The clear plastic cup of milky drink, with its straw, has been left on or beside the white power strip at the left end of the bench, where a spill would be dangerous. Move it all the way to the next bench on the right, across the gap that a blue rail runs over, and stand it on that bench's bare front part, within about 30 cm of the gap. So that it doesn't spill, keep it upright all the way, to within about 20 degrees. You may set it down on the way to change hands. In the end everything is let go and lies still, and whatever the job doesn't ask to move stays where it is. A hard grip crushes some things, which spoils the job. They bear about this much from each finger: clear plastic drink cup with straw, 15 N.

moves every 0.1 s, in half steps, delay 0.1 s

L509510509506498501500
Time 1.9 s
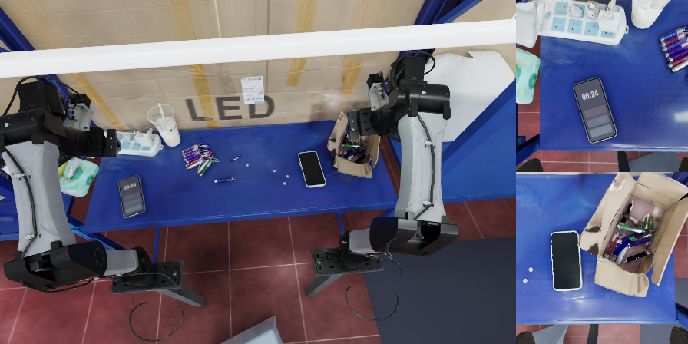C560 R570645370496588547600499510092 L394644356494587549600503508092

L516522517511496501500
L529538531522492505500
L536536543535488507500
L530522547539486507500
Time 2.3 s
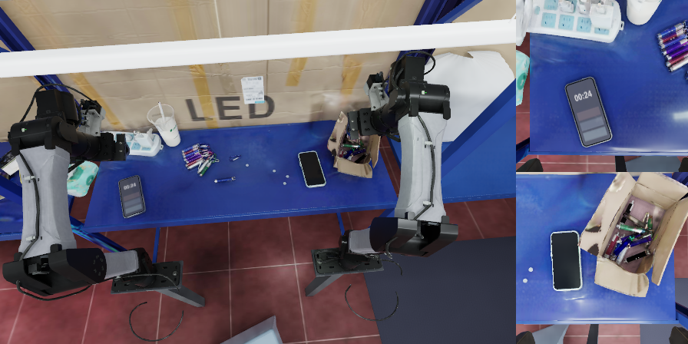C560 R570645370496588547600499510092 L398652357495587549600502507092

L523514559546482508500
L523514568550480508500
L522514563546482508500
L522512566548480507500
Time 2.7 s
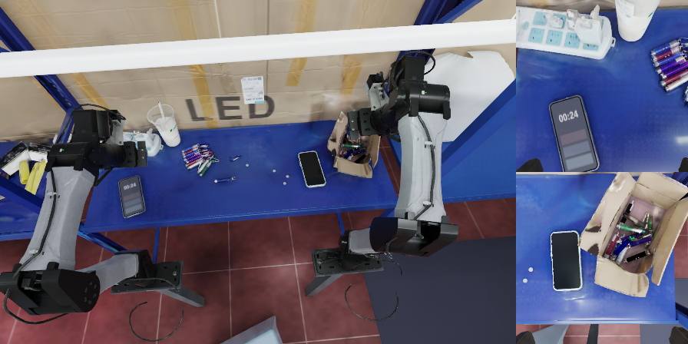C560 R570645370496588547600499510092 L405662362490580559599505509092

L522506570554478505500
L522504561552480504500
L522502563552478504500
L524498567556478504500
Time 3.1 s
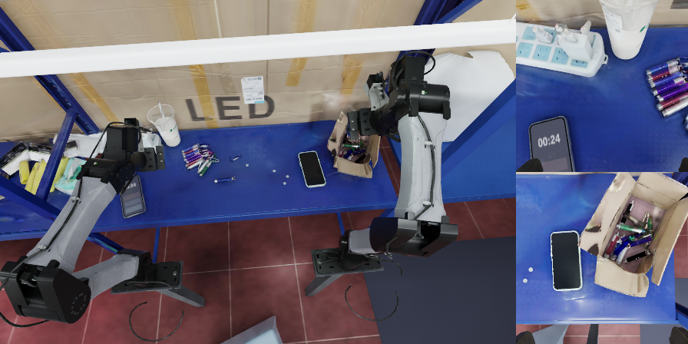C560 R570645370496588547600499510092 L411672369485570569599507514092

L524494562553480502500
L526504563551480502500
L526508567554478501500
L525506560549480501500
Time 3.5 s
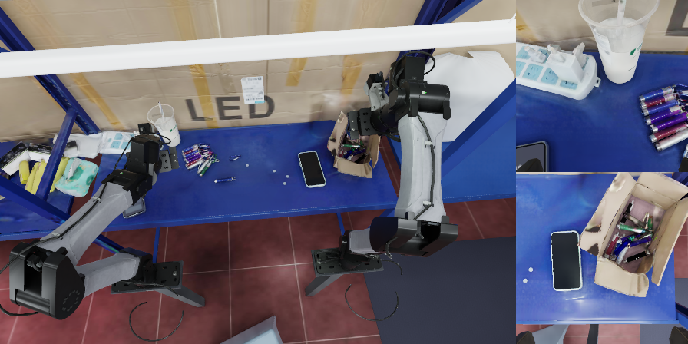C560 R570645370496588547600499510092 L416678376479557579598508520092

L528506559552480500500
L529498562556478500500
L527496557553480498500
L513494554550482499500
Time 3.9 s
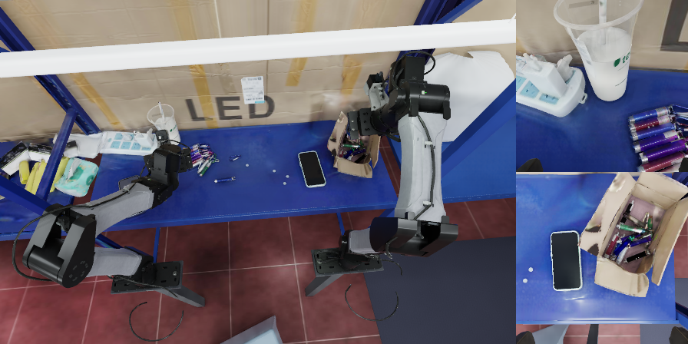C560 R570645370496588547600499510092 L422688383473544586596509526092

L498484551549482496500
L493482548546484499500
L491484538538488500500
L491480531533490501500
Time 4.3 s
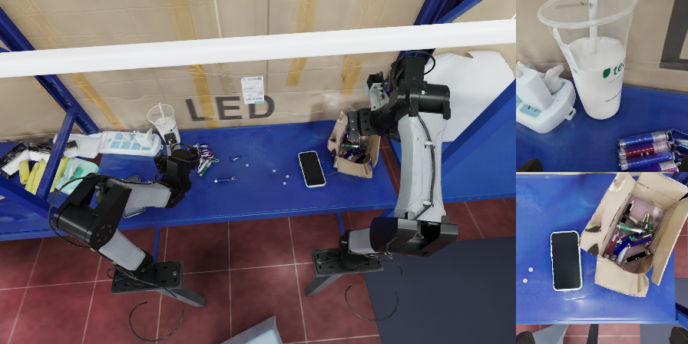C560 R570645370496588547600499510092 L424694391467529590594505533092

L490480524529490501500
L485482519524490501500
L485484517520492501500
L483486516517492502500
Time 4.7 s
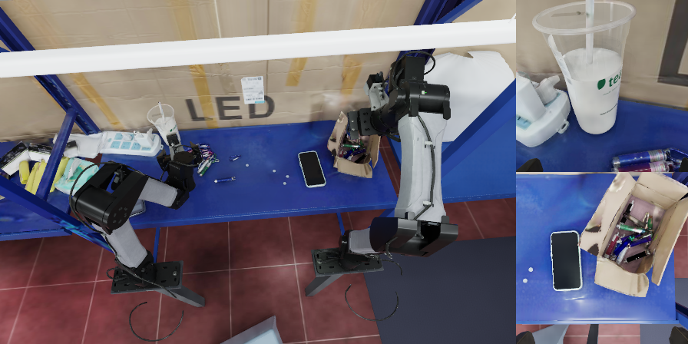C560 R570645370496588547600499510092 L424694394466522592594503534092

L485490517514492503500
L486492518514492503500
L488488514512494502500
L491480513512494502500
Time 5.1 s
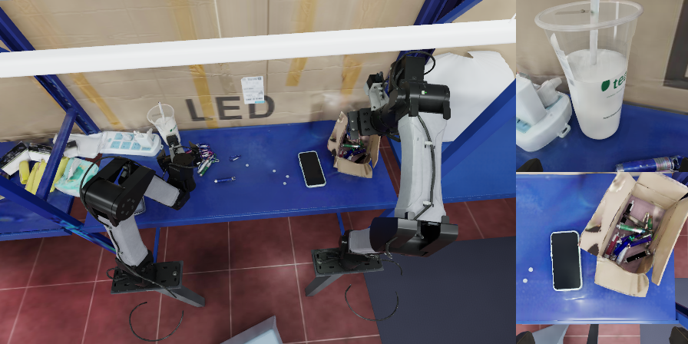C560 R570645370496588547600499510092 L423696395464519592593503536092

L493474510512494499500
L494478511509496500500
L495482509509496500500
L495482509509496500500
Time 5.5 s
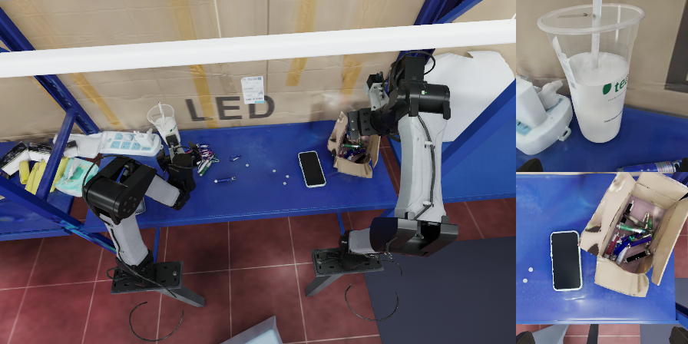C560 R570645370496588547600499510092 L423695396464517592593502536092

L495482509507496499500
L494486508506496501500
L494486508506496501500
L494486508506496501500
L494486508506496501500
L494488508506496501500
L494488508506496501500
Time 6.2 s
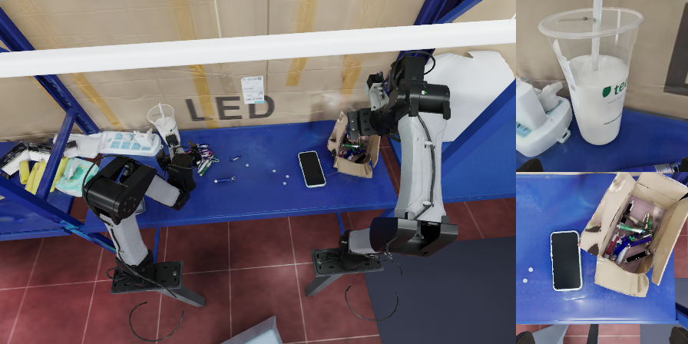C560 R570645370496588547600499510092 L423695396464516592593502536092

L496488507504496500500
L496488507
L496488507
L496490507
L496490507
L496490507
L496490507
L497490505
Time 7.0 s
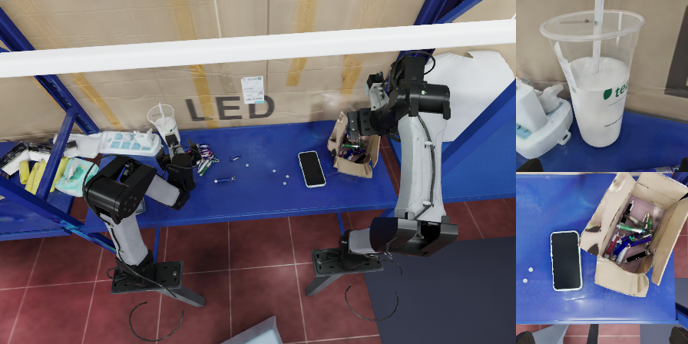C560 R570645370496588547600499510092 L422694396464515592593501536092

L497492505
L497496501
hold
hold
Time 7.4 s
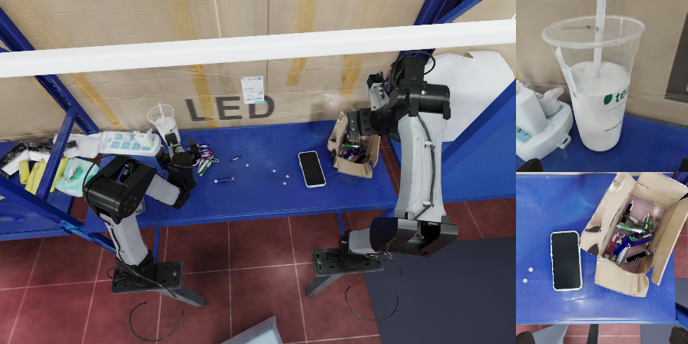C560 R570645370496588547600499510092 L422694397463514592593501537092

L480498526502496501500
L463500550502492501500
L460502560500492500500
L468504567
L478510572495506502500
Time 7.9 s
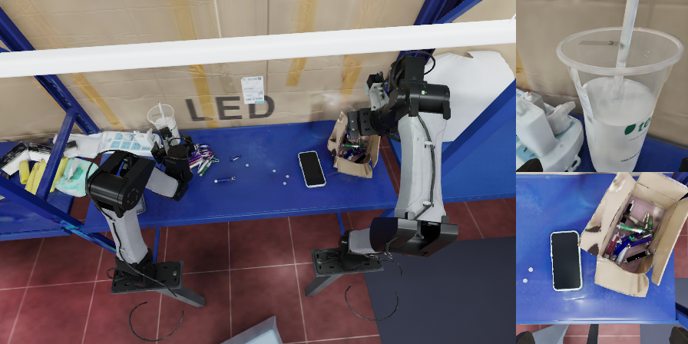C560 R570645370496588547600499510092 L415692404456512589590499545092

L487518561492508503500
L490526554489510503500
L495526549487512504500
L496524547489510503500
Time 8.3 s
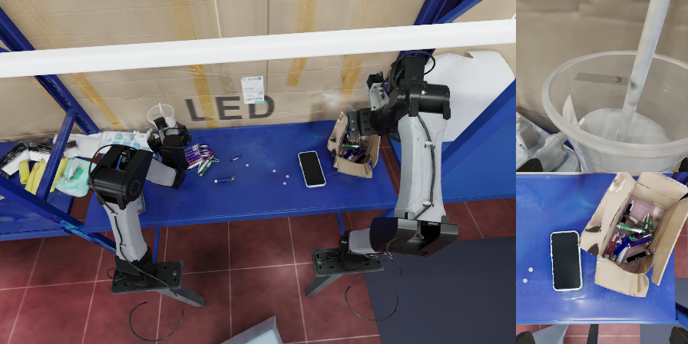C560 R570645370496588547600499510092 L410691413455510589589498545092

L496522543489510503500
L501524530489508503500
L502526521487508503500
L505524512488506501495
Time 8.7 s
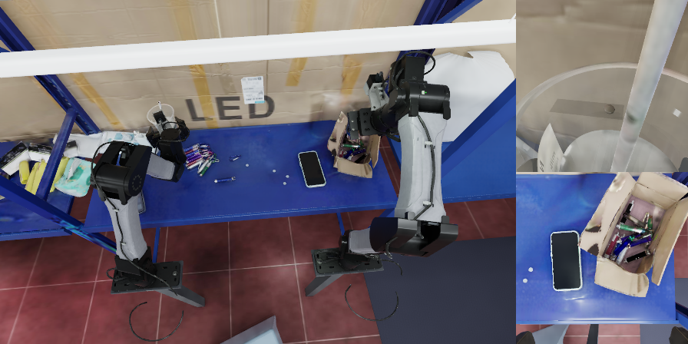C560 R570645370496588547600499510092 L408691419456510589590498544092

L507524508490506502495
L509524505490506502495
L507524504490506502495
L505522503490506502495
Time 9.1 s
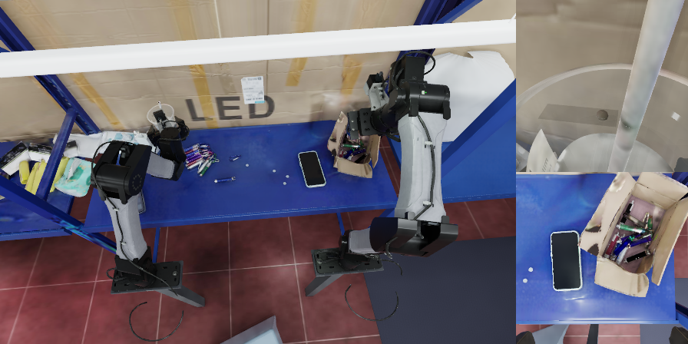C560 R570645370496588547600499510092 L408691420457510590590499543085

L505522503490504502495
L504522502490504502495
L502524501490502502495
L502522501490502502495
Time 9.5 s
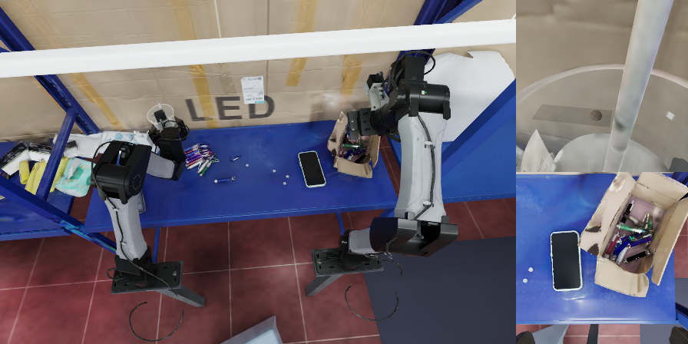C560 R570645370496588547600499510092 L409691421458510590591499542079

L502522501490502502495
L502524501490502502495
L502524501490502502495
L502524501490502502508
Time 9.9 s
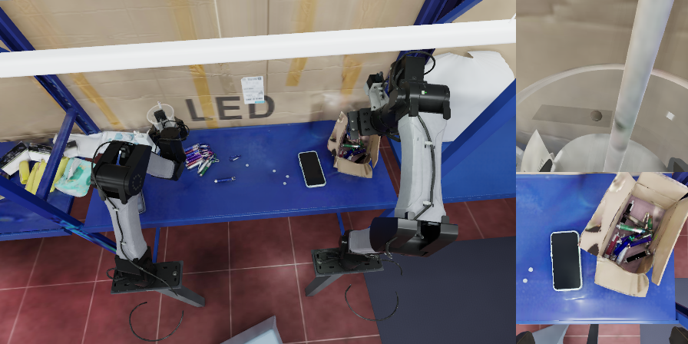C560 R570645370496588547600499510092 L409691421458510590591499542076

L502512501492502503500
L502502501494502503500
L502478501497502505500
L503454499501502507500
L503432499505502507500
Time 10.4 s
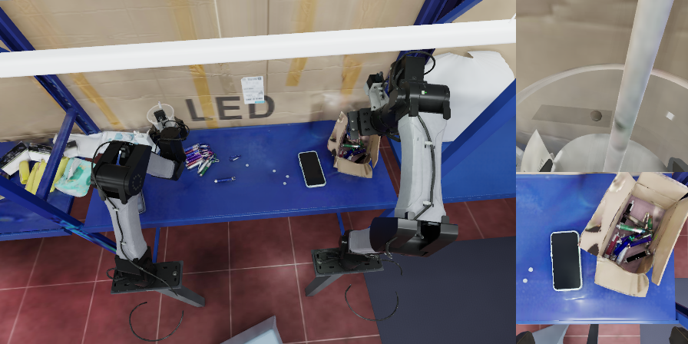C560 R570645370496588547600499510092 L409691421458510590591499542076

L503408499507502508500
L502392501512502506500
L504376502518502505500
L504378505524502501500
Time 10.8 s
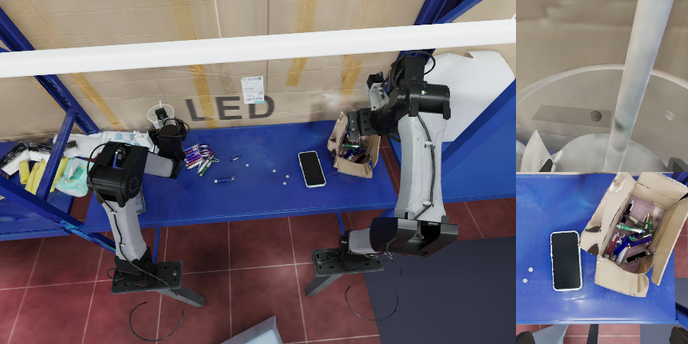C560 R570645370496588547600499510092 L409691420458516589591508542076

L505380507529502497500
L504384509531502496500
L504386509532502494500
L504386509534502495500
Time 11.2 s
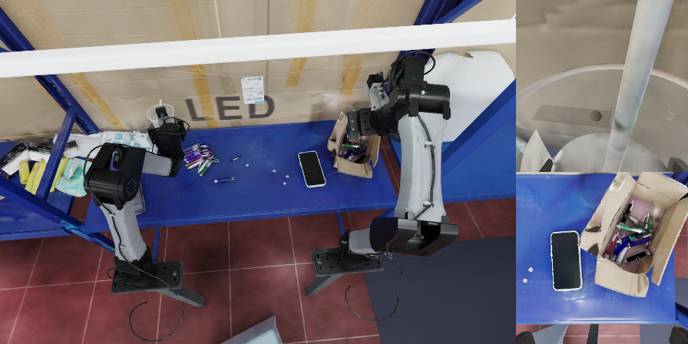C560 R570645370496588547600499510092 L408690419458517589591510541076

L506384510535502493500
L506382510535502493500
L506382510535502493500
L506382510535502493500
L506382510537502494500
L506380510537502494500
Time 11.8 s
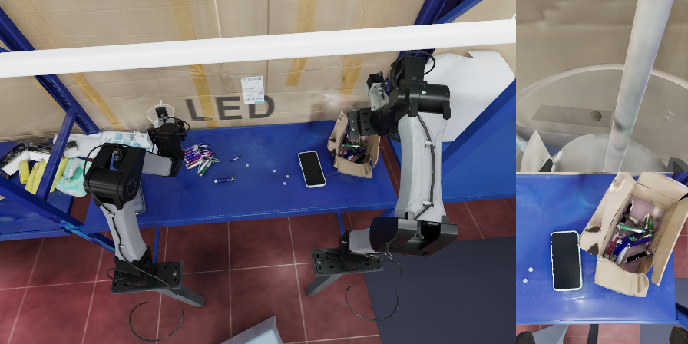C560 R570645370496588547600499510092 L408690419458518589591510541076

L504386509535502493500
L505398507532502494500
L503404506531502493500
L503408506530502495500
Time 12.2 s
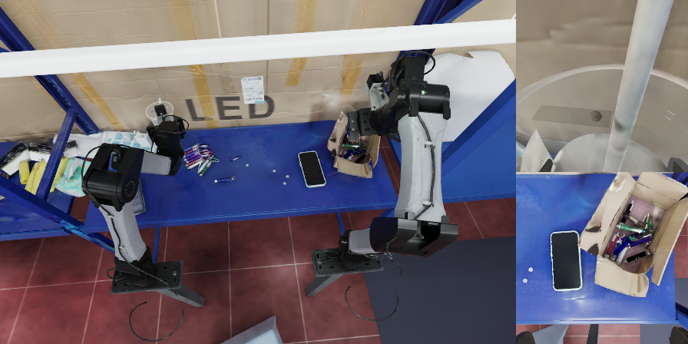C560 R570645370496588547600499510092 L409687420458516589591509541076

L503406506530502495500
L505406507530502495500
L505406507531502493500
L503406506531502493500
L503408506531502493500
L503408506530502495500
L503408506530502495500
L503408506531502493500
L503408506531502493500
L503408506530502495500
L514380507529508492500
L522354509527512491500
L520356508527512491500
L546360506525518490500
L569384502521524490500
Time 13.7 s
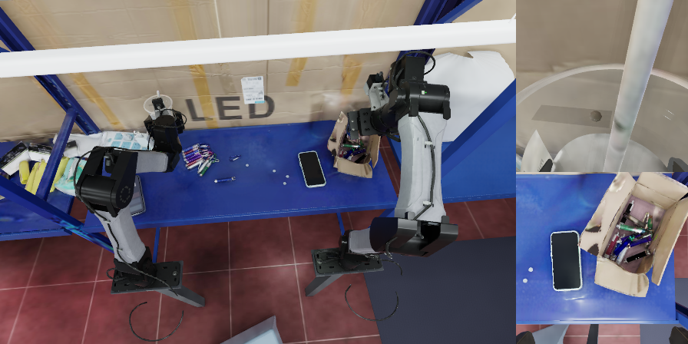C560 R570645370496588547600499510092 L410678421460514591592507539076

L584404498514528491500
L605412498511534492500
L613408495514538491500
L612402493517538489500
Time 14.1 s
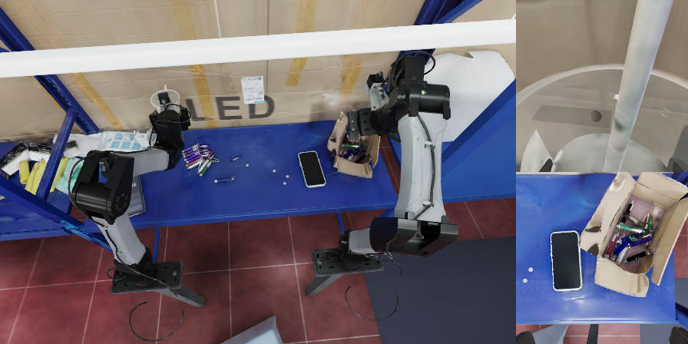C560 R570645370496588547600499510092 L420674420471517594596508528076

L584404494520528488500
L584406494520528488500
L590406492518530487500
L603406488519534485500
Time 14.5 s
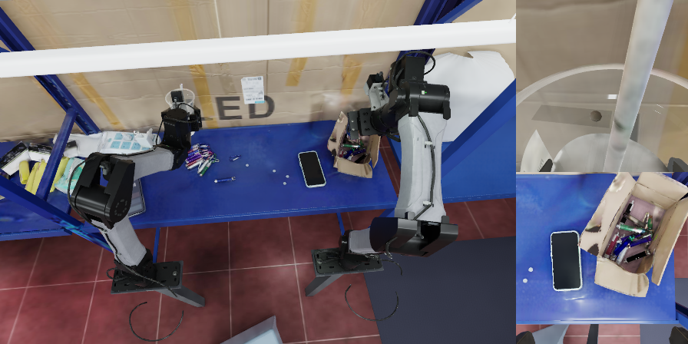C560 R570645370496588547600499510092 L432673420484521597599508514076

L587404489521530486500
L590404488522530484500
L592404487522530484500
L602404485520534483500
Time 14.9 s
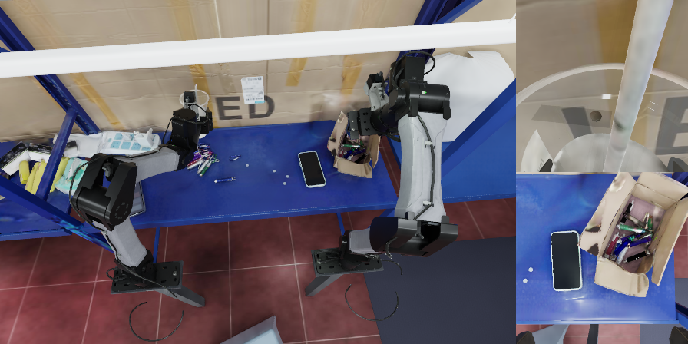C560 R570645370496588547600499510092 L444673418497524597600508501076

L590404488522530484500
L591408484522530484500
L592414482522530484500
L602418481520534483500
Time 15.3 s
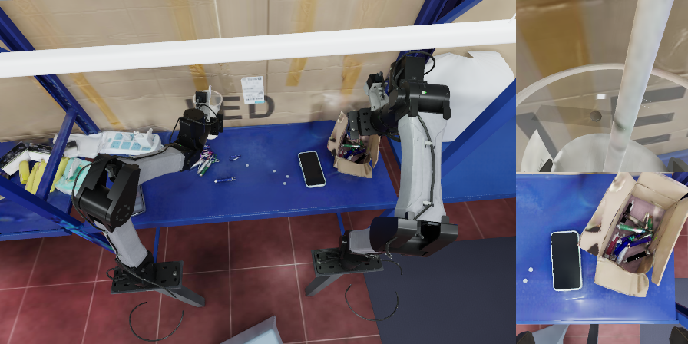C560 R570645370496588547600499510092 L456672416511525596599506487076

L589418485522530484500
L591426484520530483500
L596436484519530485500
L607444481519534485500
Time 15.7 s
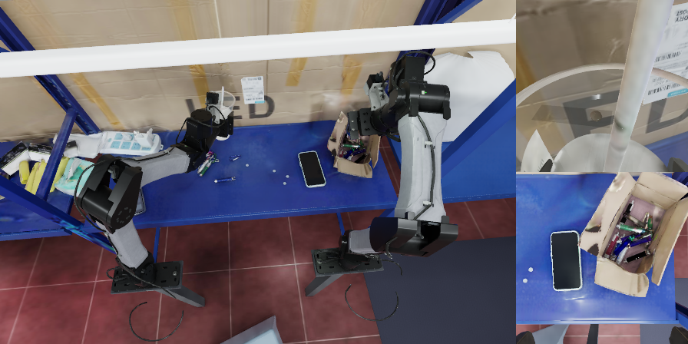C560 R570645370496588547600499510092 L468670413523524594597504475076

L593448485519530485500
L594458483518530487500
L595458482519528485500
L605454480522530484500
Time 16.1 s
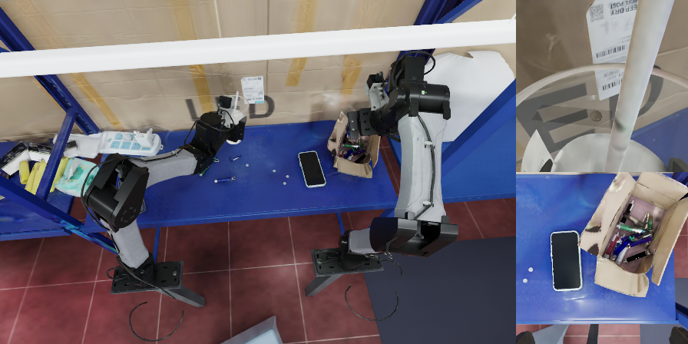C560 R570645370496588547600499510092 L480674410535527590593503462076

L592442482523526482500
L592444480524526479500
L589446481526524480500
L588450482527524478500
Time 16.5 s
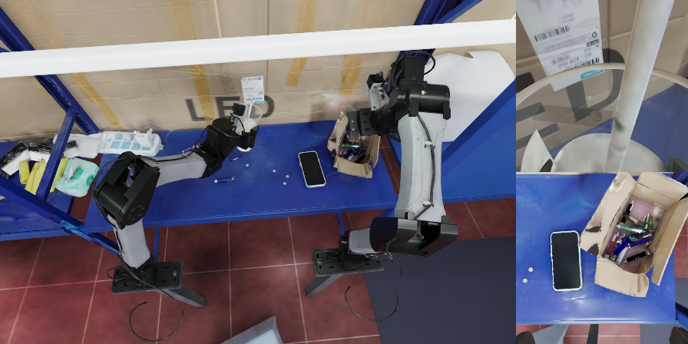C560 R570645370496588547600499510092 L490679406544529585589503454076

L572468488524520479500
L552478495524514479500
L533482501527508478500
L524488501524506479500
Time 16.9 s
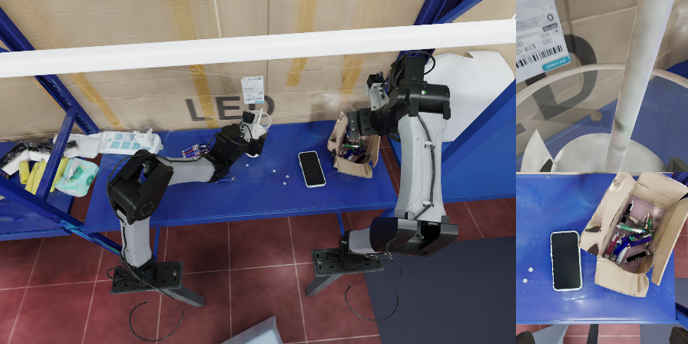C560 R570645370496588547600499510092 L497686404550528582585502448076

L520488497524506481500
L519486494523506482500
L519480494523506482500
L517482493520506483500
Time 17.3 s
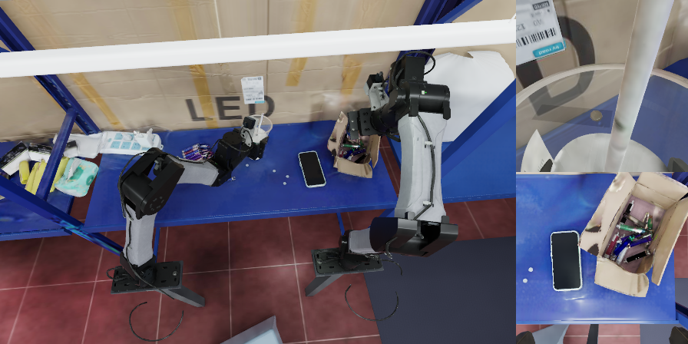C560 R570645370496588547600499510092 L498691405550525583585502448076

L516488490516506486500
L514496489515506488500
R484508501506496501500 L513502489512506490500
R468516501512494504500 L511508488509506491500
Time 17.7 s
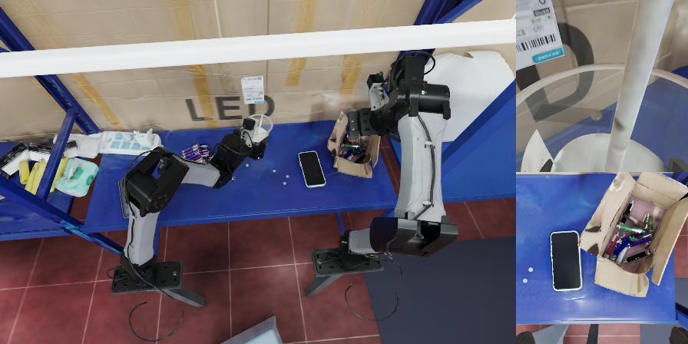C560 R570646370496588547600499510092 L498691406551520584585501447076

R443526502523488507500 L510508485508506493515
R430518504536488509500 L510506485507506495515
R434508511540490509500 L508510484505504496509
R432502519545490512500 L506524483
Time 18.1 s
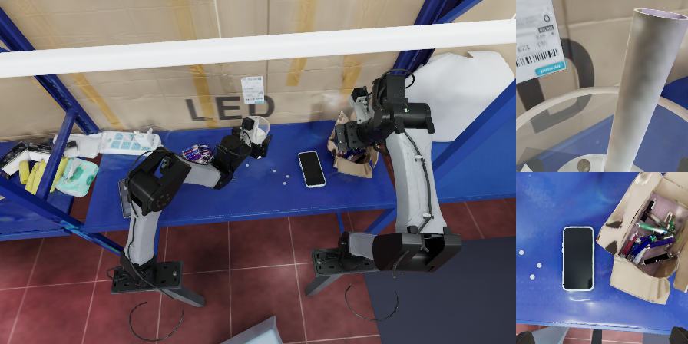C560 R561654368491586549598500518092 L499688406552513584585500447090

R430504527546490515500 L505532482496504503500
R435506525542492515500 L506536480495506504500
R433500526545492514500 L497538467494506503500
R429498529546492515500 L486538452494506503500
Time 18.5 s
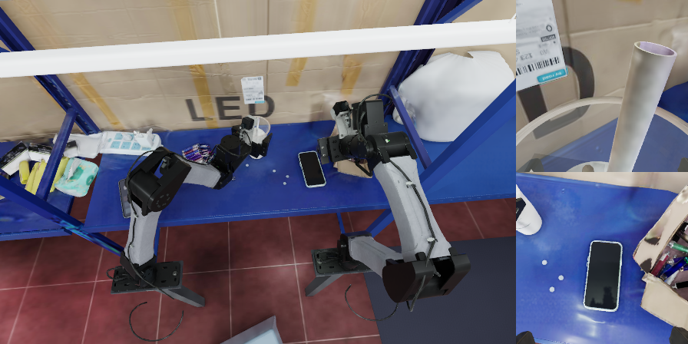C560 R550661367481578560596503527092 L499687406552511584585500447091

R434496527545494514500 L483536446494504503500
R441492528546496515500 L476508433
R441488531548498516500 L471474422504506497500
R439488527547496518500 L464454416507504495500
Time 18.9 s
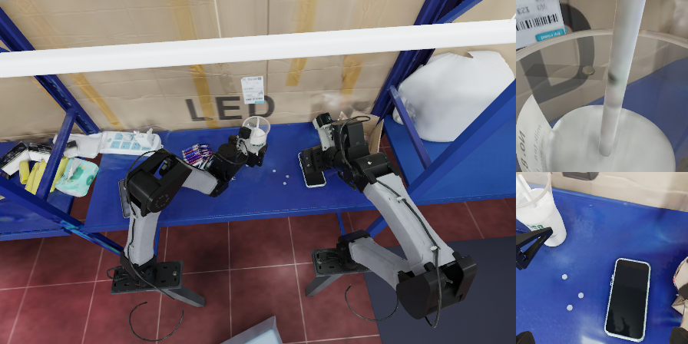C560 R537669368471567569593502537092 L494695398552519583585501447091

R438484529547496518500 L462446417508504493500
R440480530546496519500 L462450417505502496500
R438478529548496520500 L460454416
R455468526542500519500 L470466435
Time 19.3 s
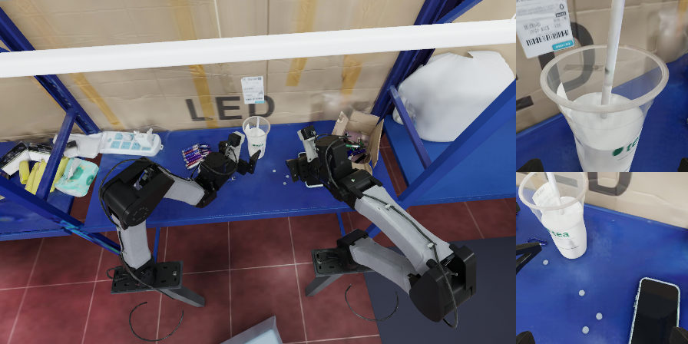C560 R528676368464557574590500544092 L488687388553515583584501446091

R458474530541500521500 L469474439
R455482535541498521500 L466484435494502503500
R448502536541494521500 L460486425492502507500
R454508541540492523500 L467484433492502507500
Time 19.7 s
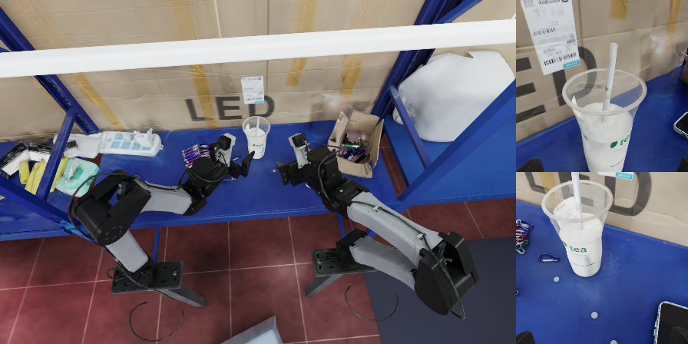C560 R520681370458546578588499548092 L483677380554509584584500446091

R462494548544494525500 L475498449489500508500
R467478546545492526500 L480522460486500511500
R469464543544492527500 L483536467485500512500
R474452536541492526500 L484540469485502512500
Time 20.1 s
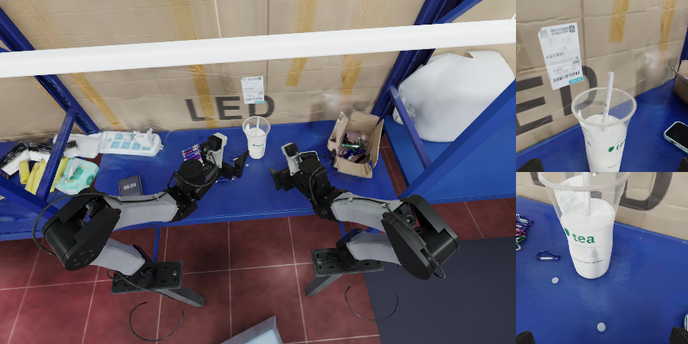C560 R515694374453537580586499551092 L480668374554506584584500446091

R481442528536494521500 L489540474486502511500
R484446523533494519500 L493540478486502509500
R488458519528494515500 L497544480488502510500
R492476516521494511500 L497544480488502510500
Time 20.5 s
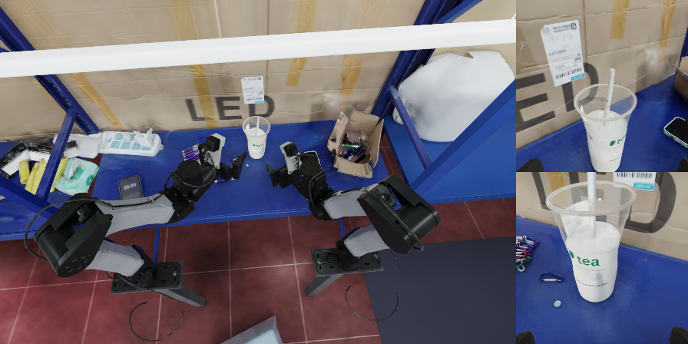C560 R513692378450527582585500552092 L479667373554508584584500446091

R493478514520494510500 L496542482489502508500
R493476514521494511500 L496540482489502508500
R492480512520494510500 L496540482489502508500
R494480511519494507500 L496540482489502508500
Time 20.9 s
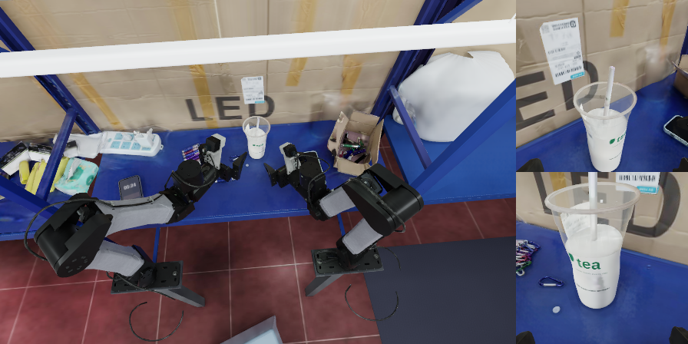C560 R512694379448523582585501553092 L479668373554508584584500446091

R496472507519496507500 L496538482489502508500
R499468506517498506500 L496538482490502506500
R500470504513498505500 L496536482490502506500
R499476502512498504500 L496536482490502506500
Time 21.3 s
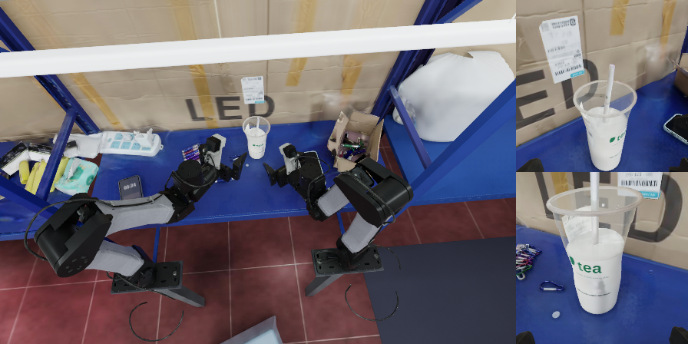C560 R511694380447519582584500554092 L479668373554509584584500446091

R499480502510498503500 L496536482490502506500
R501480503510498503500 L496536482490502506500
R499482502508498502500 L496536482490502506500
R499482502508498502500 L496536482490502506500
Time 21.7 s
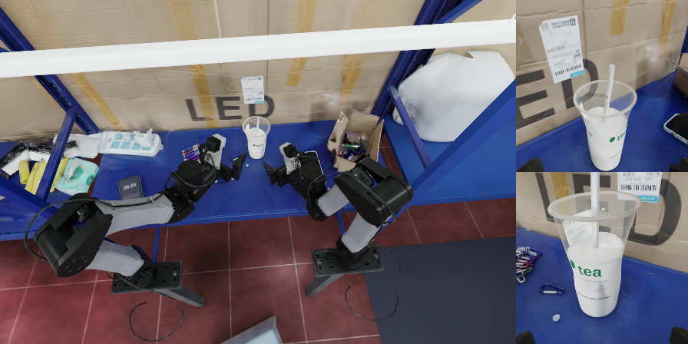C560 R511693380446518583584500554092 L479669373554509584584500446091

R501482503508498502500 L497530485493502505500
R501484503508498502500 L500518491
R499484502508498502500 L500506496
R499482502508498502500
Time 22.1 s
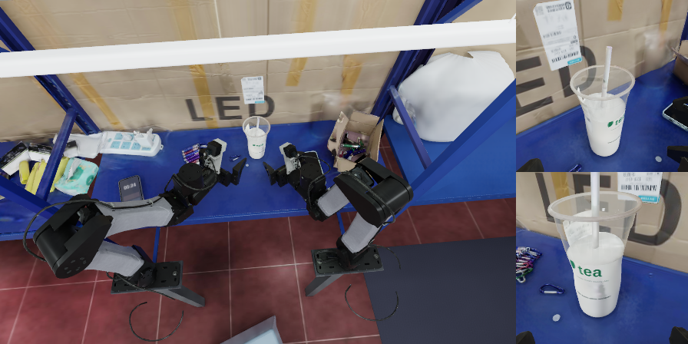C560 R511693380446518583584500554092 L478672371554514583584501445091

R501482503508498502500
R501482503508498502500
R499484502508498502500
R501484503508498502500
R501482503508498502500
R501484503508498502500
R501484503508498502500
R501484503508498502500
R501484503508498502500
R501484503508498502500
R501484503508498502500
R500490500
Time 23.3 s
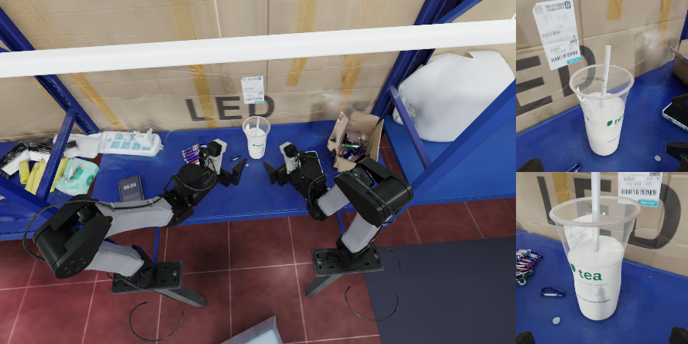C560 R511691381446515583584500555092 L478673370554514583584501445091

R500496500
hold
hold
hold
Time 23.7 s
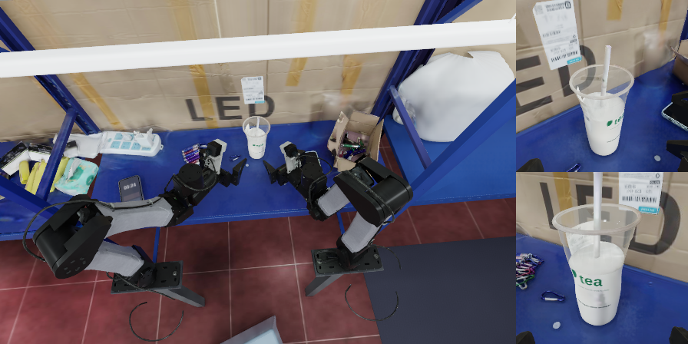C560 R511691381445514583583499555092 L478673370554514583584501445091

hold
R485508519
R468514540
R451514560
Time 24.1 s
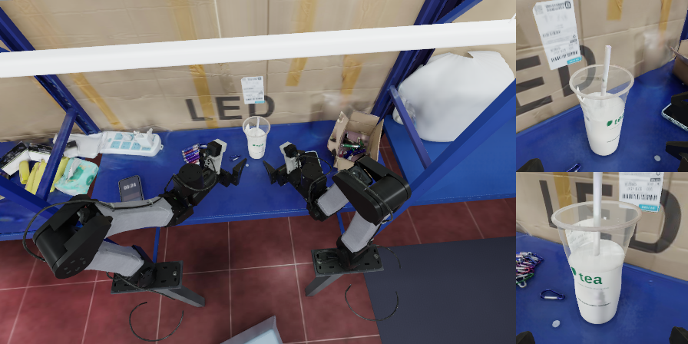C560 R510693381445516582583499555092 L478673370554514583584501445091

R442500569504498505500
R442492573506498505500
R442496573504498505500
R450496557
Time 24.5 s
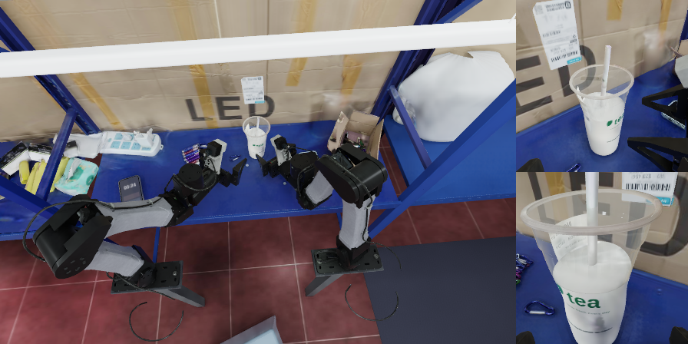C560 R503696394446515583583499555092 L478673370554514583584501445091

R455500549
R456504545
R458508541
R462510534495498497500
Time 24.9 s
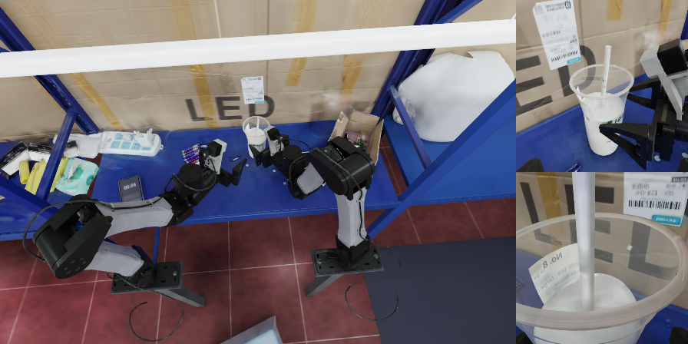C560 R498695401445512583583499555092 L478673370554514583584501445091

R471514521493498496500
R476512517493500496500
R479512510495500497495
R483512507495500497495
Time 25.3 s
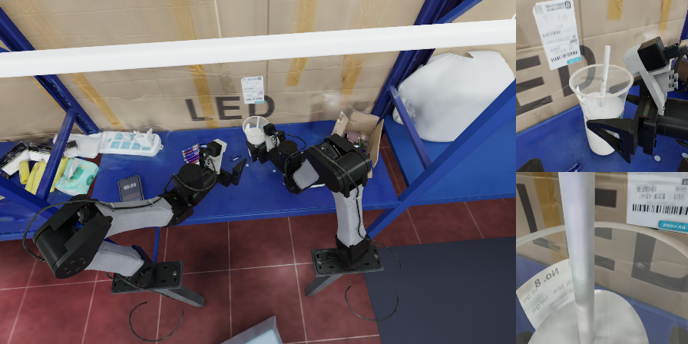C560 R495695405445512583583499556091 L478673370554514583584501445091

R485512503495500497495
R488508505495500497495
R488506505495500497495
R488508505495500497495
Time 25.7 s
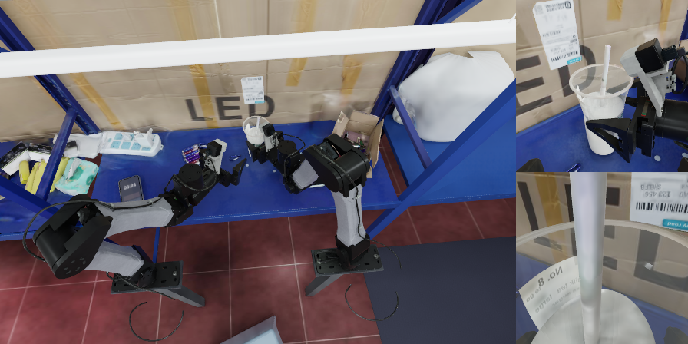C560 R495695405444512582583499556084 L478673370554514583584501445091

R488506505495500497495
R488506505496502498495
R490506506496502498495
R490506506496502498495
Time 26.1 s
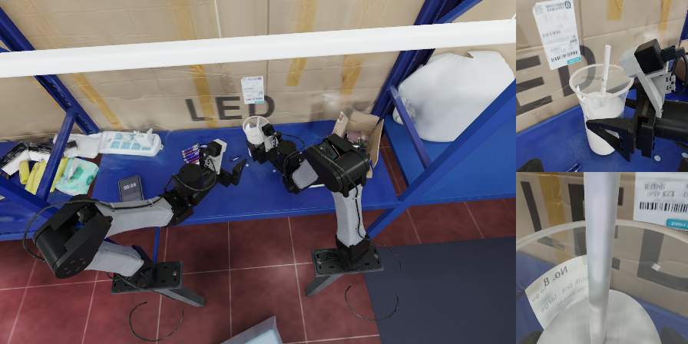C560 R494695404444512582582499557078 L478673370554514583584501445091

R492506507496502498495
R490506506496502498495
R490506506496502498495
R495506506496502498495
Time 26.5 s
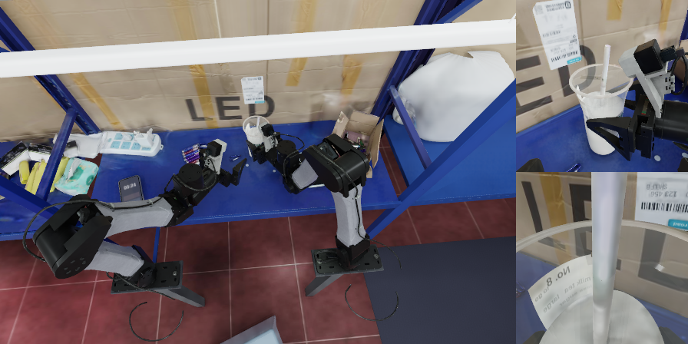C560 R494695404443512581582499557073 L478673370554514583584501445091

R496506507496502498495
R495506506496502498508
R493508505
R493496505
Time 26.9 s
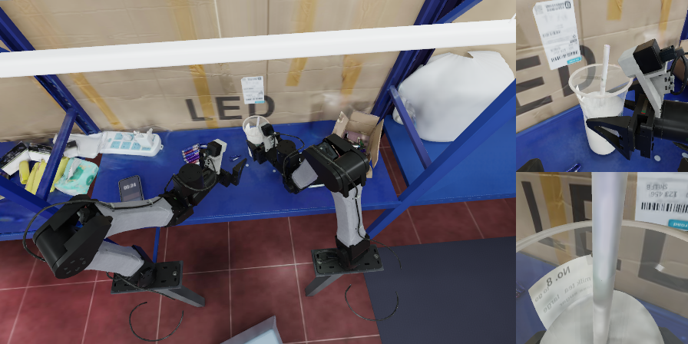C560 R494695405443512581582499557071 L478673370554514583584501445091

R495486506500502500500
R495464506503502504500
R495438504506502505500
R495416504508502506500
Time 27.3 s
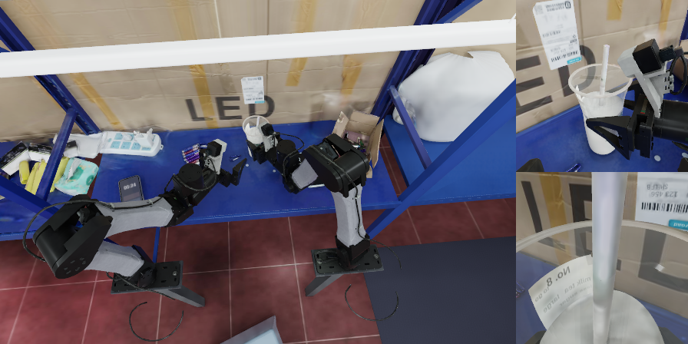C560 R494695405443513581582499557071 L478673370554514583584501445091

R495392504512502508500
R493376505516502513500
R493360510521502515500
R492360512527502518500
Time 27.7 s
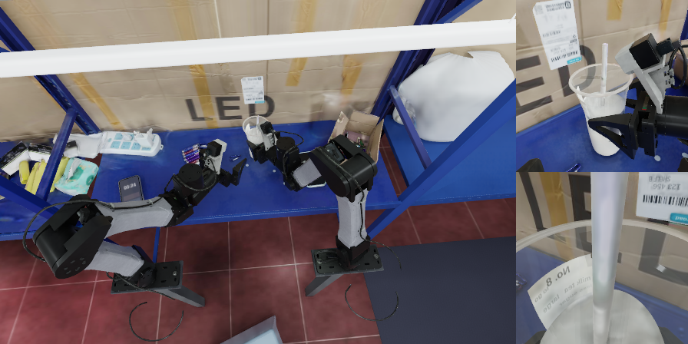C560 R494695404444520580582499557071 L478673370554514583584501445091

R491364513528502519500
R488372514530502520500
R488376514530502520500
R490372515532502521500
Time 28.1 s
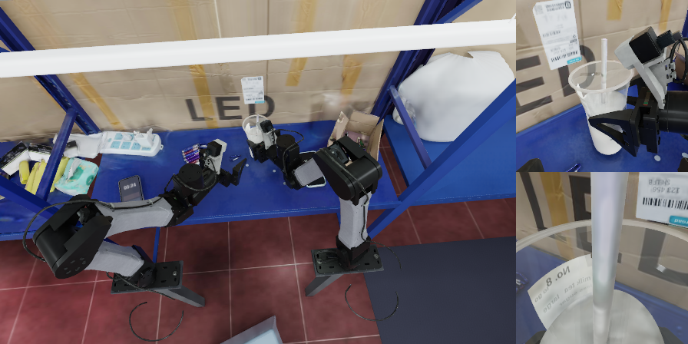C560 R494694403444522580582499557071 L478673370554514583584501445091

R490370515531504523500
R490370515531502523500
R488370514531502523500
R490370515531504523500
R488368514534502522500
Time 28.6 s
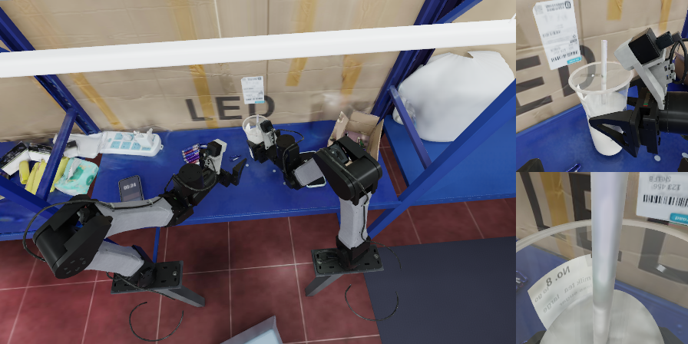C560 R494694403444523580582499558071 L478673370554514583584501445091

R490368515533504524500
R491368518533504524500
R489368517533504524500
R491368518533504524500
R491368518533504524500
R492368516533504524500
R491368518533504524500
R490368515533504524500
R491368518533504524500
R491368518533504524500
R492368516533504524500
R490368515533504524500
R489368517533504524500
R491368518533504524500
R491368518533504524500
R491358518533504524500
R492348516533504524500
R492350516533504524500
R492352516533504524500
R492358516533504524500
R490366515532504521500
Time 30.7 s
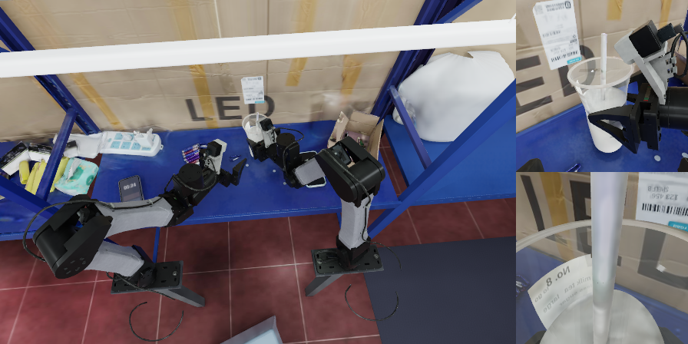C560 R494692403444522580582499558071 L478673370554514583584501445091

R492368516532504521500
R492366516531504523500
R492364516533504524500
R492364516533504524500
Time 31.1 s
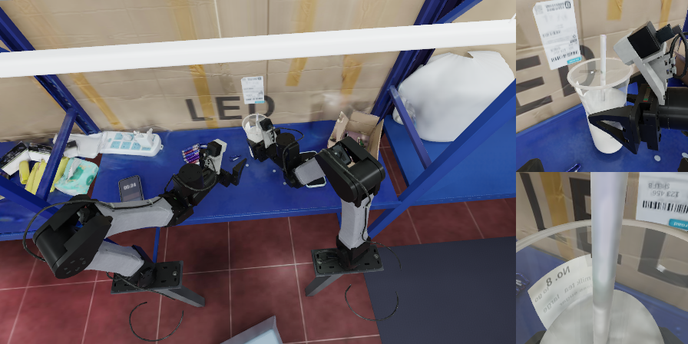C560 R494692403444523580582499558071 L478673370554514583584501445091

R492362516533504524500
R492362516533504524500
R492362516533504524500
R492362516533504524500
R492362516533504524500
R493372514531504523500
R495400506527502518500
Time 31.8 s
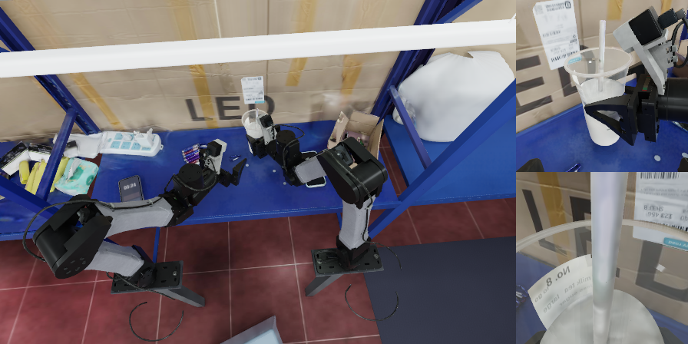C560 R494685405444517581582499557071 L478673370554514583584501445091

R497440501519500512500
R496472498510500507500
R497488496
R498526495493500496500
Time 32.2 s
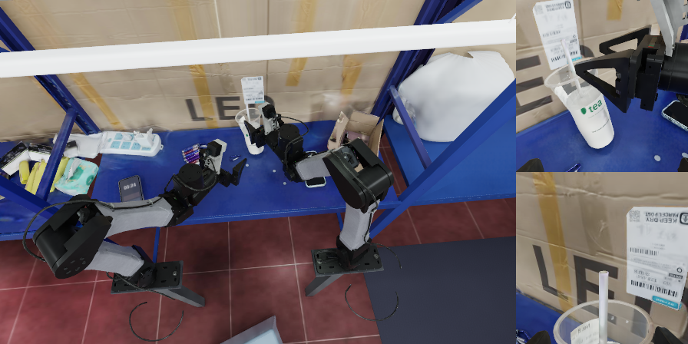C560 R493670406444500583583499556071 L478673370554514583584501445091

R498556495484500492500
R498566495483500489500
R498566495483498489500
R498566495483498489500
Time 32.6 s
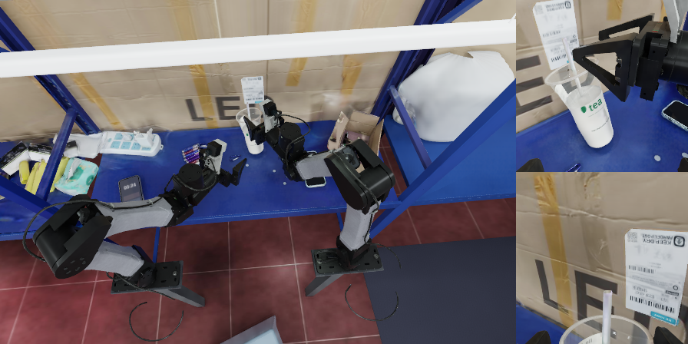C560 R493666406444496583583499556070 L478673370554514583584501445091

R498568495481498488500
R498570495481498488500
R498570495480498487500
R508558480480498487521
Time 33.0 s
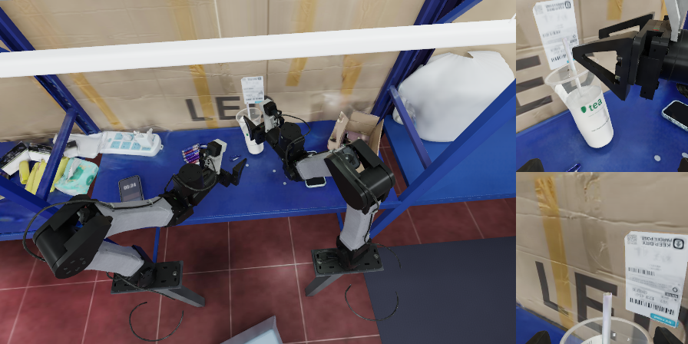C560 R493666406444495583583499556070 L478673370554514583584501445091

R518544464480498487521
R533546441476498485512
R545570426471498483500
R546600425465498477500
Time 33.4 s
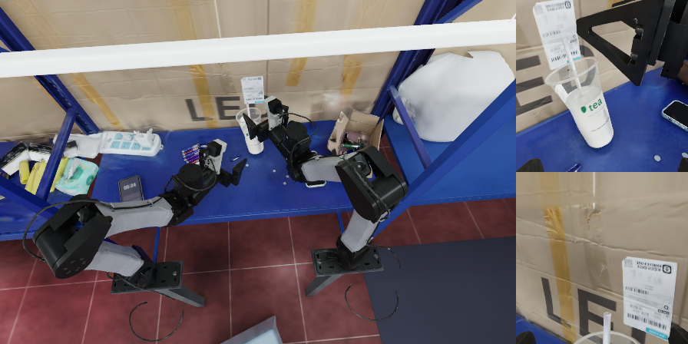C560 R497656401445489583583499556091 L478673370554514583584501445091

R545624426461498475500
R545634426459498474500
R531632449461498475500
R529630452461498475500
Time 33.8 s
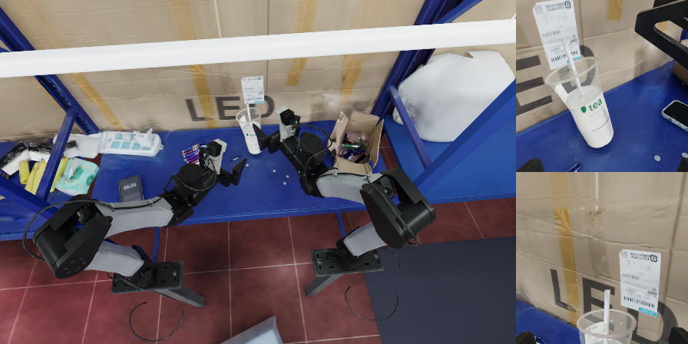C560 R504656389444491583583499556091 L478673370554514583584501445091

R525650456459498474500
R519652463459498474500
R520664465459498474500
R513644475465498477500
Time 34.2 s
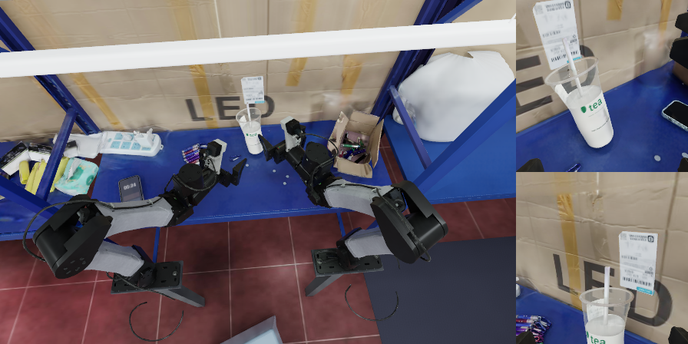C560 R507661384444496583583499556091 L478673370554514583584501445091

R515642472466498478500
R509634482471500483500
R506640488472500484500
R504646493472500484500
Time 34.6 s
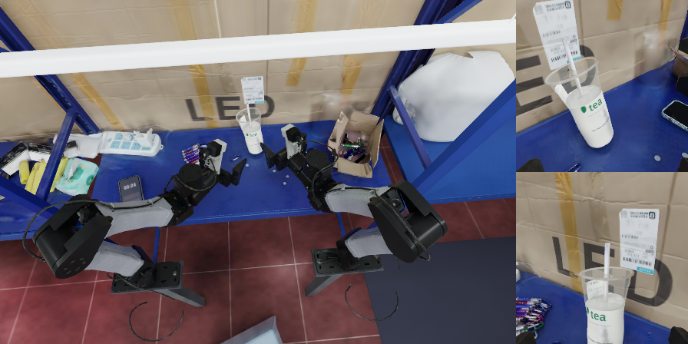C560 R509669382444501583583499556091 L478673370554514583584501445091

R506638492474500484500
R508618488478500486500
R506604488480500487500
R507602486480498487500
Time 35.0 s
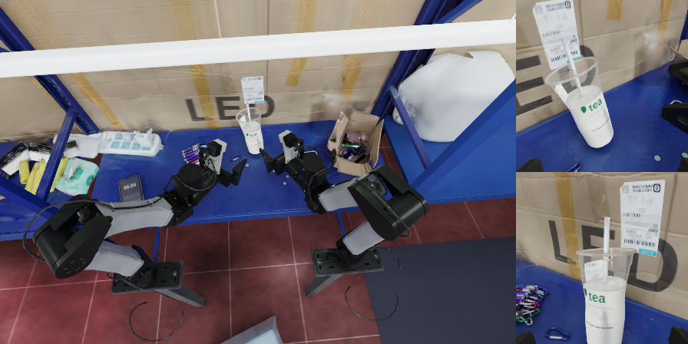C560 R508677383444503583583499556091 L478673370554514583584501445091

R506606488478500486500
R507610486474500484500
R506610485474498484500
R509606487474500484500
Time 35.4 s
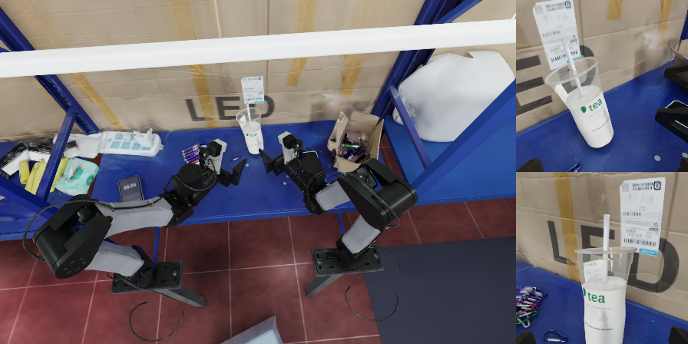C560 R507679384444501583583499556091 L478673370554514583584501445091

R510604485474500484500
R509598482472498484500
R512594481474498484500
R510596480472498484500
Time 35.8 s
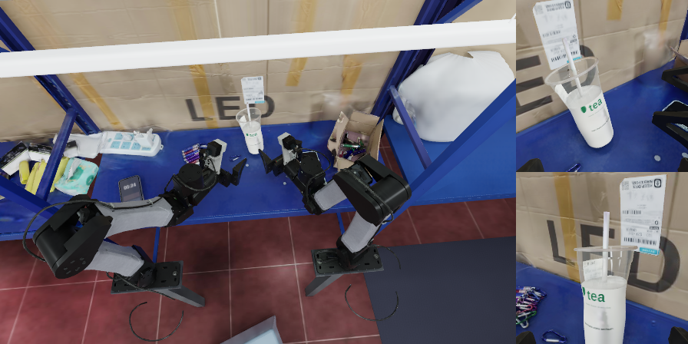C560 R507680385444500583583499556091 L478673370554514583584501445091

R508596480472498484500
R508600480471498483500
R508600480471498483500
R510600480471498483500
R510600480471498483500
R510600480471498483500
R508600480471498483500
R508600480471498483500
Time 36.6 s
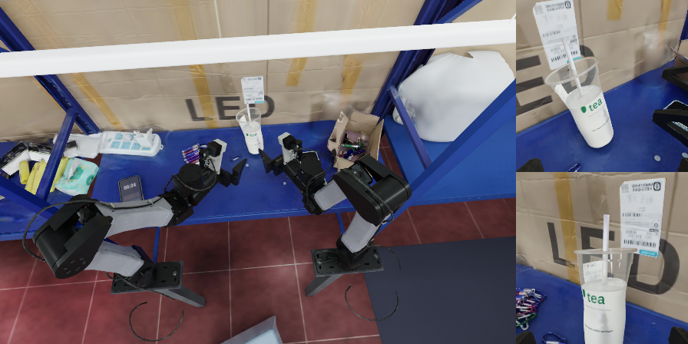C560 R507680385444500583583499556091 L478673370554514583584501445091

R507588481474498484500
R506576485476498485500
R506576485476498485500
R506576485478498486500
R506576485478498486500
R506576485478498486500
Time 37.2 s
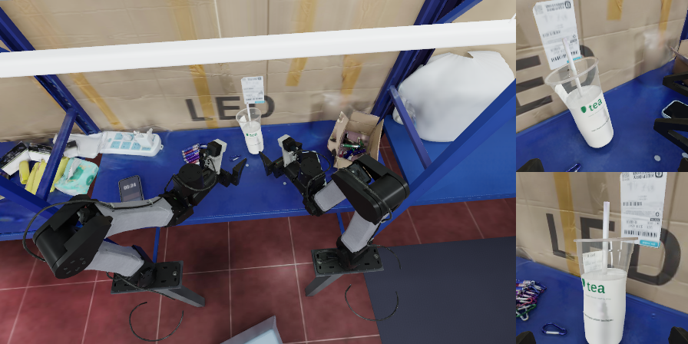C560 R507683384444503583583499556091 L478673370554514583584501445091

R507574486478498486500
R507572486478498486500
R505562487481498488500
R504552488483500489500
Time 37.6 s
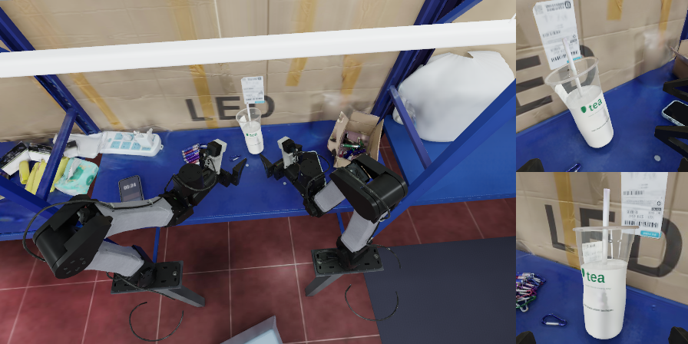C560 R508685384444506583583499556091 L478673370554514583584501445091

R506552489483500489500
R506552489483500489500
R506552489483500489500
R492560516476500485500
R479568541468500479500
R476566546470500480500
R468568553468500479500
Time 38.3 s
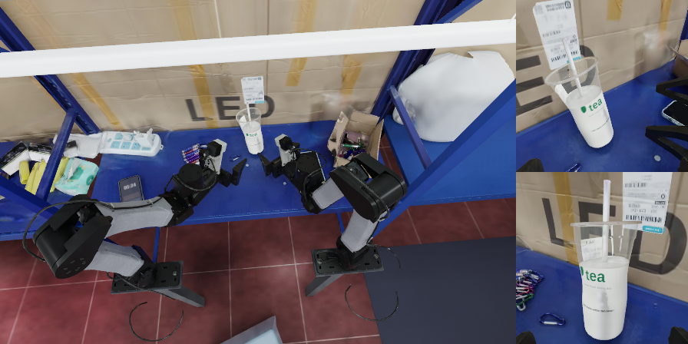C560 R505686387444510583583499556091 L478673370554514583584501445091

R468582553463500476500
R462582564461500475500
R461574567465500477500
R464576560465500477500
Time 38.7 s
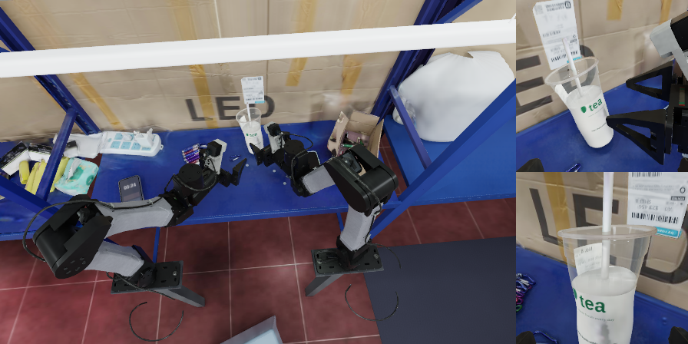C560 R498688398445518581583499556091 L478673370554514583584501445091

R470578550466500478500
R486572527472500481500
R490568520474500484500
R491564518476500485500
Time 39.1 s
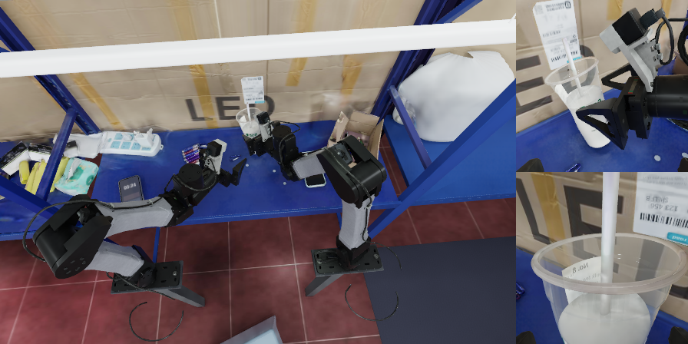C560 R493690407446527580583499556091 L478673370554514583584501445091

R486556522480502487500
R489552521481500488500
R494552511481500488500
R497552510483502489500
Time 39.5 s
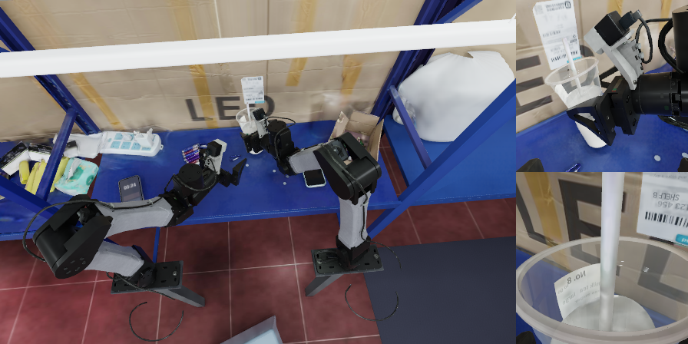C560 R490691411447530579583499556091 L478673370554514583584501445091

R496552507483500489500
R494550511485500490500
R495550509485502490500
R495548509487500491500
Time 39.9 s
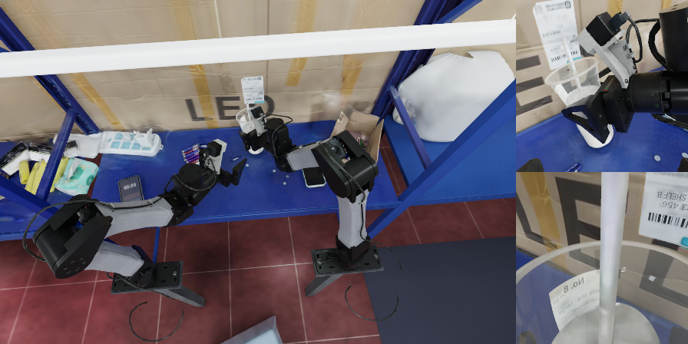C560 R489692413447531579583499556091 L478673370554514583584501445091

R496548507487502491500
R500548504487502491500
R502546501487502491500
R504546500487502491500
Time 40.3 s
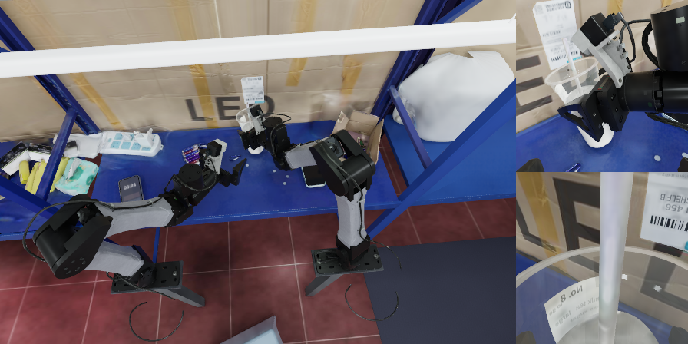C560 R488692414447531579583499556091 L478673370554514583584501445091

R504546500487502491500
R504544500487502491500
R505546498487502491500
R504544497487502491500
R504544497487502491500
R505544498487502491500
R504544500487502491500
R504544500488502492500
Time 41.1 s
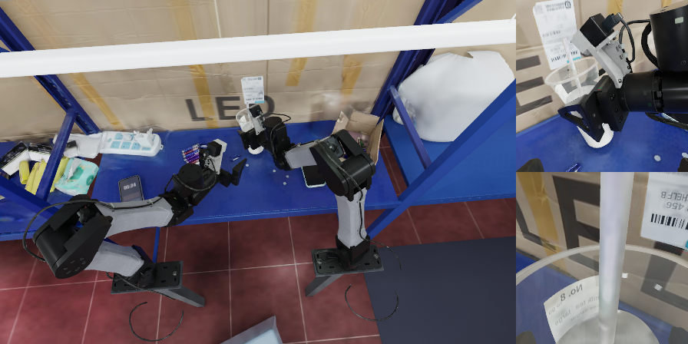C560 R488692414447532578583499556091 L478673370554514583584501445091

R504542500488502492500
R504542500488502492500
R504542500488502492500
R504542500488502492500
R504544497488502492500
R504538497488502492500
R504528497491500495500
R504516500495500497500
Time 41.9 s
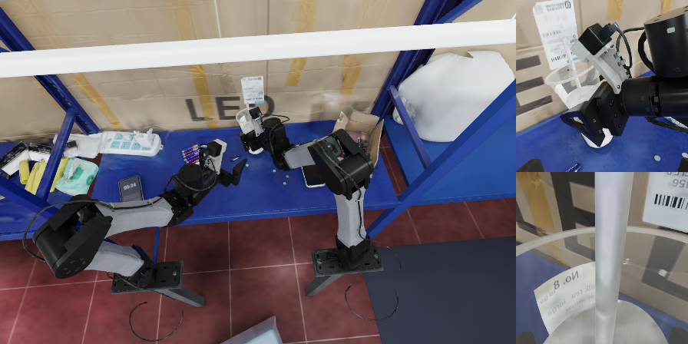C560 R488696414448536578583499556091 L478673370554514583584501445091

R502512501
R501512498
R499512497
R499512497
R501512498
R501512498
R500504500
R500494504
R500494504496500498495
R501496503496500498495
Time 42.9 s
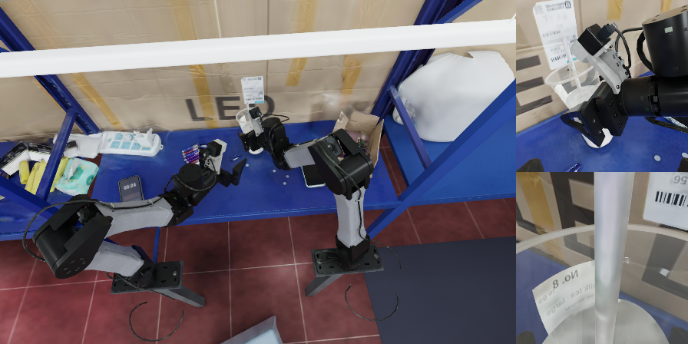C560 R488696415448537577583499556090 L478673370554514583584501445091

R503500499496500498495
R504500497496500498495
R504498500498500499495
R503496499498500499495
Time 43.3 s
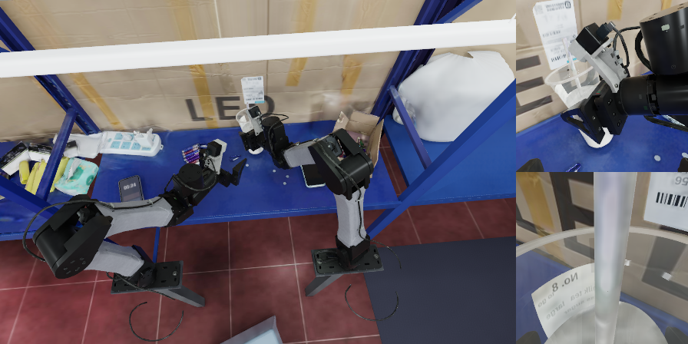C560 R488696415448538577583499556083 L478673370554514583584501445091

R503496499498500499495
R503496499498500499495
R502494501500500500495
R502494501500500500495
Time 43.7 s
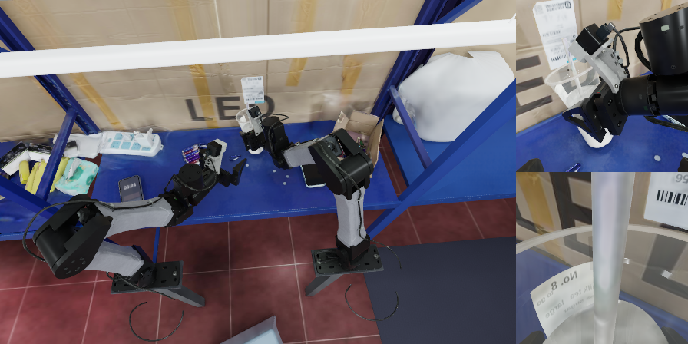C560 R488696415449538577583499556077 L478673370554514583584501445091

R502494501500500500495
R502494501500500500495
R502494501500500500495
R503496499500500500495
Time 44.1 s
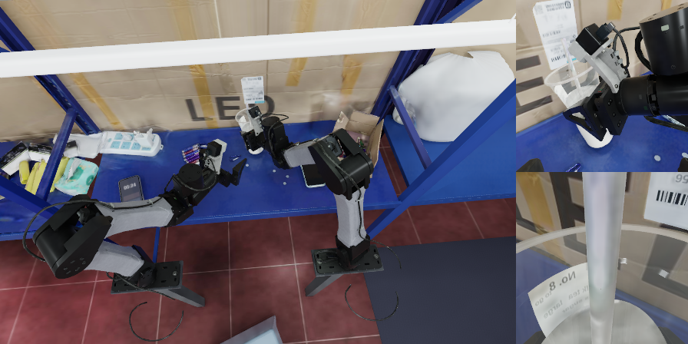C560 R488696415449538577583499556072 L478673370554514583584501445091

R502494501500500500495
R503494499500500500508
R505492496504500505500
R509490491510500507500
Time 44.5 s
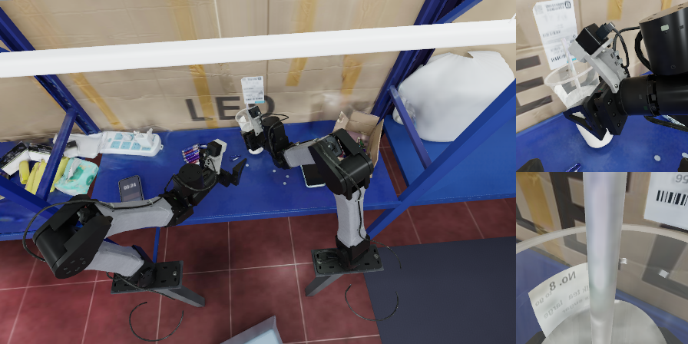C560 R488696415449538577583499556070 L478673370554514583584501445091

R515490481519500512500
R520486474523500516500
R518486478521500515500
R515488479519500515500
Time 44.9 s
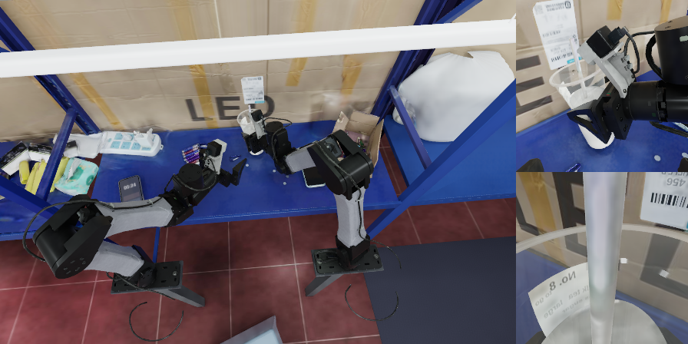C560 R489696413447531579583499556070 L478673370554514583584501445091

R515488481519500515500
R514488482521500515500
R512488486519500515500
R512490486519500515500
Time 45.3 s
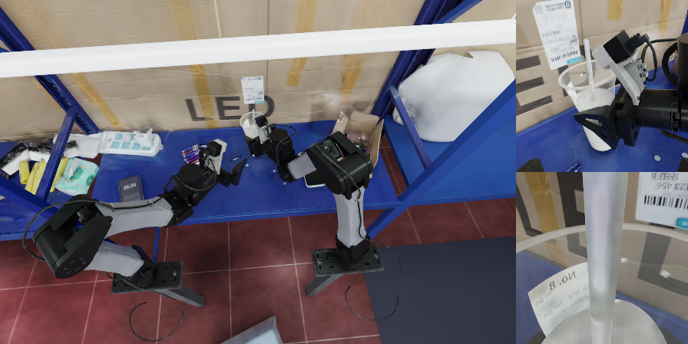C560 R491696410446523581583499556070 L478673370554514583584501445091

R513490484519500515500
R509490487517500511500
R507490490512500508500
R505490494508500506500
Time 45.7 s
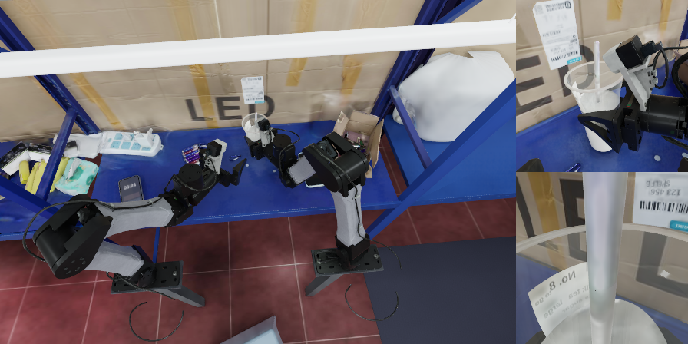C560 R492696409446516582583499555070 L478673370554514583584501445091

R505490494508500506500
R505490494508500506500
R505490494508500506500
R505490494506500505500
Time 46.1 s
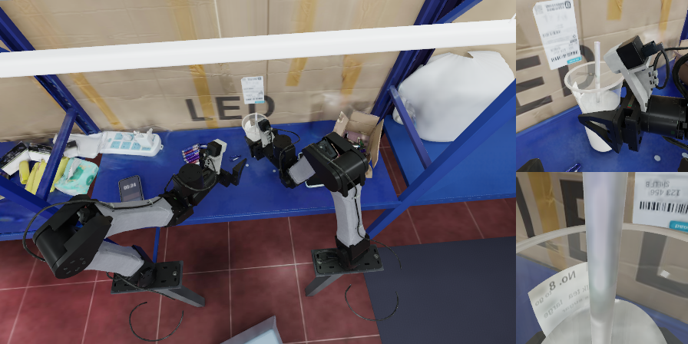C560 R492696409446516582583499555071 L478673370554514583584501445091

R505490494506500505500
R505490496506500505500
R504490497506500505500
R504490497506500505500
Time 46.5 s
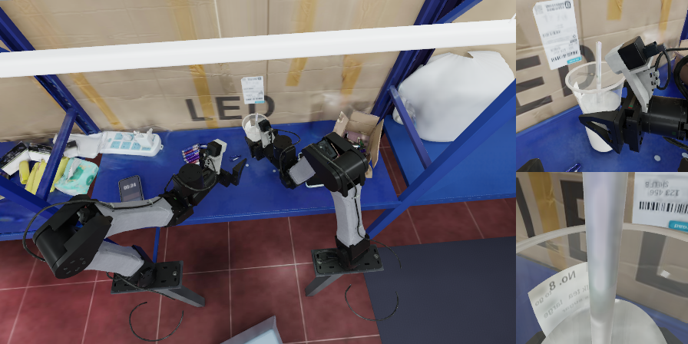C560 R492696408446516582583499555071 L478673370554514583584501445091

R504490497506500505500
R504490497506500505500
R504490497506500505500
R504490497504500505500
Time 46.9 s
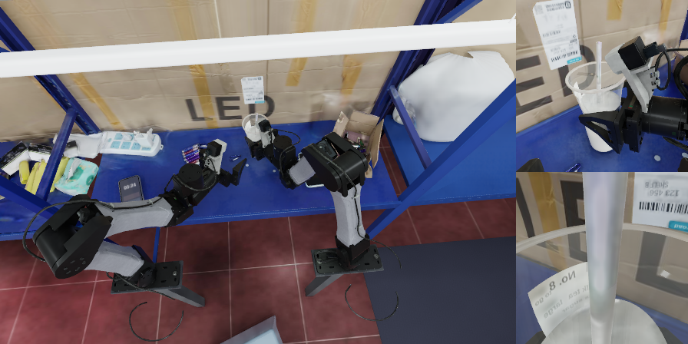C560 R492696408446515582583499555070 L478673370554514583584501445091

R504490497504500505500
R504490497504500505500
R504490497504500505500
R504490497504500505500
R504490497504500505500
R504490497504500505500
R501490498504500505500
R500490500
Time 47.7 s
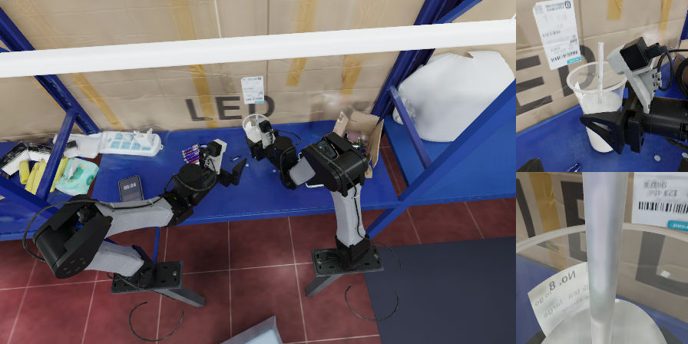C560 R493696408445515583583499555071 L478673370554514583584501445091

R500490500
R500490500
R500482500504500505500
R499472502504500505500
R499450502506500505500
R499430502508500506500
R499406502510500507500
R499384502513500509500
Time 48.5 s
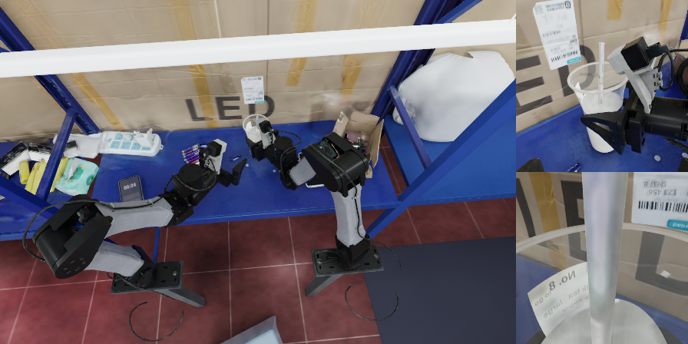C560 R493696407446517582583499555071 L478673370554514583584501445091

R498366504517500511500
R497356505520500513500
R496374507519500512500
R495394509519500512500
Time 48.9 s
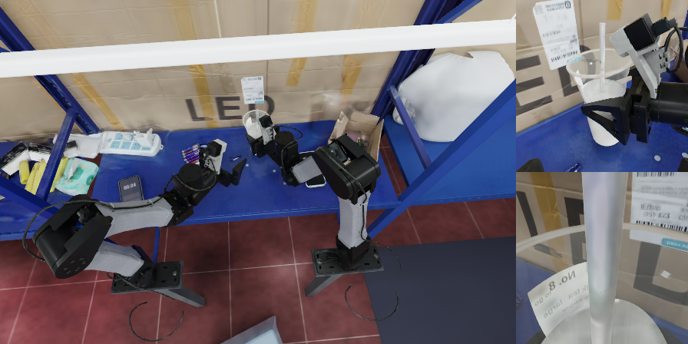C560 R493688407445517582583499555071 L478673370554514583584501445091

R494408511519500512500
R494410511519500512500
R494406512520500513500
R494404512520500513500
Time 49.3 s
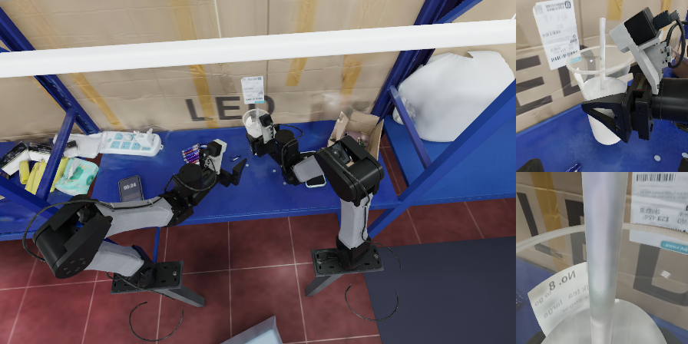C560 R493688406446518582583499555071 L478673370554514583584501445091

R494402512522500514500
R494402512522500514500
R494400512522500514500
R494400512522500514500
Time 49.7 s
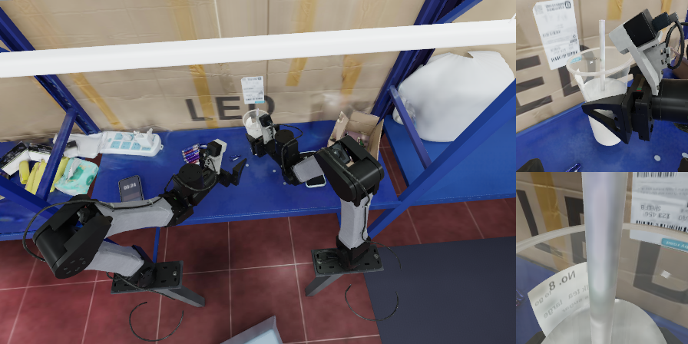C560 R493689406446519582583499556071 L478673370554514583584501445091

R494400512522500514500
R494398512524500515500
R494398512524500515500
R494404512522500514500
R495414509520500513500
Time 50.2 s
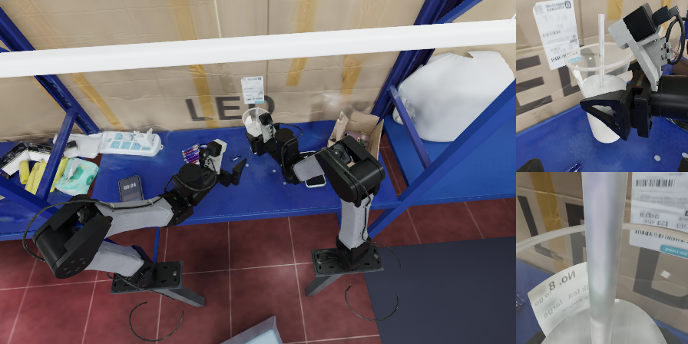C560 R493687407445518582583499555071 L478673370554514583584501445091

R497420510519500512500
R495420509519500512500
R495420509519500512500
R497420510519500512500
R495420509519500512500
R495420509519500512500
R497420510519500512500
R497420510519500512500
R495420509519500512500
R497420510519500512500
R511400501519502512500
R524380492519506512500
R546354476517510511500
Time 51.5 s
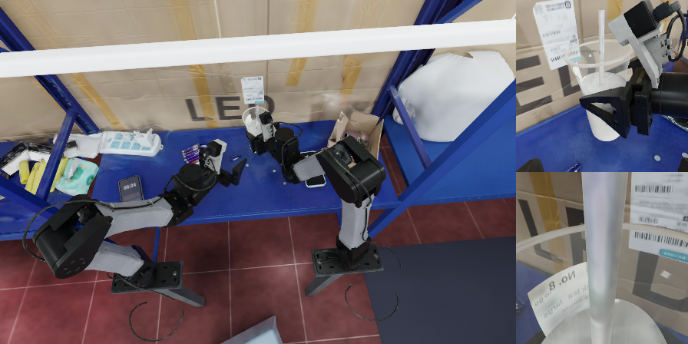C560 R493684407446517582583499555071 L478673370554514583584501445091

R564346463515516510500
R583360448511520506500
R595384443504524502500
R602408438498526499500
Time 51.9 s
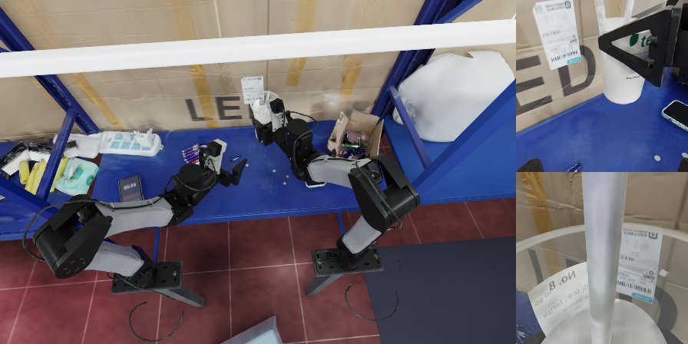C560 R502661401450506586586499551071 L478673370554514583584501445091

R606422435495528497500
R598444440493526496500
R589460449490524497500
R582474455490522497500
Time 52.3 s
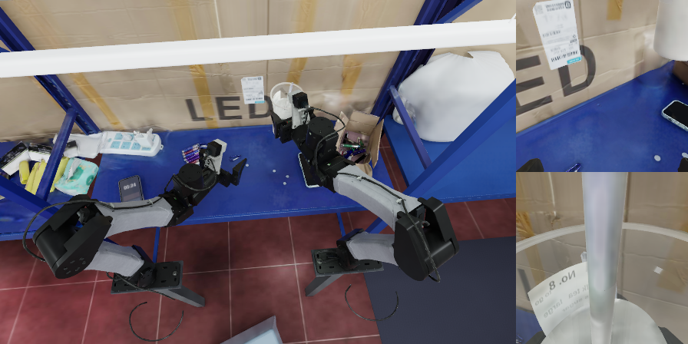C560 R516645391460504591591499540071 L478673370554514583584501445091

R560492470490518497500
R561486469493518496500
R569478466496520498500
R582466459500522500500
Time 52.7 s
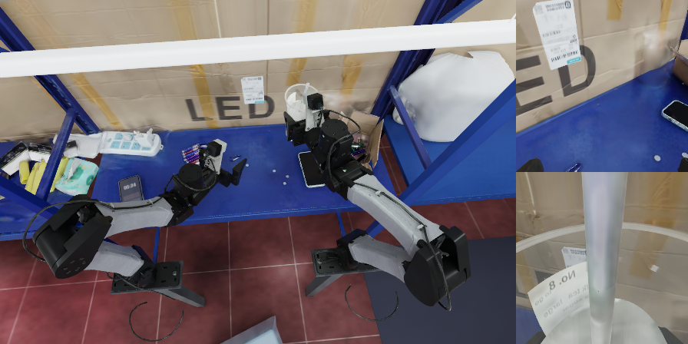C560 R526643386467509594594498533071 L478673370554514583584501445091

R568462465504520502500
R568464468504520502500
R572472470501522503500
R589470467501528503500
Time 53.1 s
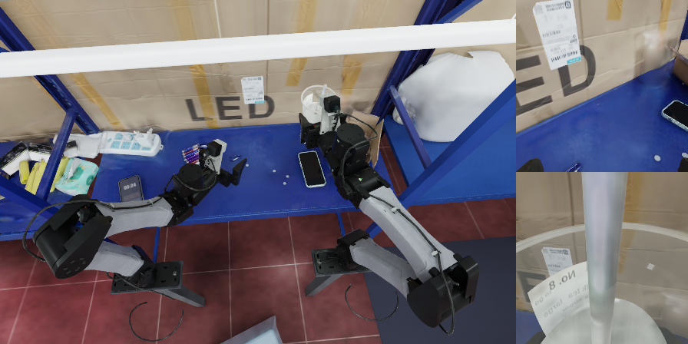C560 R536639381476510597597498524071 L478673370554514583584501445091

R571464471504522502500
R571464471505524503500
R575466473505524503500
R589462467505530503500
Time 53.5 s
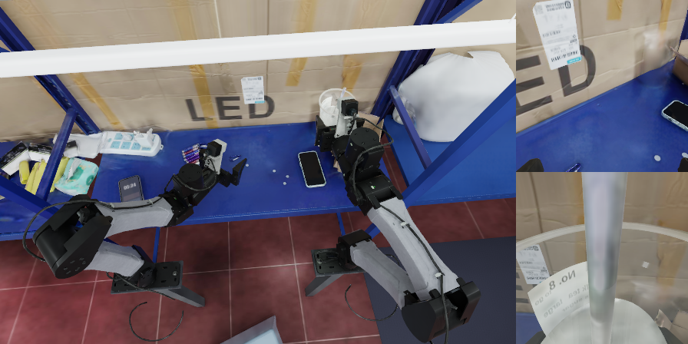C560 R548639377488512599599498512071 L478673370554514583584501445091

R571458471508524502500
R567458467510522503500
R569458466510524503500
R584458460510528503500
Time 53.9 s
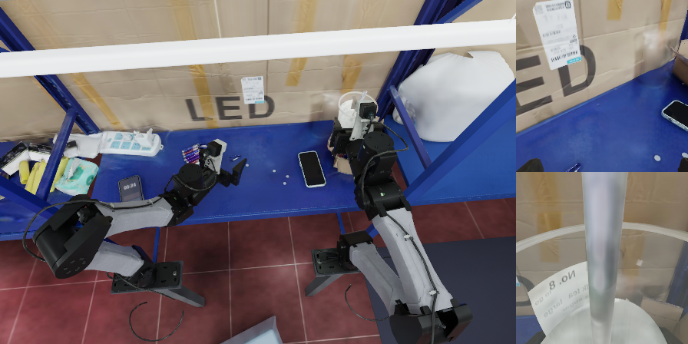C560 R560639374503513599600497497071 L478673370554514583584501445091

R560458466511520501500
R554460460511518501500
R551460454509516500500
R564460445509522500500
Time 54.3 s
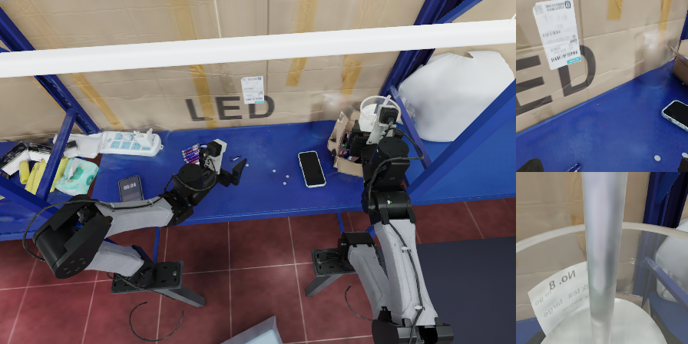C560 R573638369519513597598498481071 L478673370554514583584501445091

R546458454509516500500
R536460451510514498500
R533466445510516498500
R543468434510522498500
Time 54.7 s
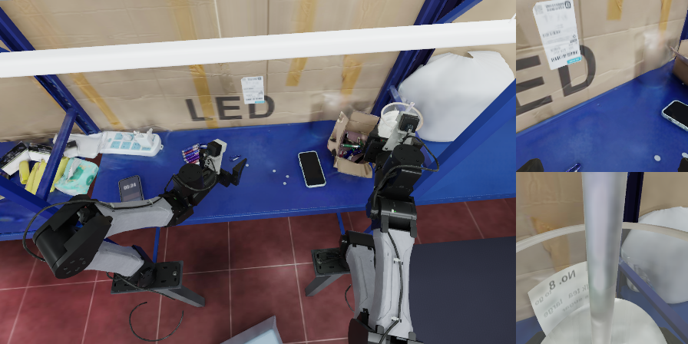C560 R584637362533513593594498467071 L478673370554514583584501445091

R545468426508526497500
R540472426506526497500
R527470435506520497500
R521474437506522497500
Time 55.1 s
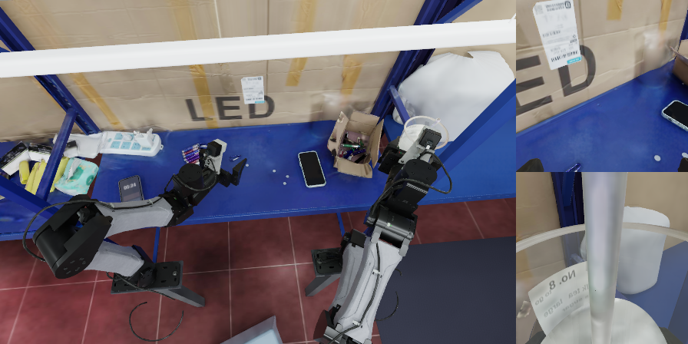C560 R596636348554511583584500445071 L478673370554514583584501445091

R521476434505524496500
R510474451505516494500
R519470451505522494500
R521470455505522491500
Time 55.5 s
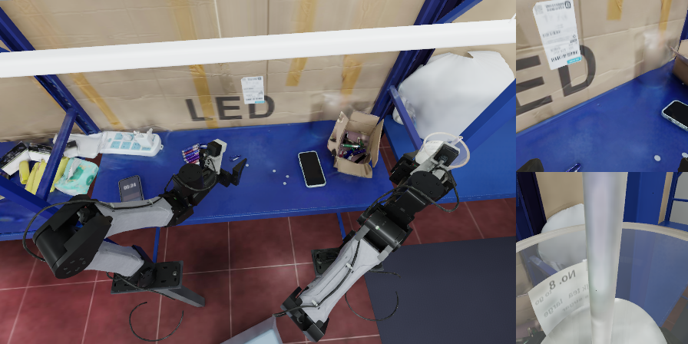C560 R602637339568512572573501432071 L478673370554514583584501445091

R539468450505528491500
R553464449504532488500
R541464469502518488500
R549462487502506488500
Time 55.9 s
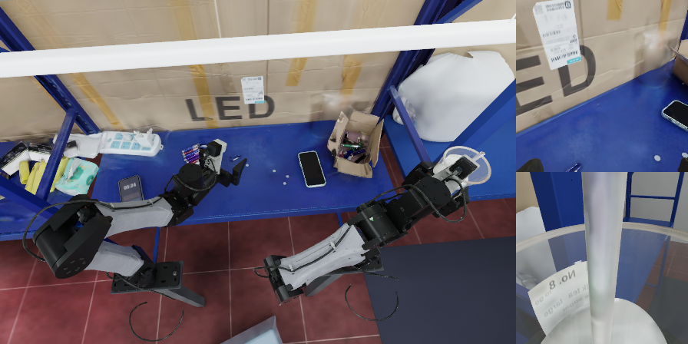C560 R610638329582513555555502417071 L478673370554514583584501445091

R563458492501504485500
R576456492500504482500
R555456502499498479500
R556458509500490478500
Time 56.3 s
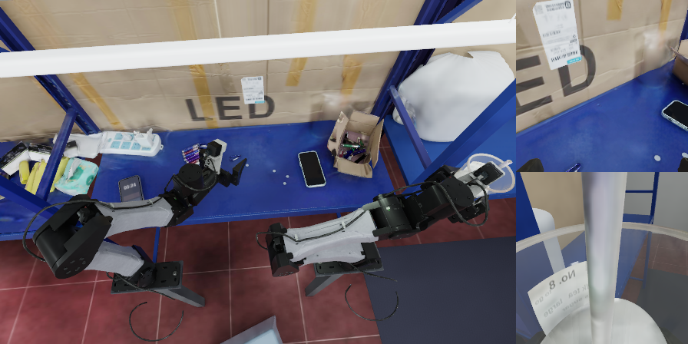C560 R622638325587516547547505412071 L478673370554514583584501445091

R562462514500486478500
R580468514499484479500
R563476517498484483500
R560480524497478480500
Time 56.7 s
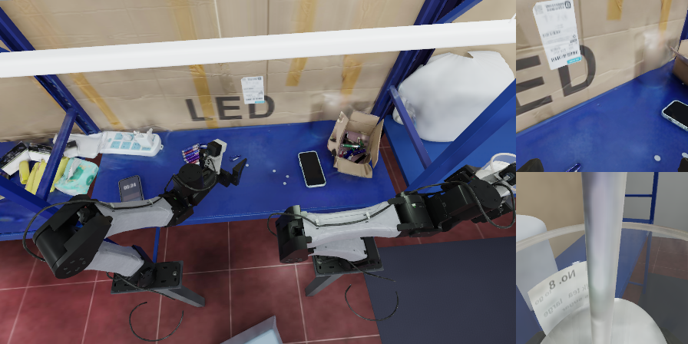C560 R633638324586515549548506413071 L478673370554514583584501445091

R558480532498472479500
R568480538499468475500
R551478531499474477500
R545484539499470477500
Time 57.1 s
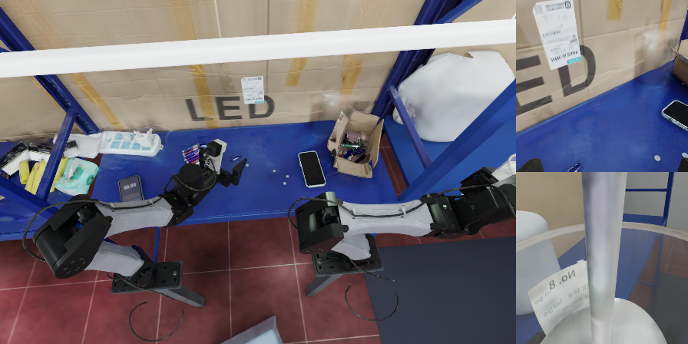C560 R645643327581516556556508417071 L478673370554514583584501445091

R541482548498466474500
R553494559499460477500
R538490549498466479500
R532482555499466475500
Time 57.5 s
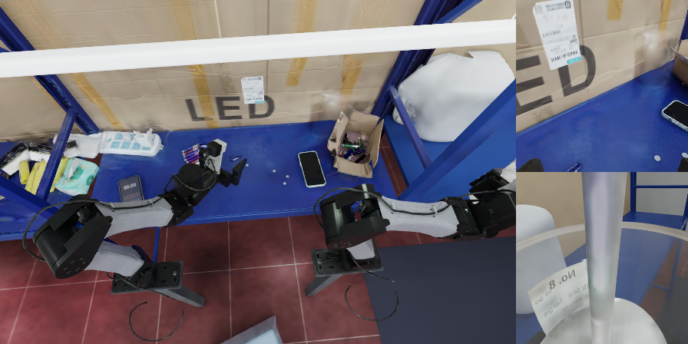C560 R654649332574517565564509424071 L478673370554514583584501445091

R530470565499462470500
R539476577502456470500
R530474563500464473500
R526478563500464473500
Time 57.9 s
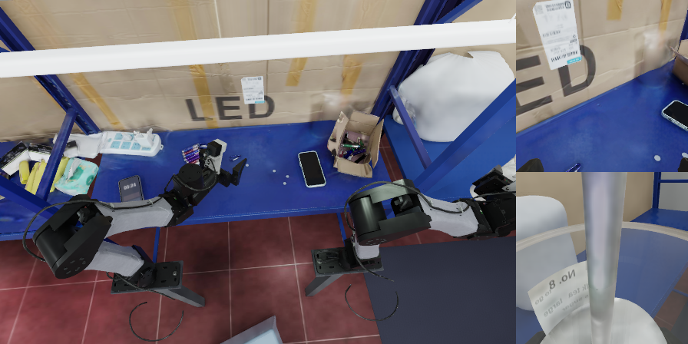C560 R662655339565516574574510433071 L478673370554514583584501445091

R523478568500462473500
R531488579502458474500
R521490565501464476500
R511498566502464479500
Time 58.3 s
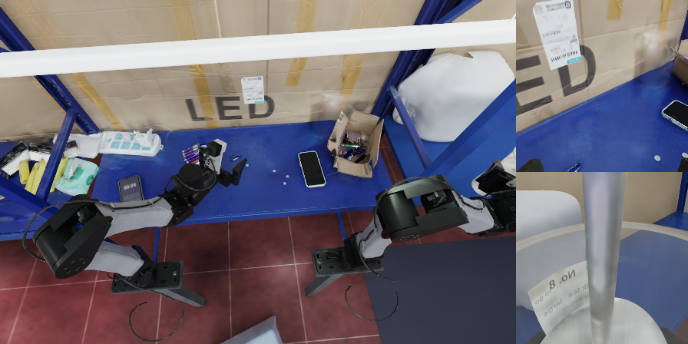C560 R668660347555513583582509444071 L478673370554514583584501445091

R505498573502462479500
R510502586502458479500
R502500571503464481500
R493506571503466481500
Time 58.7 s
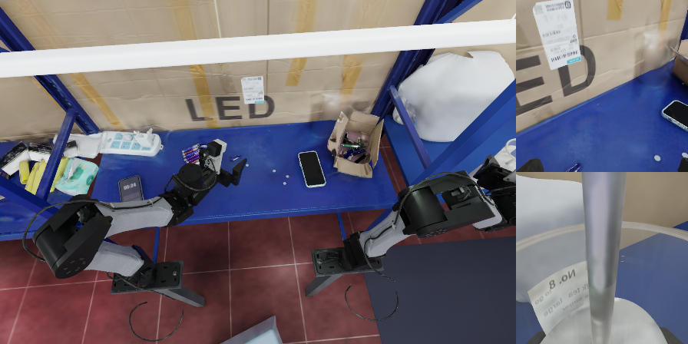C560 R671665356543512589589508456071 L478673370554514583584501445091

R489510573503466481500
R489516587503462481500
R487510572504468484500
R483516568503470486500
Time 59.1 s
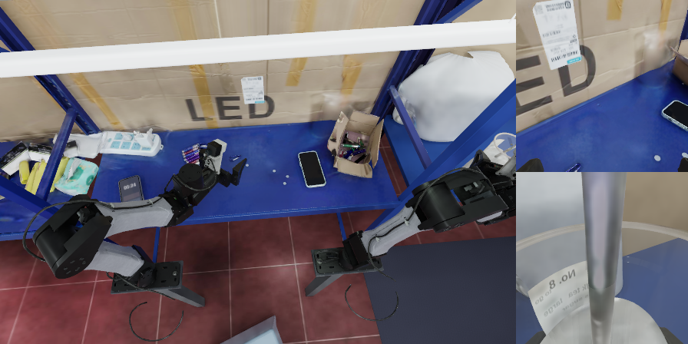C560 R671672368530511595595507469071 L478673370554514583584501445091

R481520567503472486500
R483528577503472486500
R479522566502474488500
R482532543504480488500
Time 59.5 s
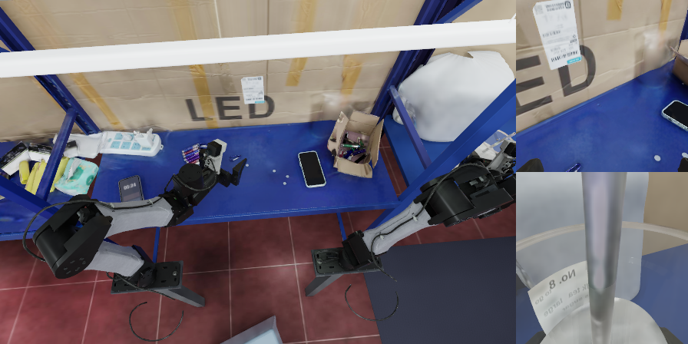C560 R670678375523510597597507476071 L478673370554514583584501445091

R489536521505486487500
R491544513505488487500
R490552511503490490500
R486550509502490492500
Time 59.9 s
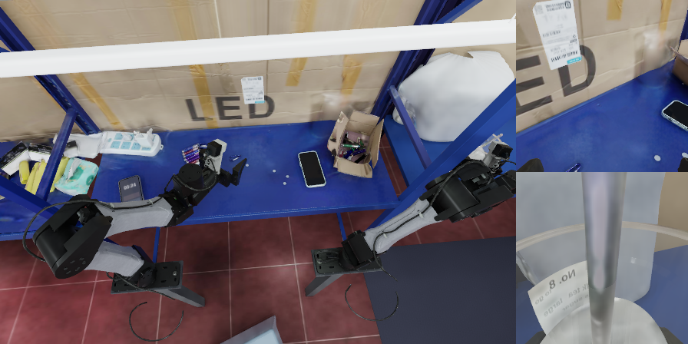C560 R670685379520509598598505480071 L478673370554514583584501445091

R483546507502490492500
R481542506501490494500
R479540505501490494500
R479536505500490496500
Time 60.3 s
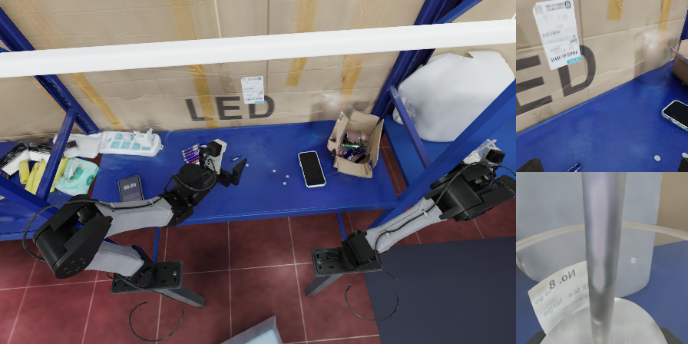C560 R670691379520508598598503480071 L478673370554514583584501445091

R478536507500490496500
R479534505499490497500
R479534505499490497500
R479528505501490498521
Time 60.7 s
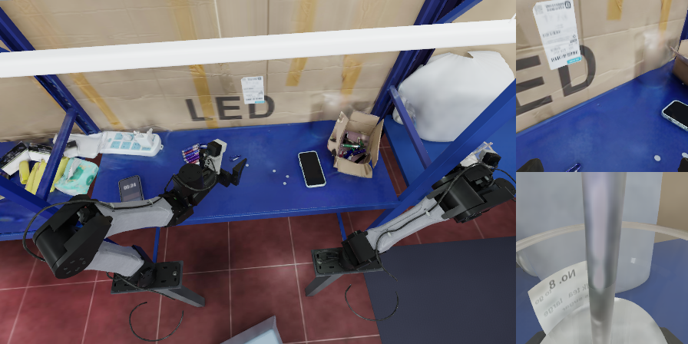C560 R670695379520508598598502480071 L478673370554514583584501445091

R479522505501490498521
R479522505499492502512
R479536505495492509500
R480544503493492514500
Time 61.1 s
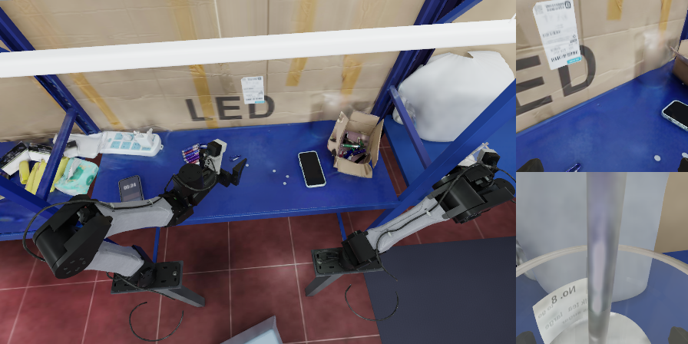C560 R670692379519504598598495481090 L478673370554514583584501445091

R480546503494492515500
R477546484494494517500
R475544465494494517500
R471540438493494519500
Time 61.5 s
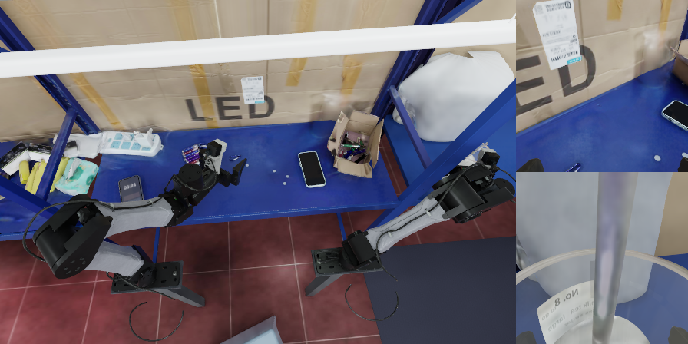C560 R669692378518503598598495482090 L478673370554514583584501445091

R470524419494494517500
R468508427494494512500
R464484430494492511500
R459476431495490513500
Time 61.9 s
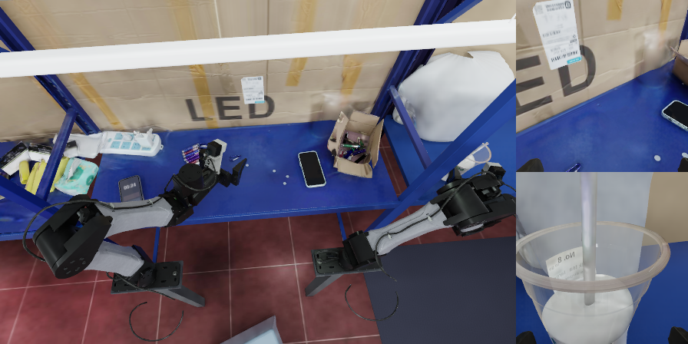C560 R669692366521504598598495479090 L478673370554514583584501445091

R458476442495488518500
R463476454496490521500
R464500479496488525500
R465522493495490527500
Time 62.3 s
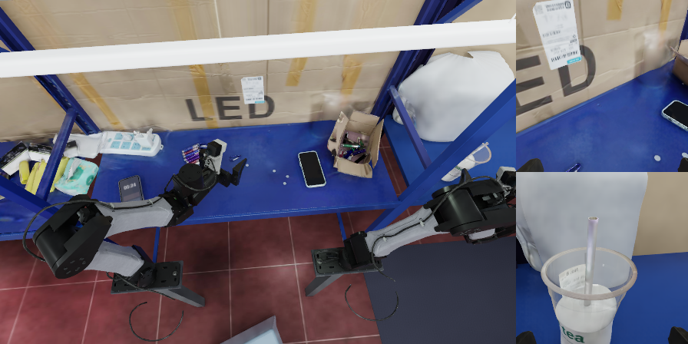C560 R668681357521503598597490480090 L478673370554514583584501445091

R470538501495490527500
R475540501495492527500
R475534501497494523500
R478532500497494523500
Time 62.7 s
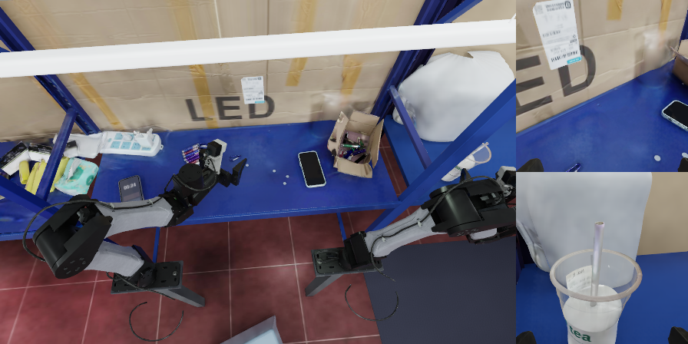C560 R667681357519504598598492482090 L478673370554514583584501445091

R478530500498494521500
R478530500498494521500
R478530500498494521500
R478530500498494521500
R478530500498494521500
R479530501498494521500
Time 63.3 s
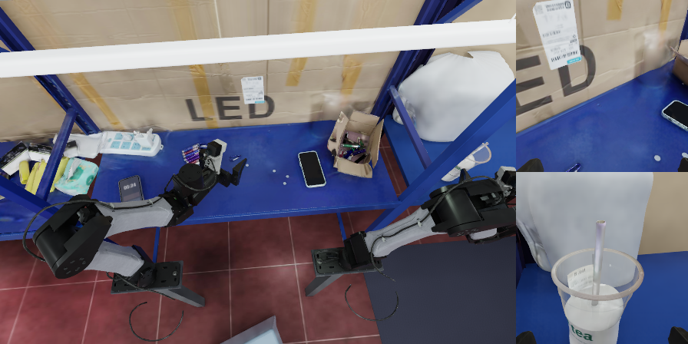C560 R666681357518505598598493482090 L478673370554514583584501445091

R485524499497496519500
R489516499498498512500
R492512498499498511500
R494510499498500508500
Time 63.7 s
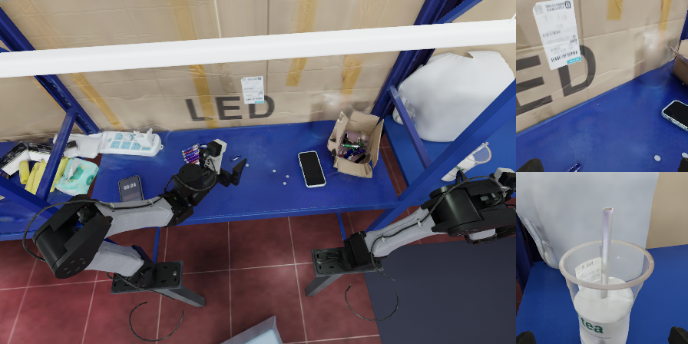C560 R665684357516506599599498484090 L478673370554514583584501445091

R494508499498500508500
R496510500498500508500
R496508500498500508500
R496508500498500508500
R496508498498500508500
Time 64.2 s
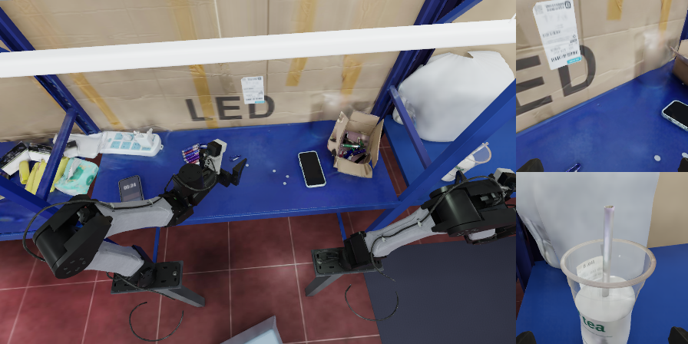C560 R664684357516506599599498484090 L478673370554514583584501445091

R496506498499500506500
R496506498499500506500
R496506498499500506500
R496506498499500506500
R496506498499500506500
R496506498499500506500
R496506500499500506500
R496506498499500506500
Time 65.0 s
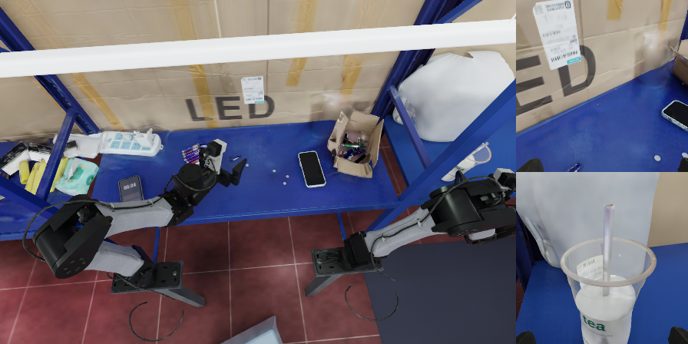C560 R664684357516506599599499484090 L478673370554514583584501445091

R498504499
hold
hold
hold
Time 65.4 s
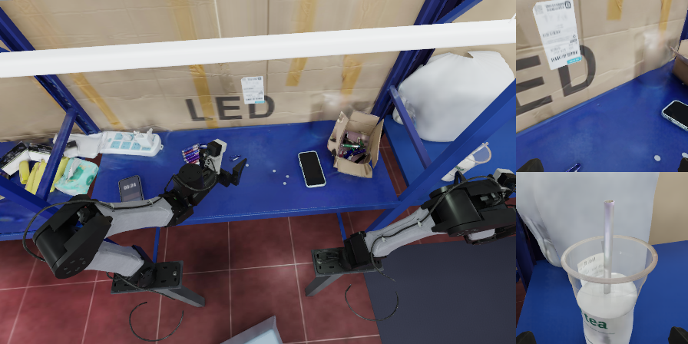C560 R664685357516507599599500484090 L478673370554514583584501445091

hold
hold
hold
hold
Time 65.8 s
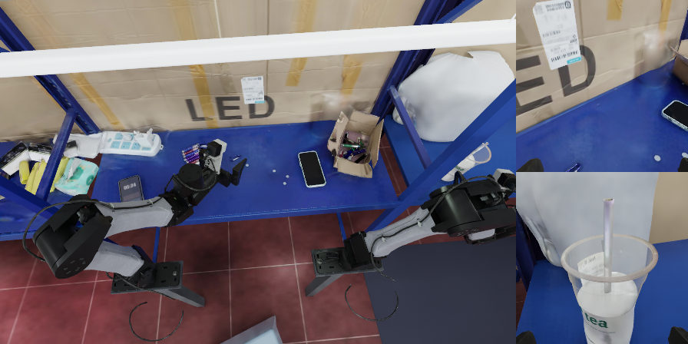C560 R664685357516507599599501484090 L478673370554514583584501445091

done
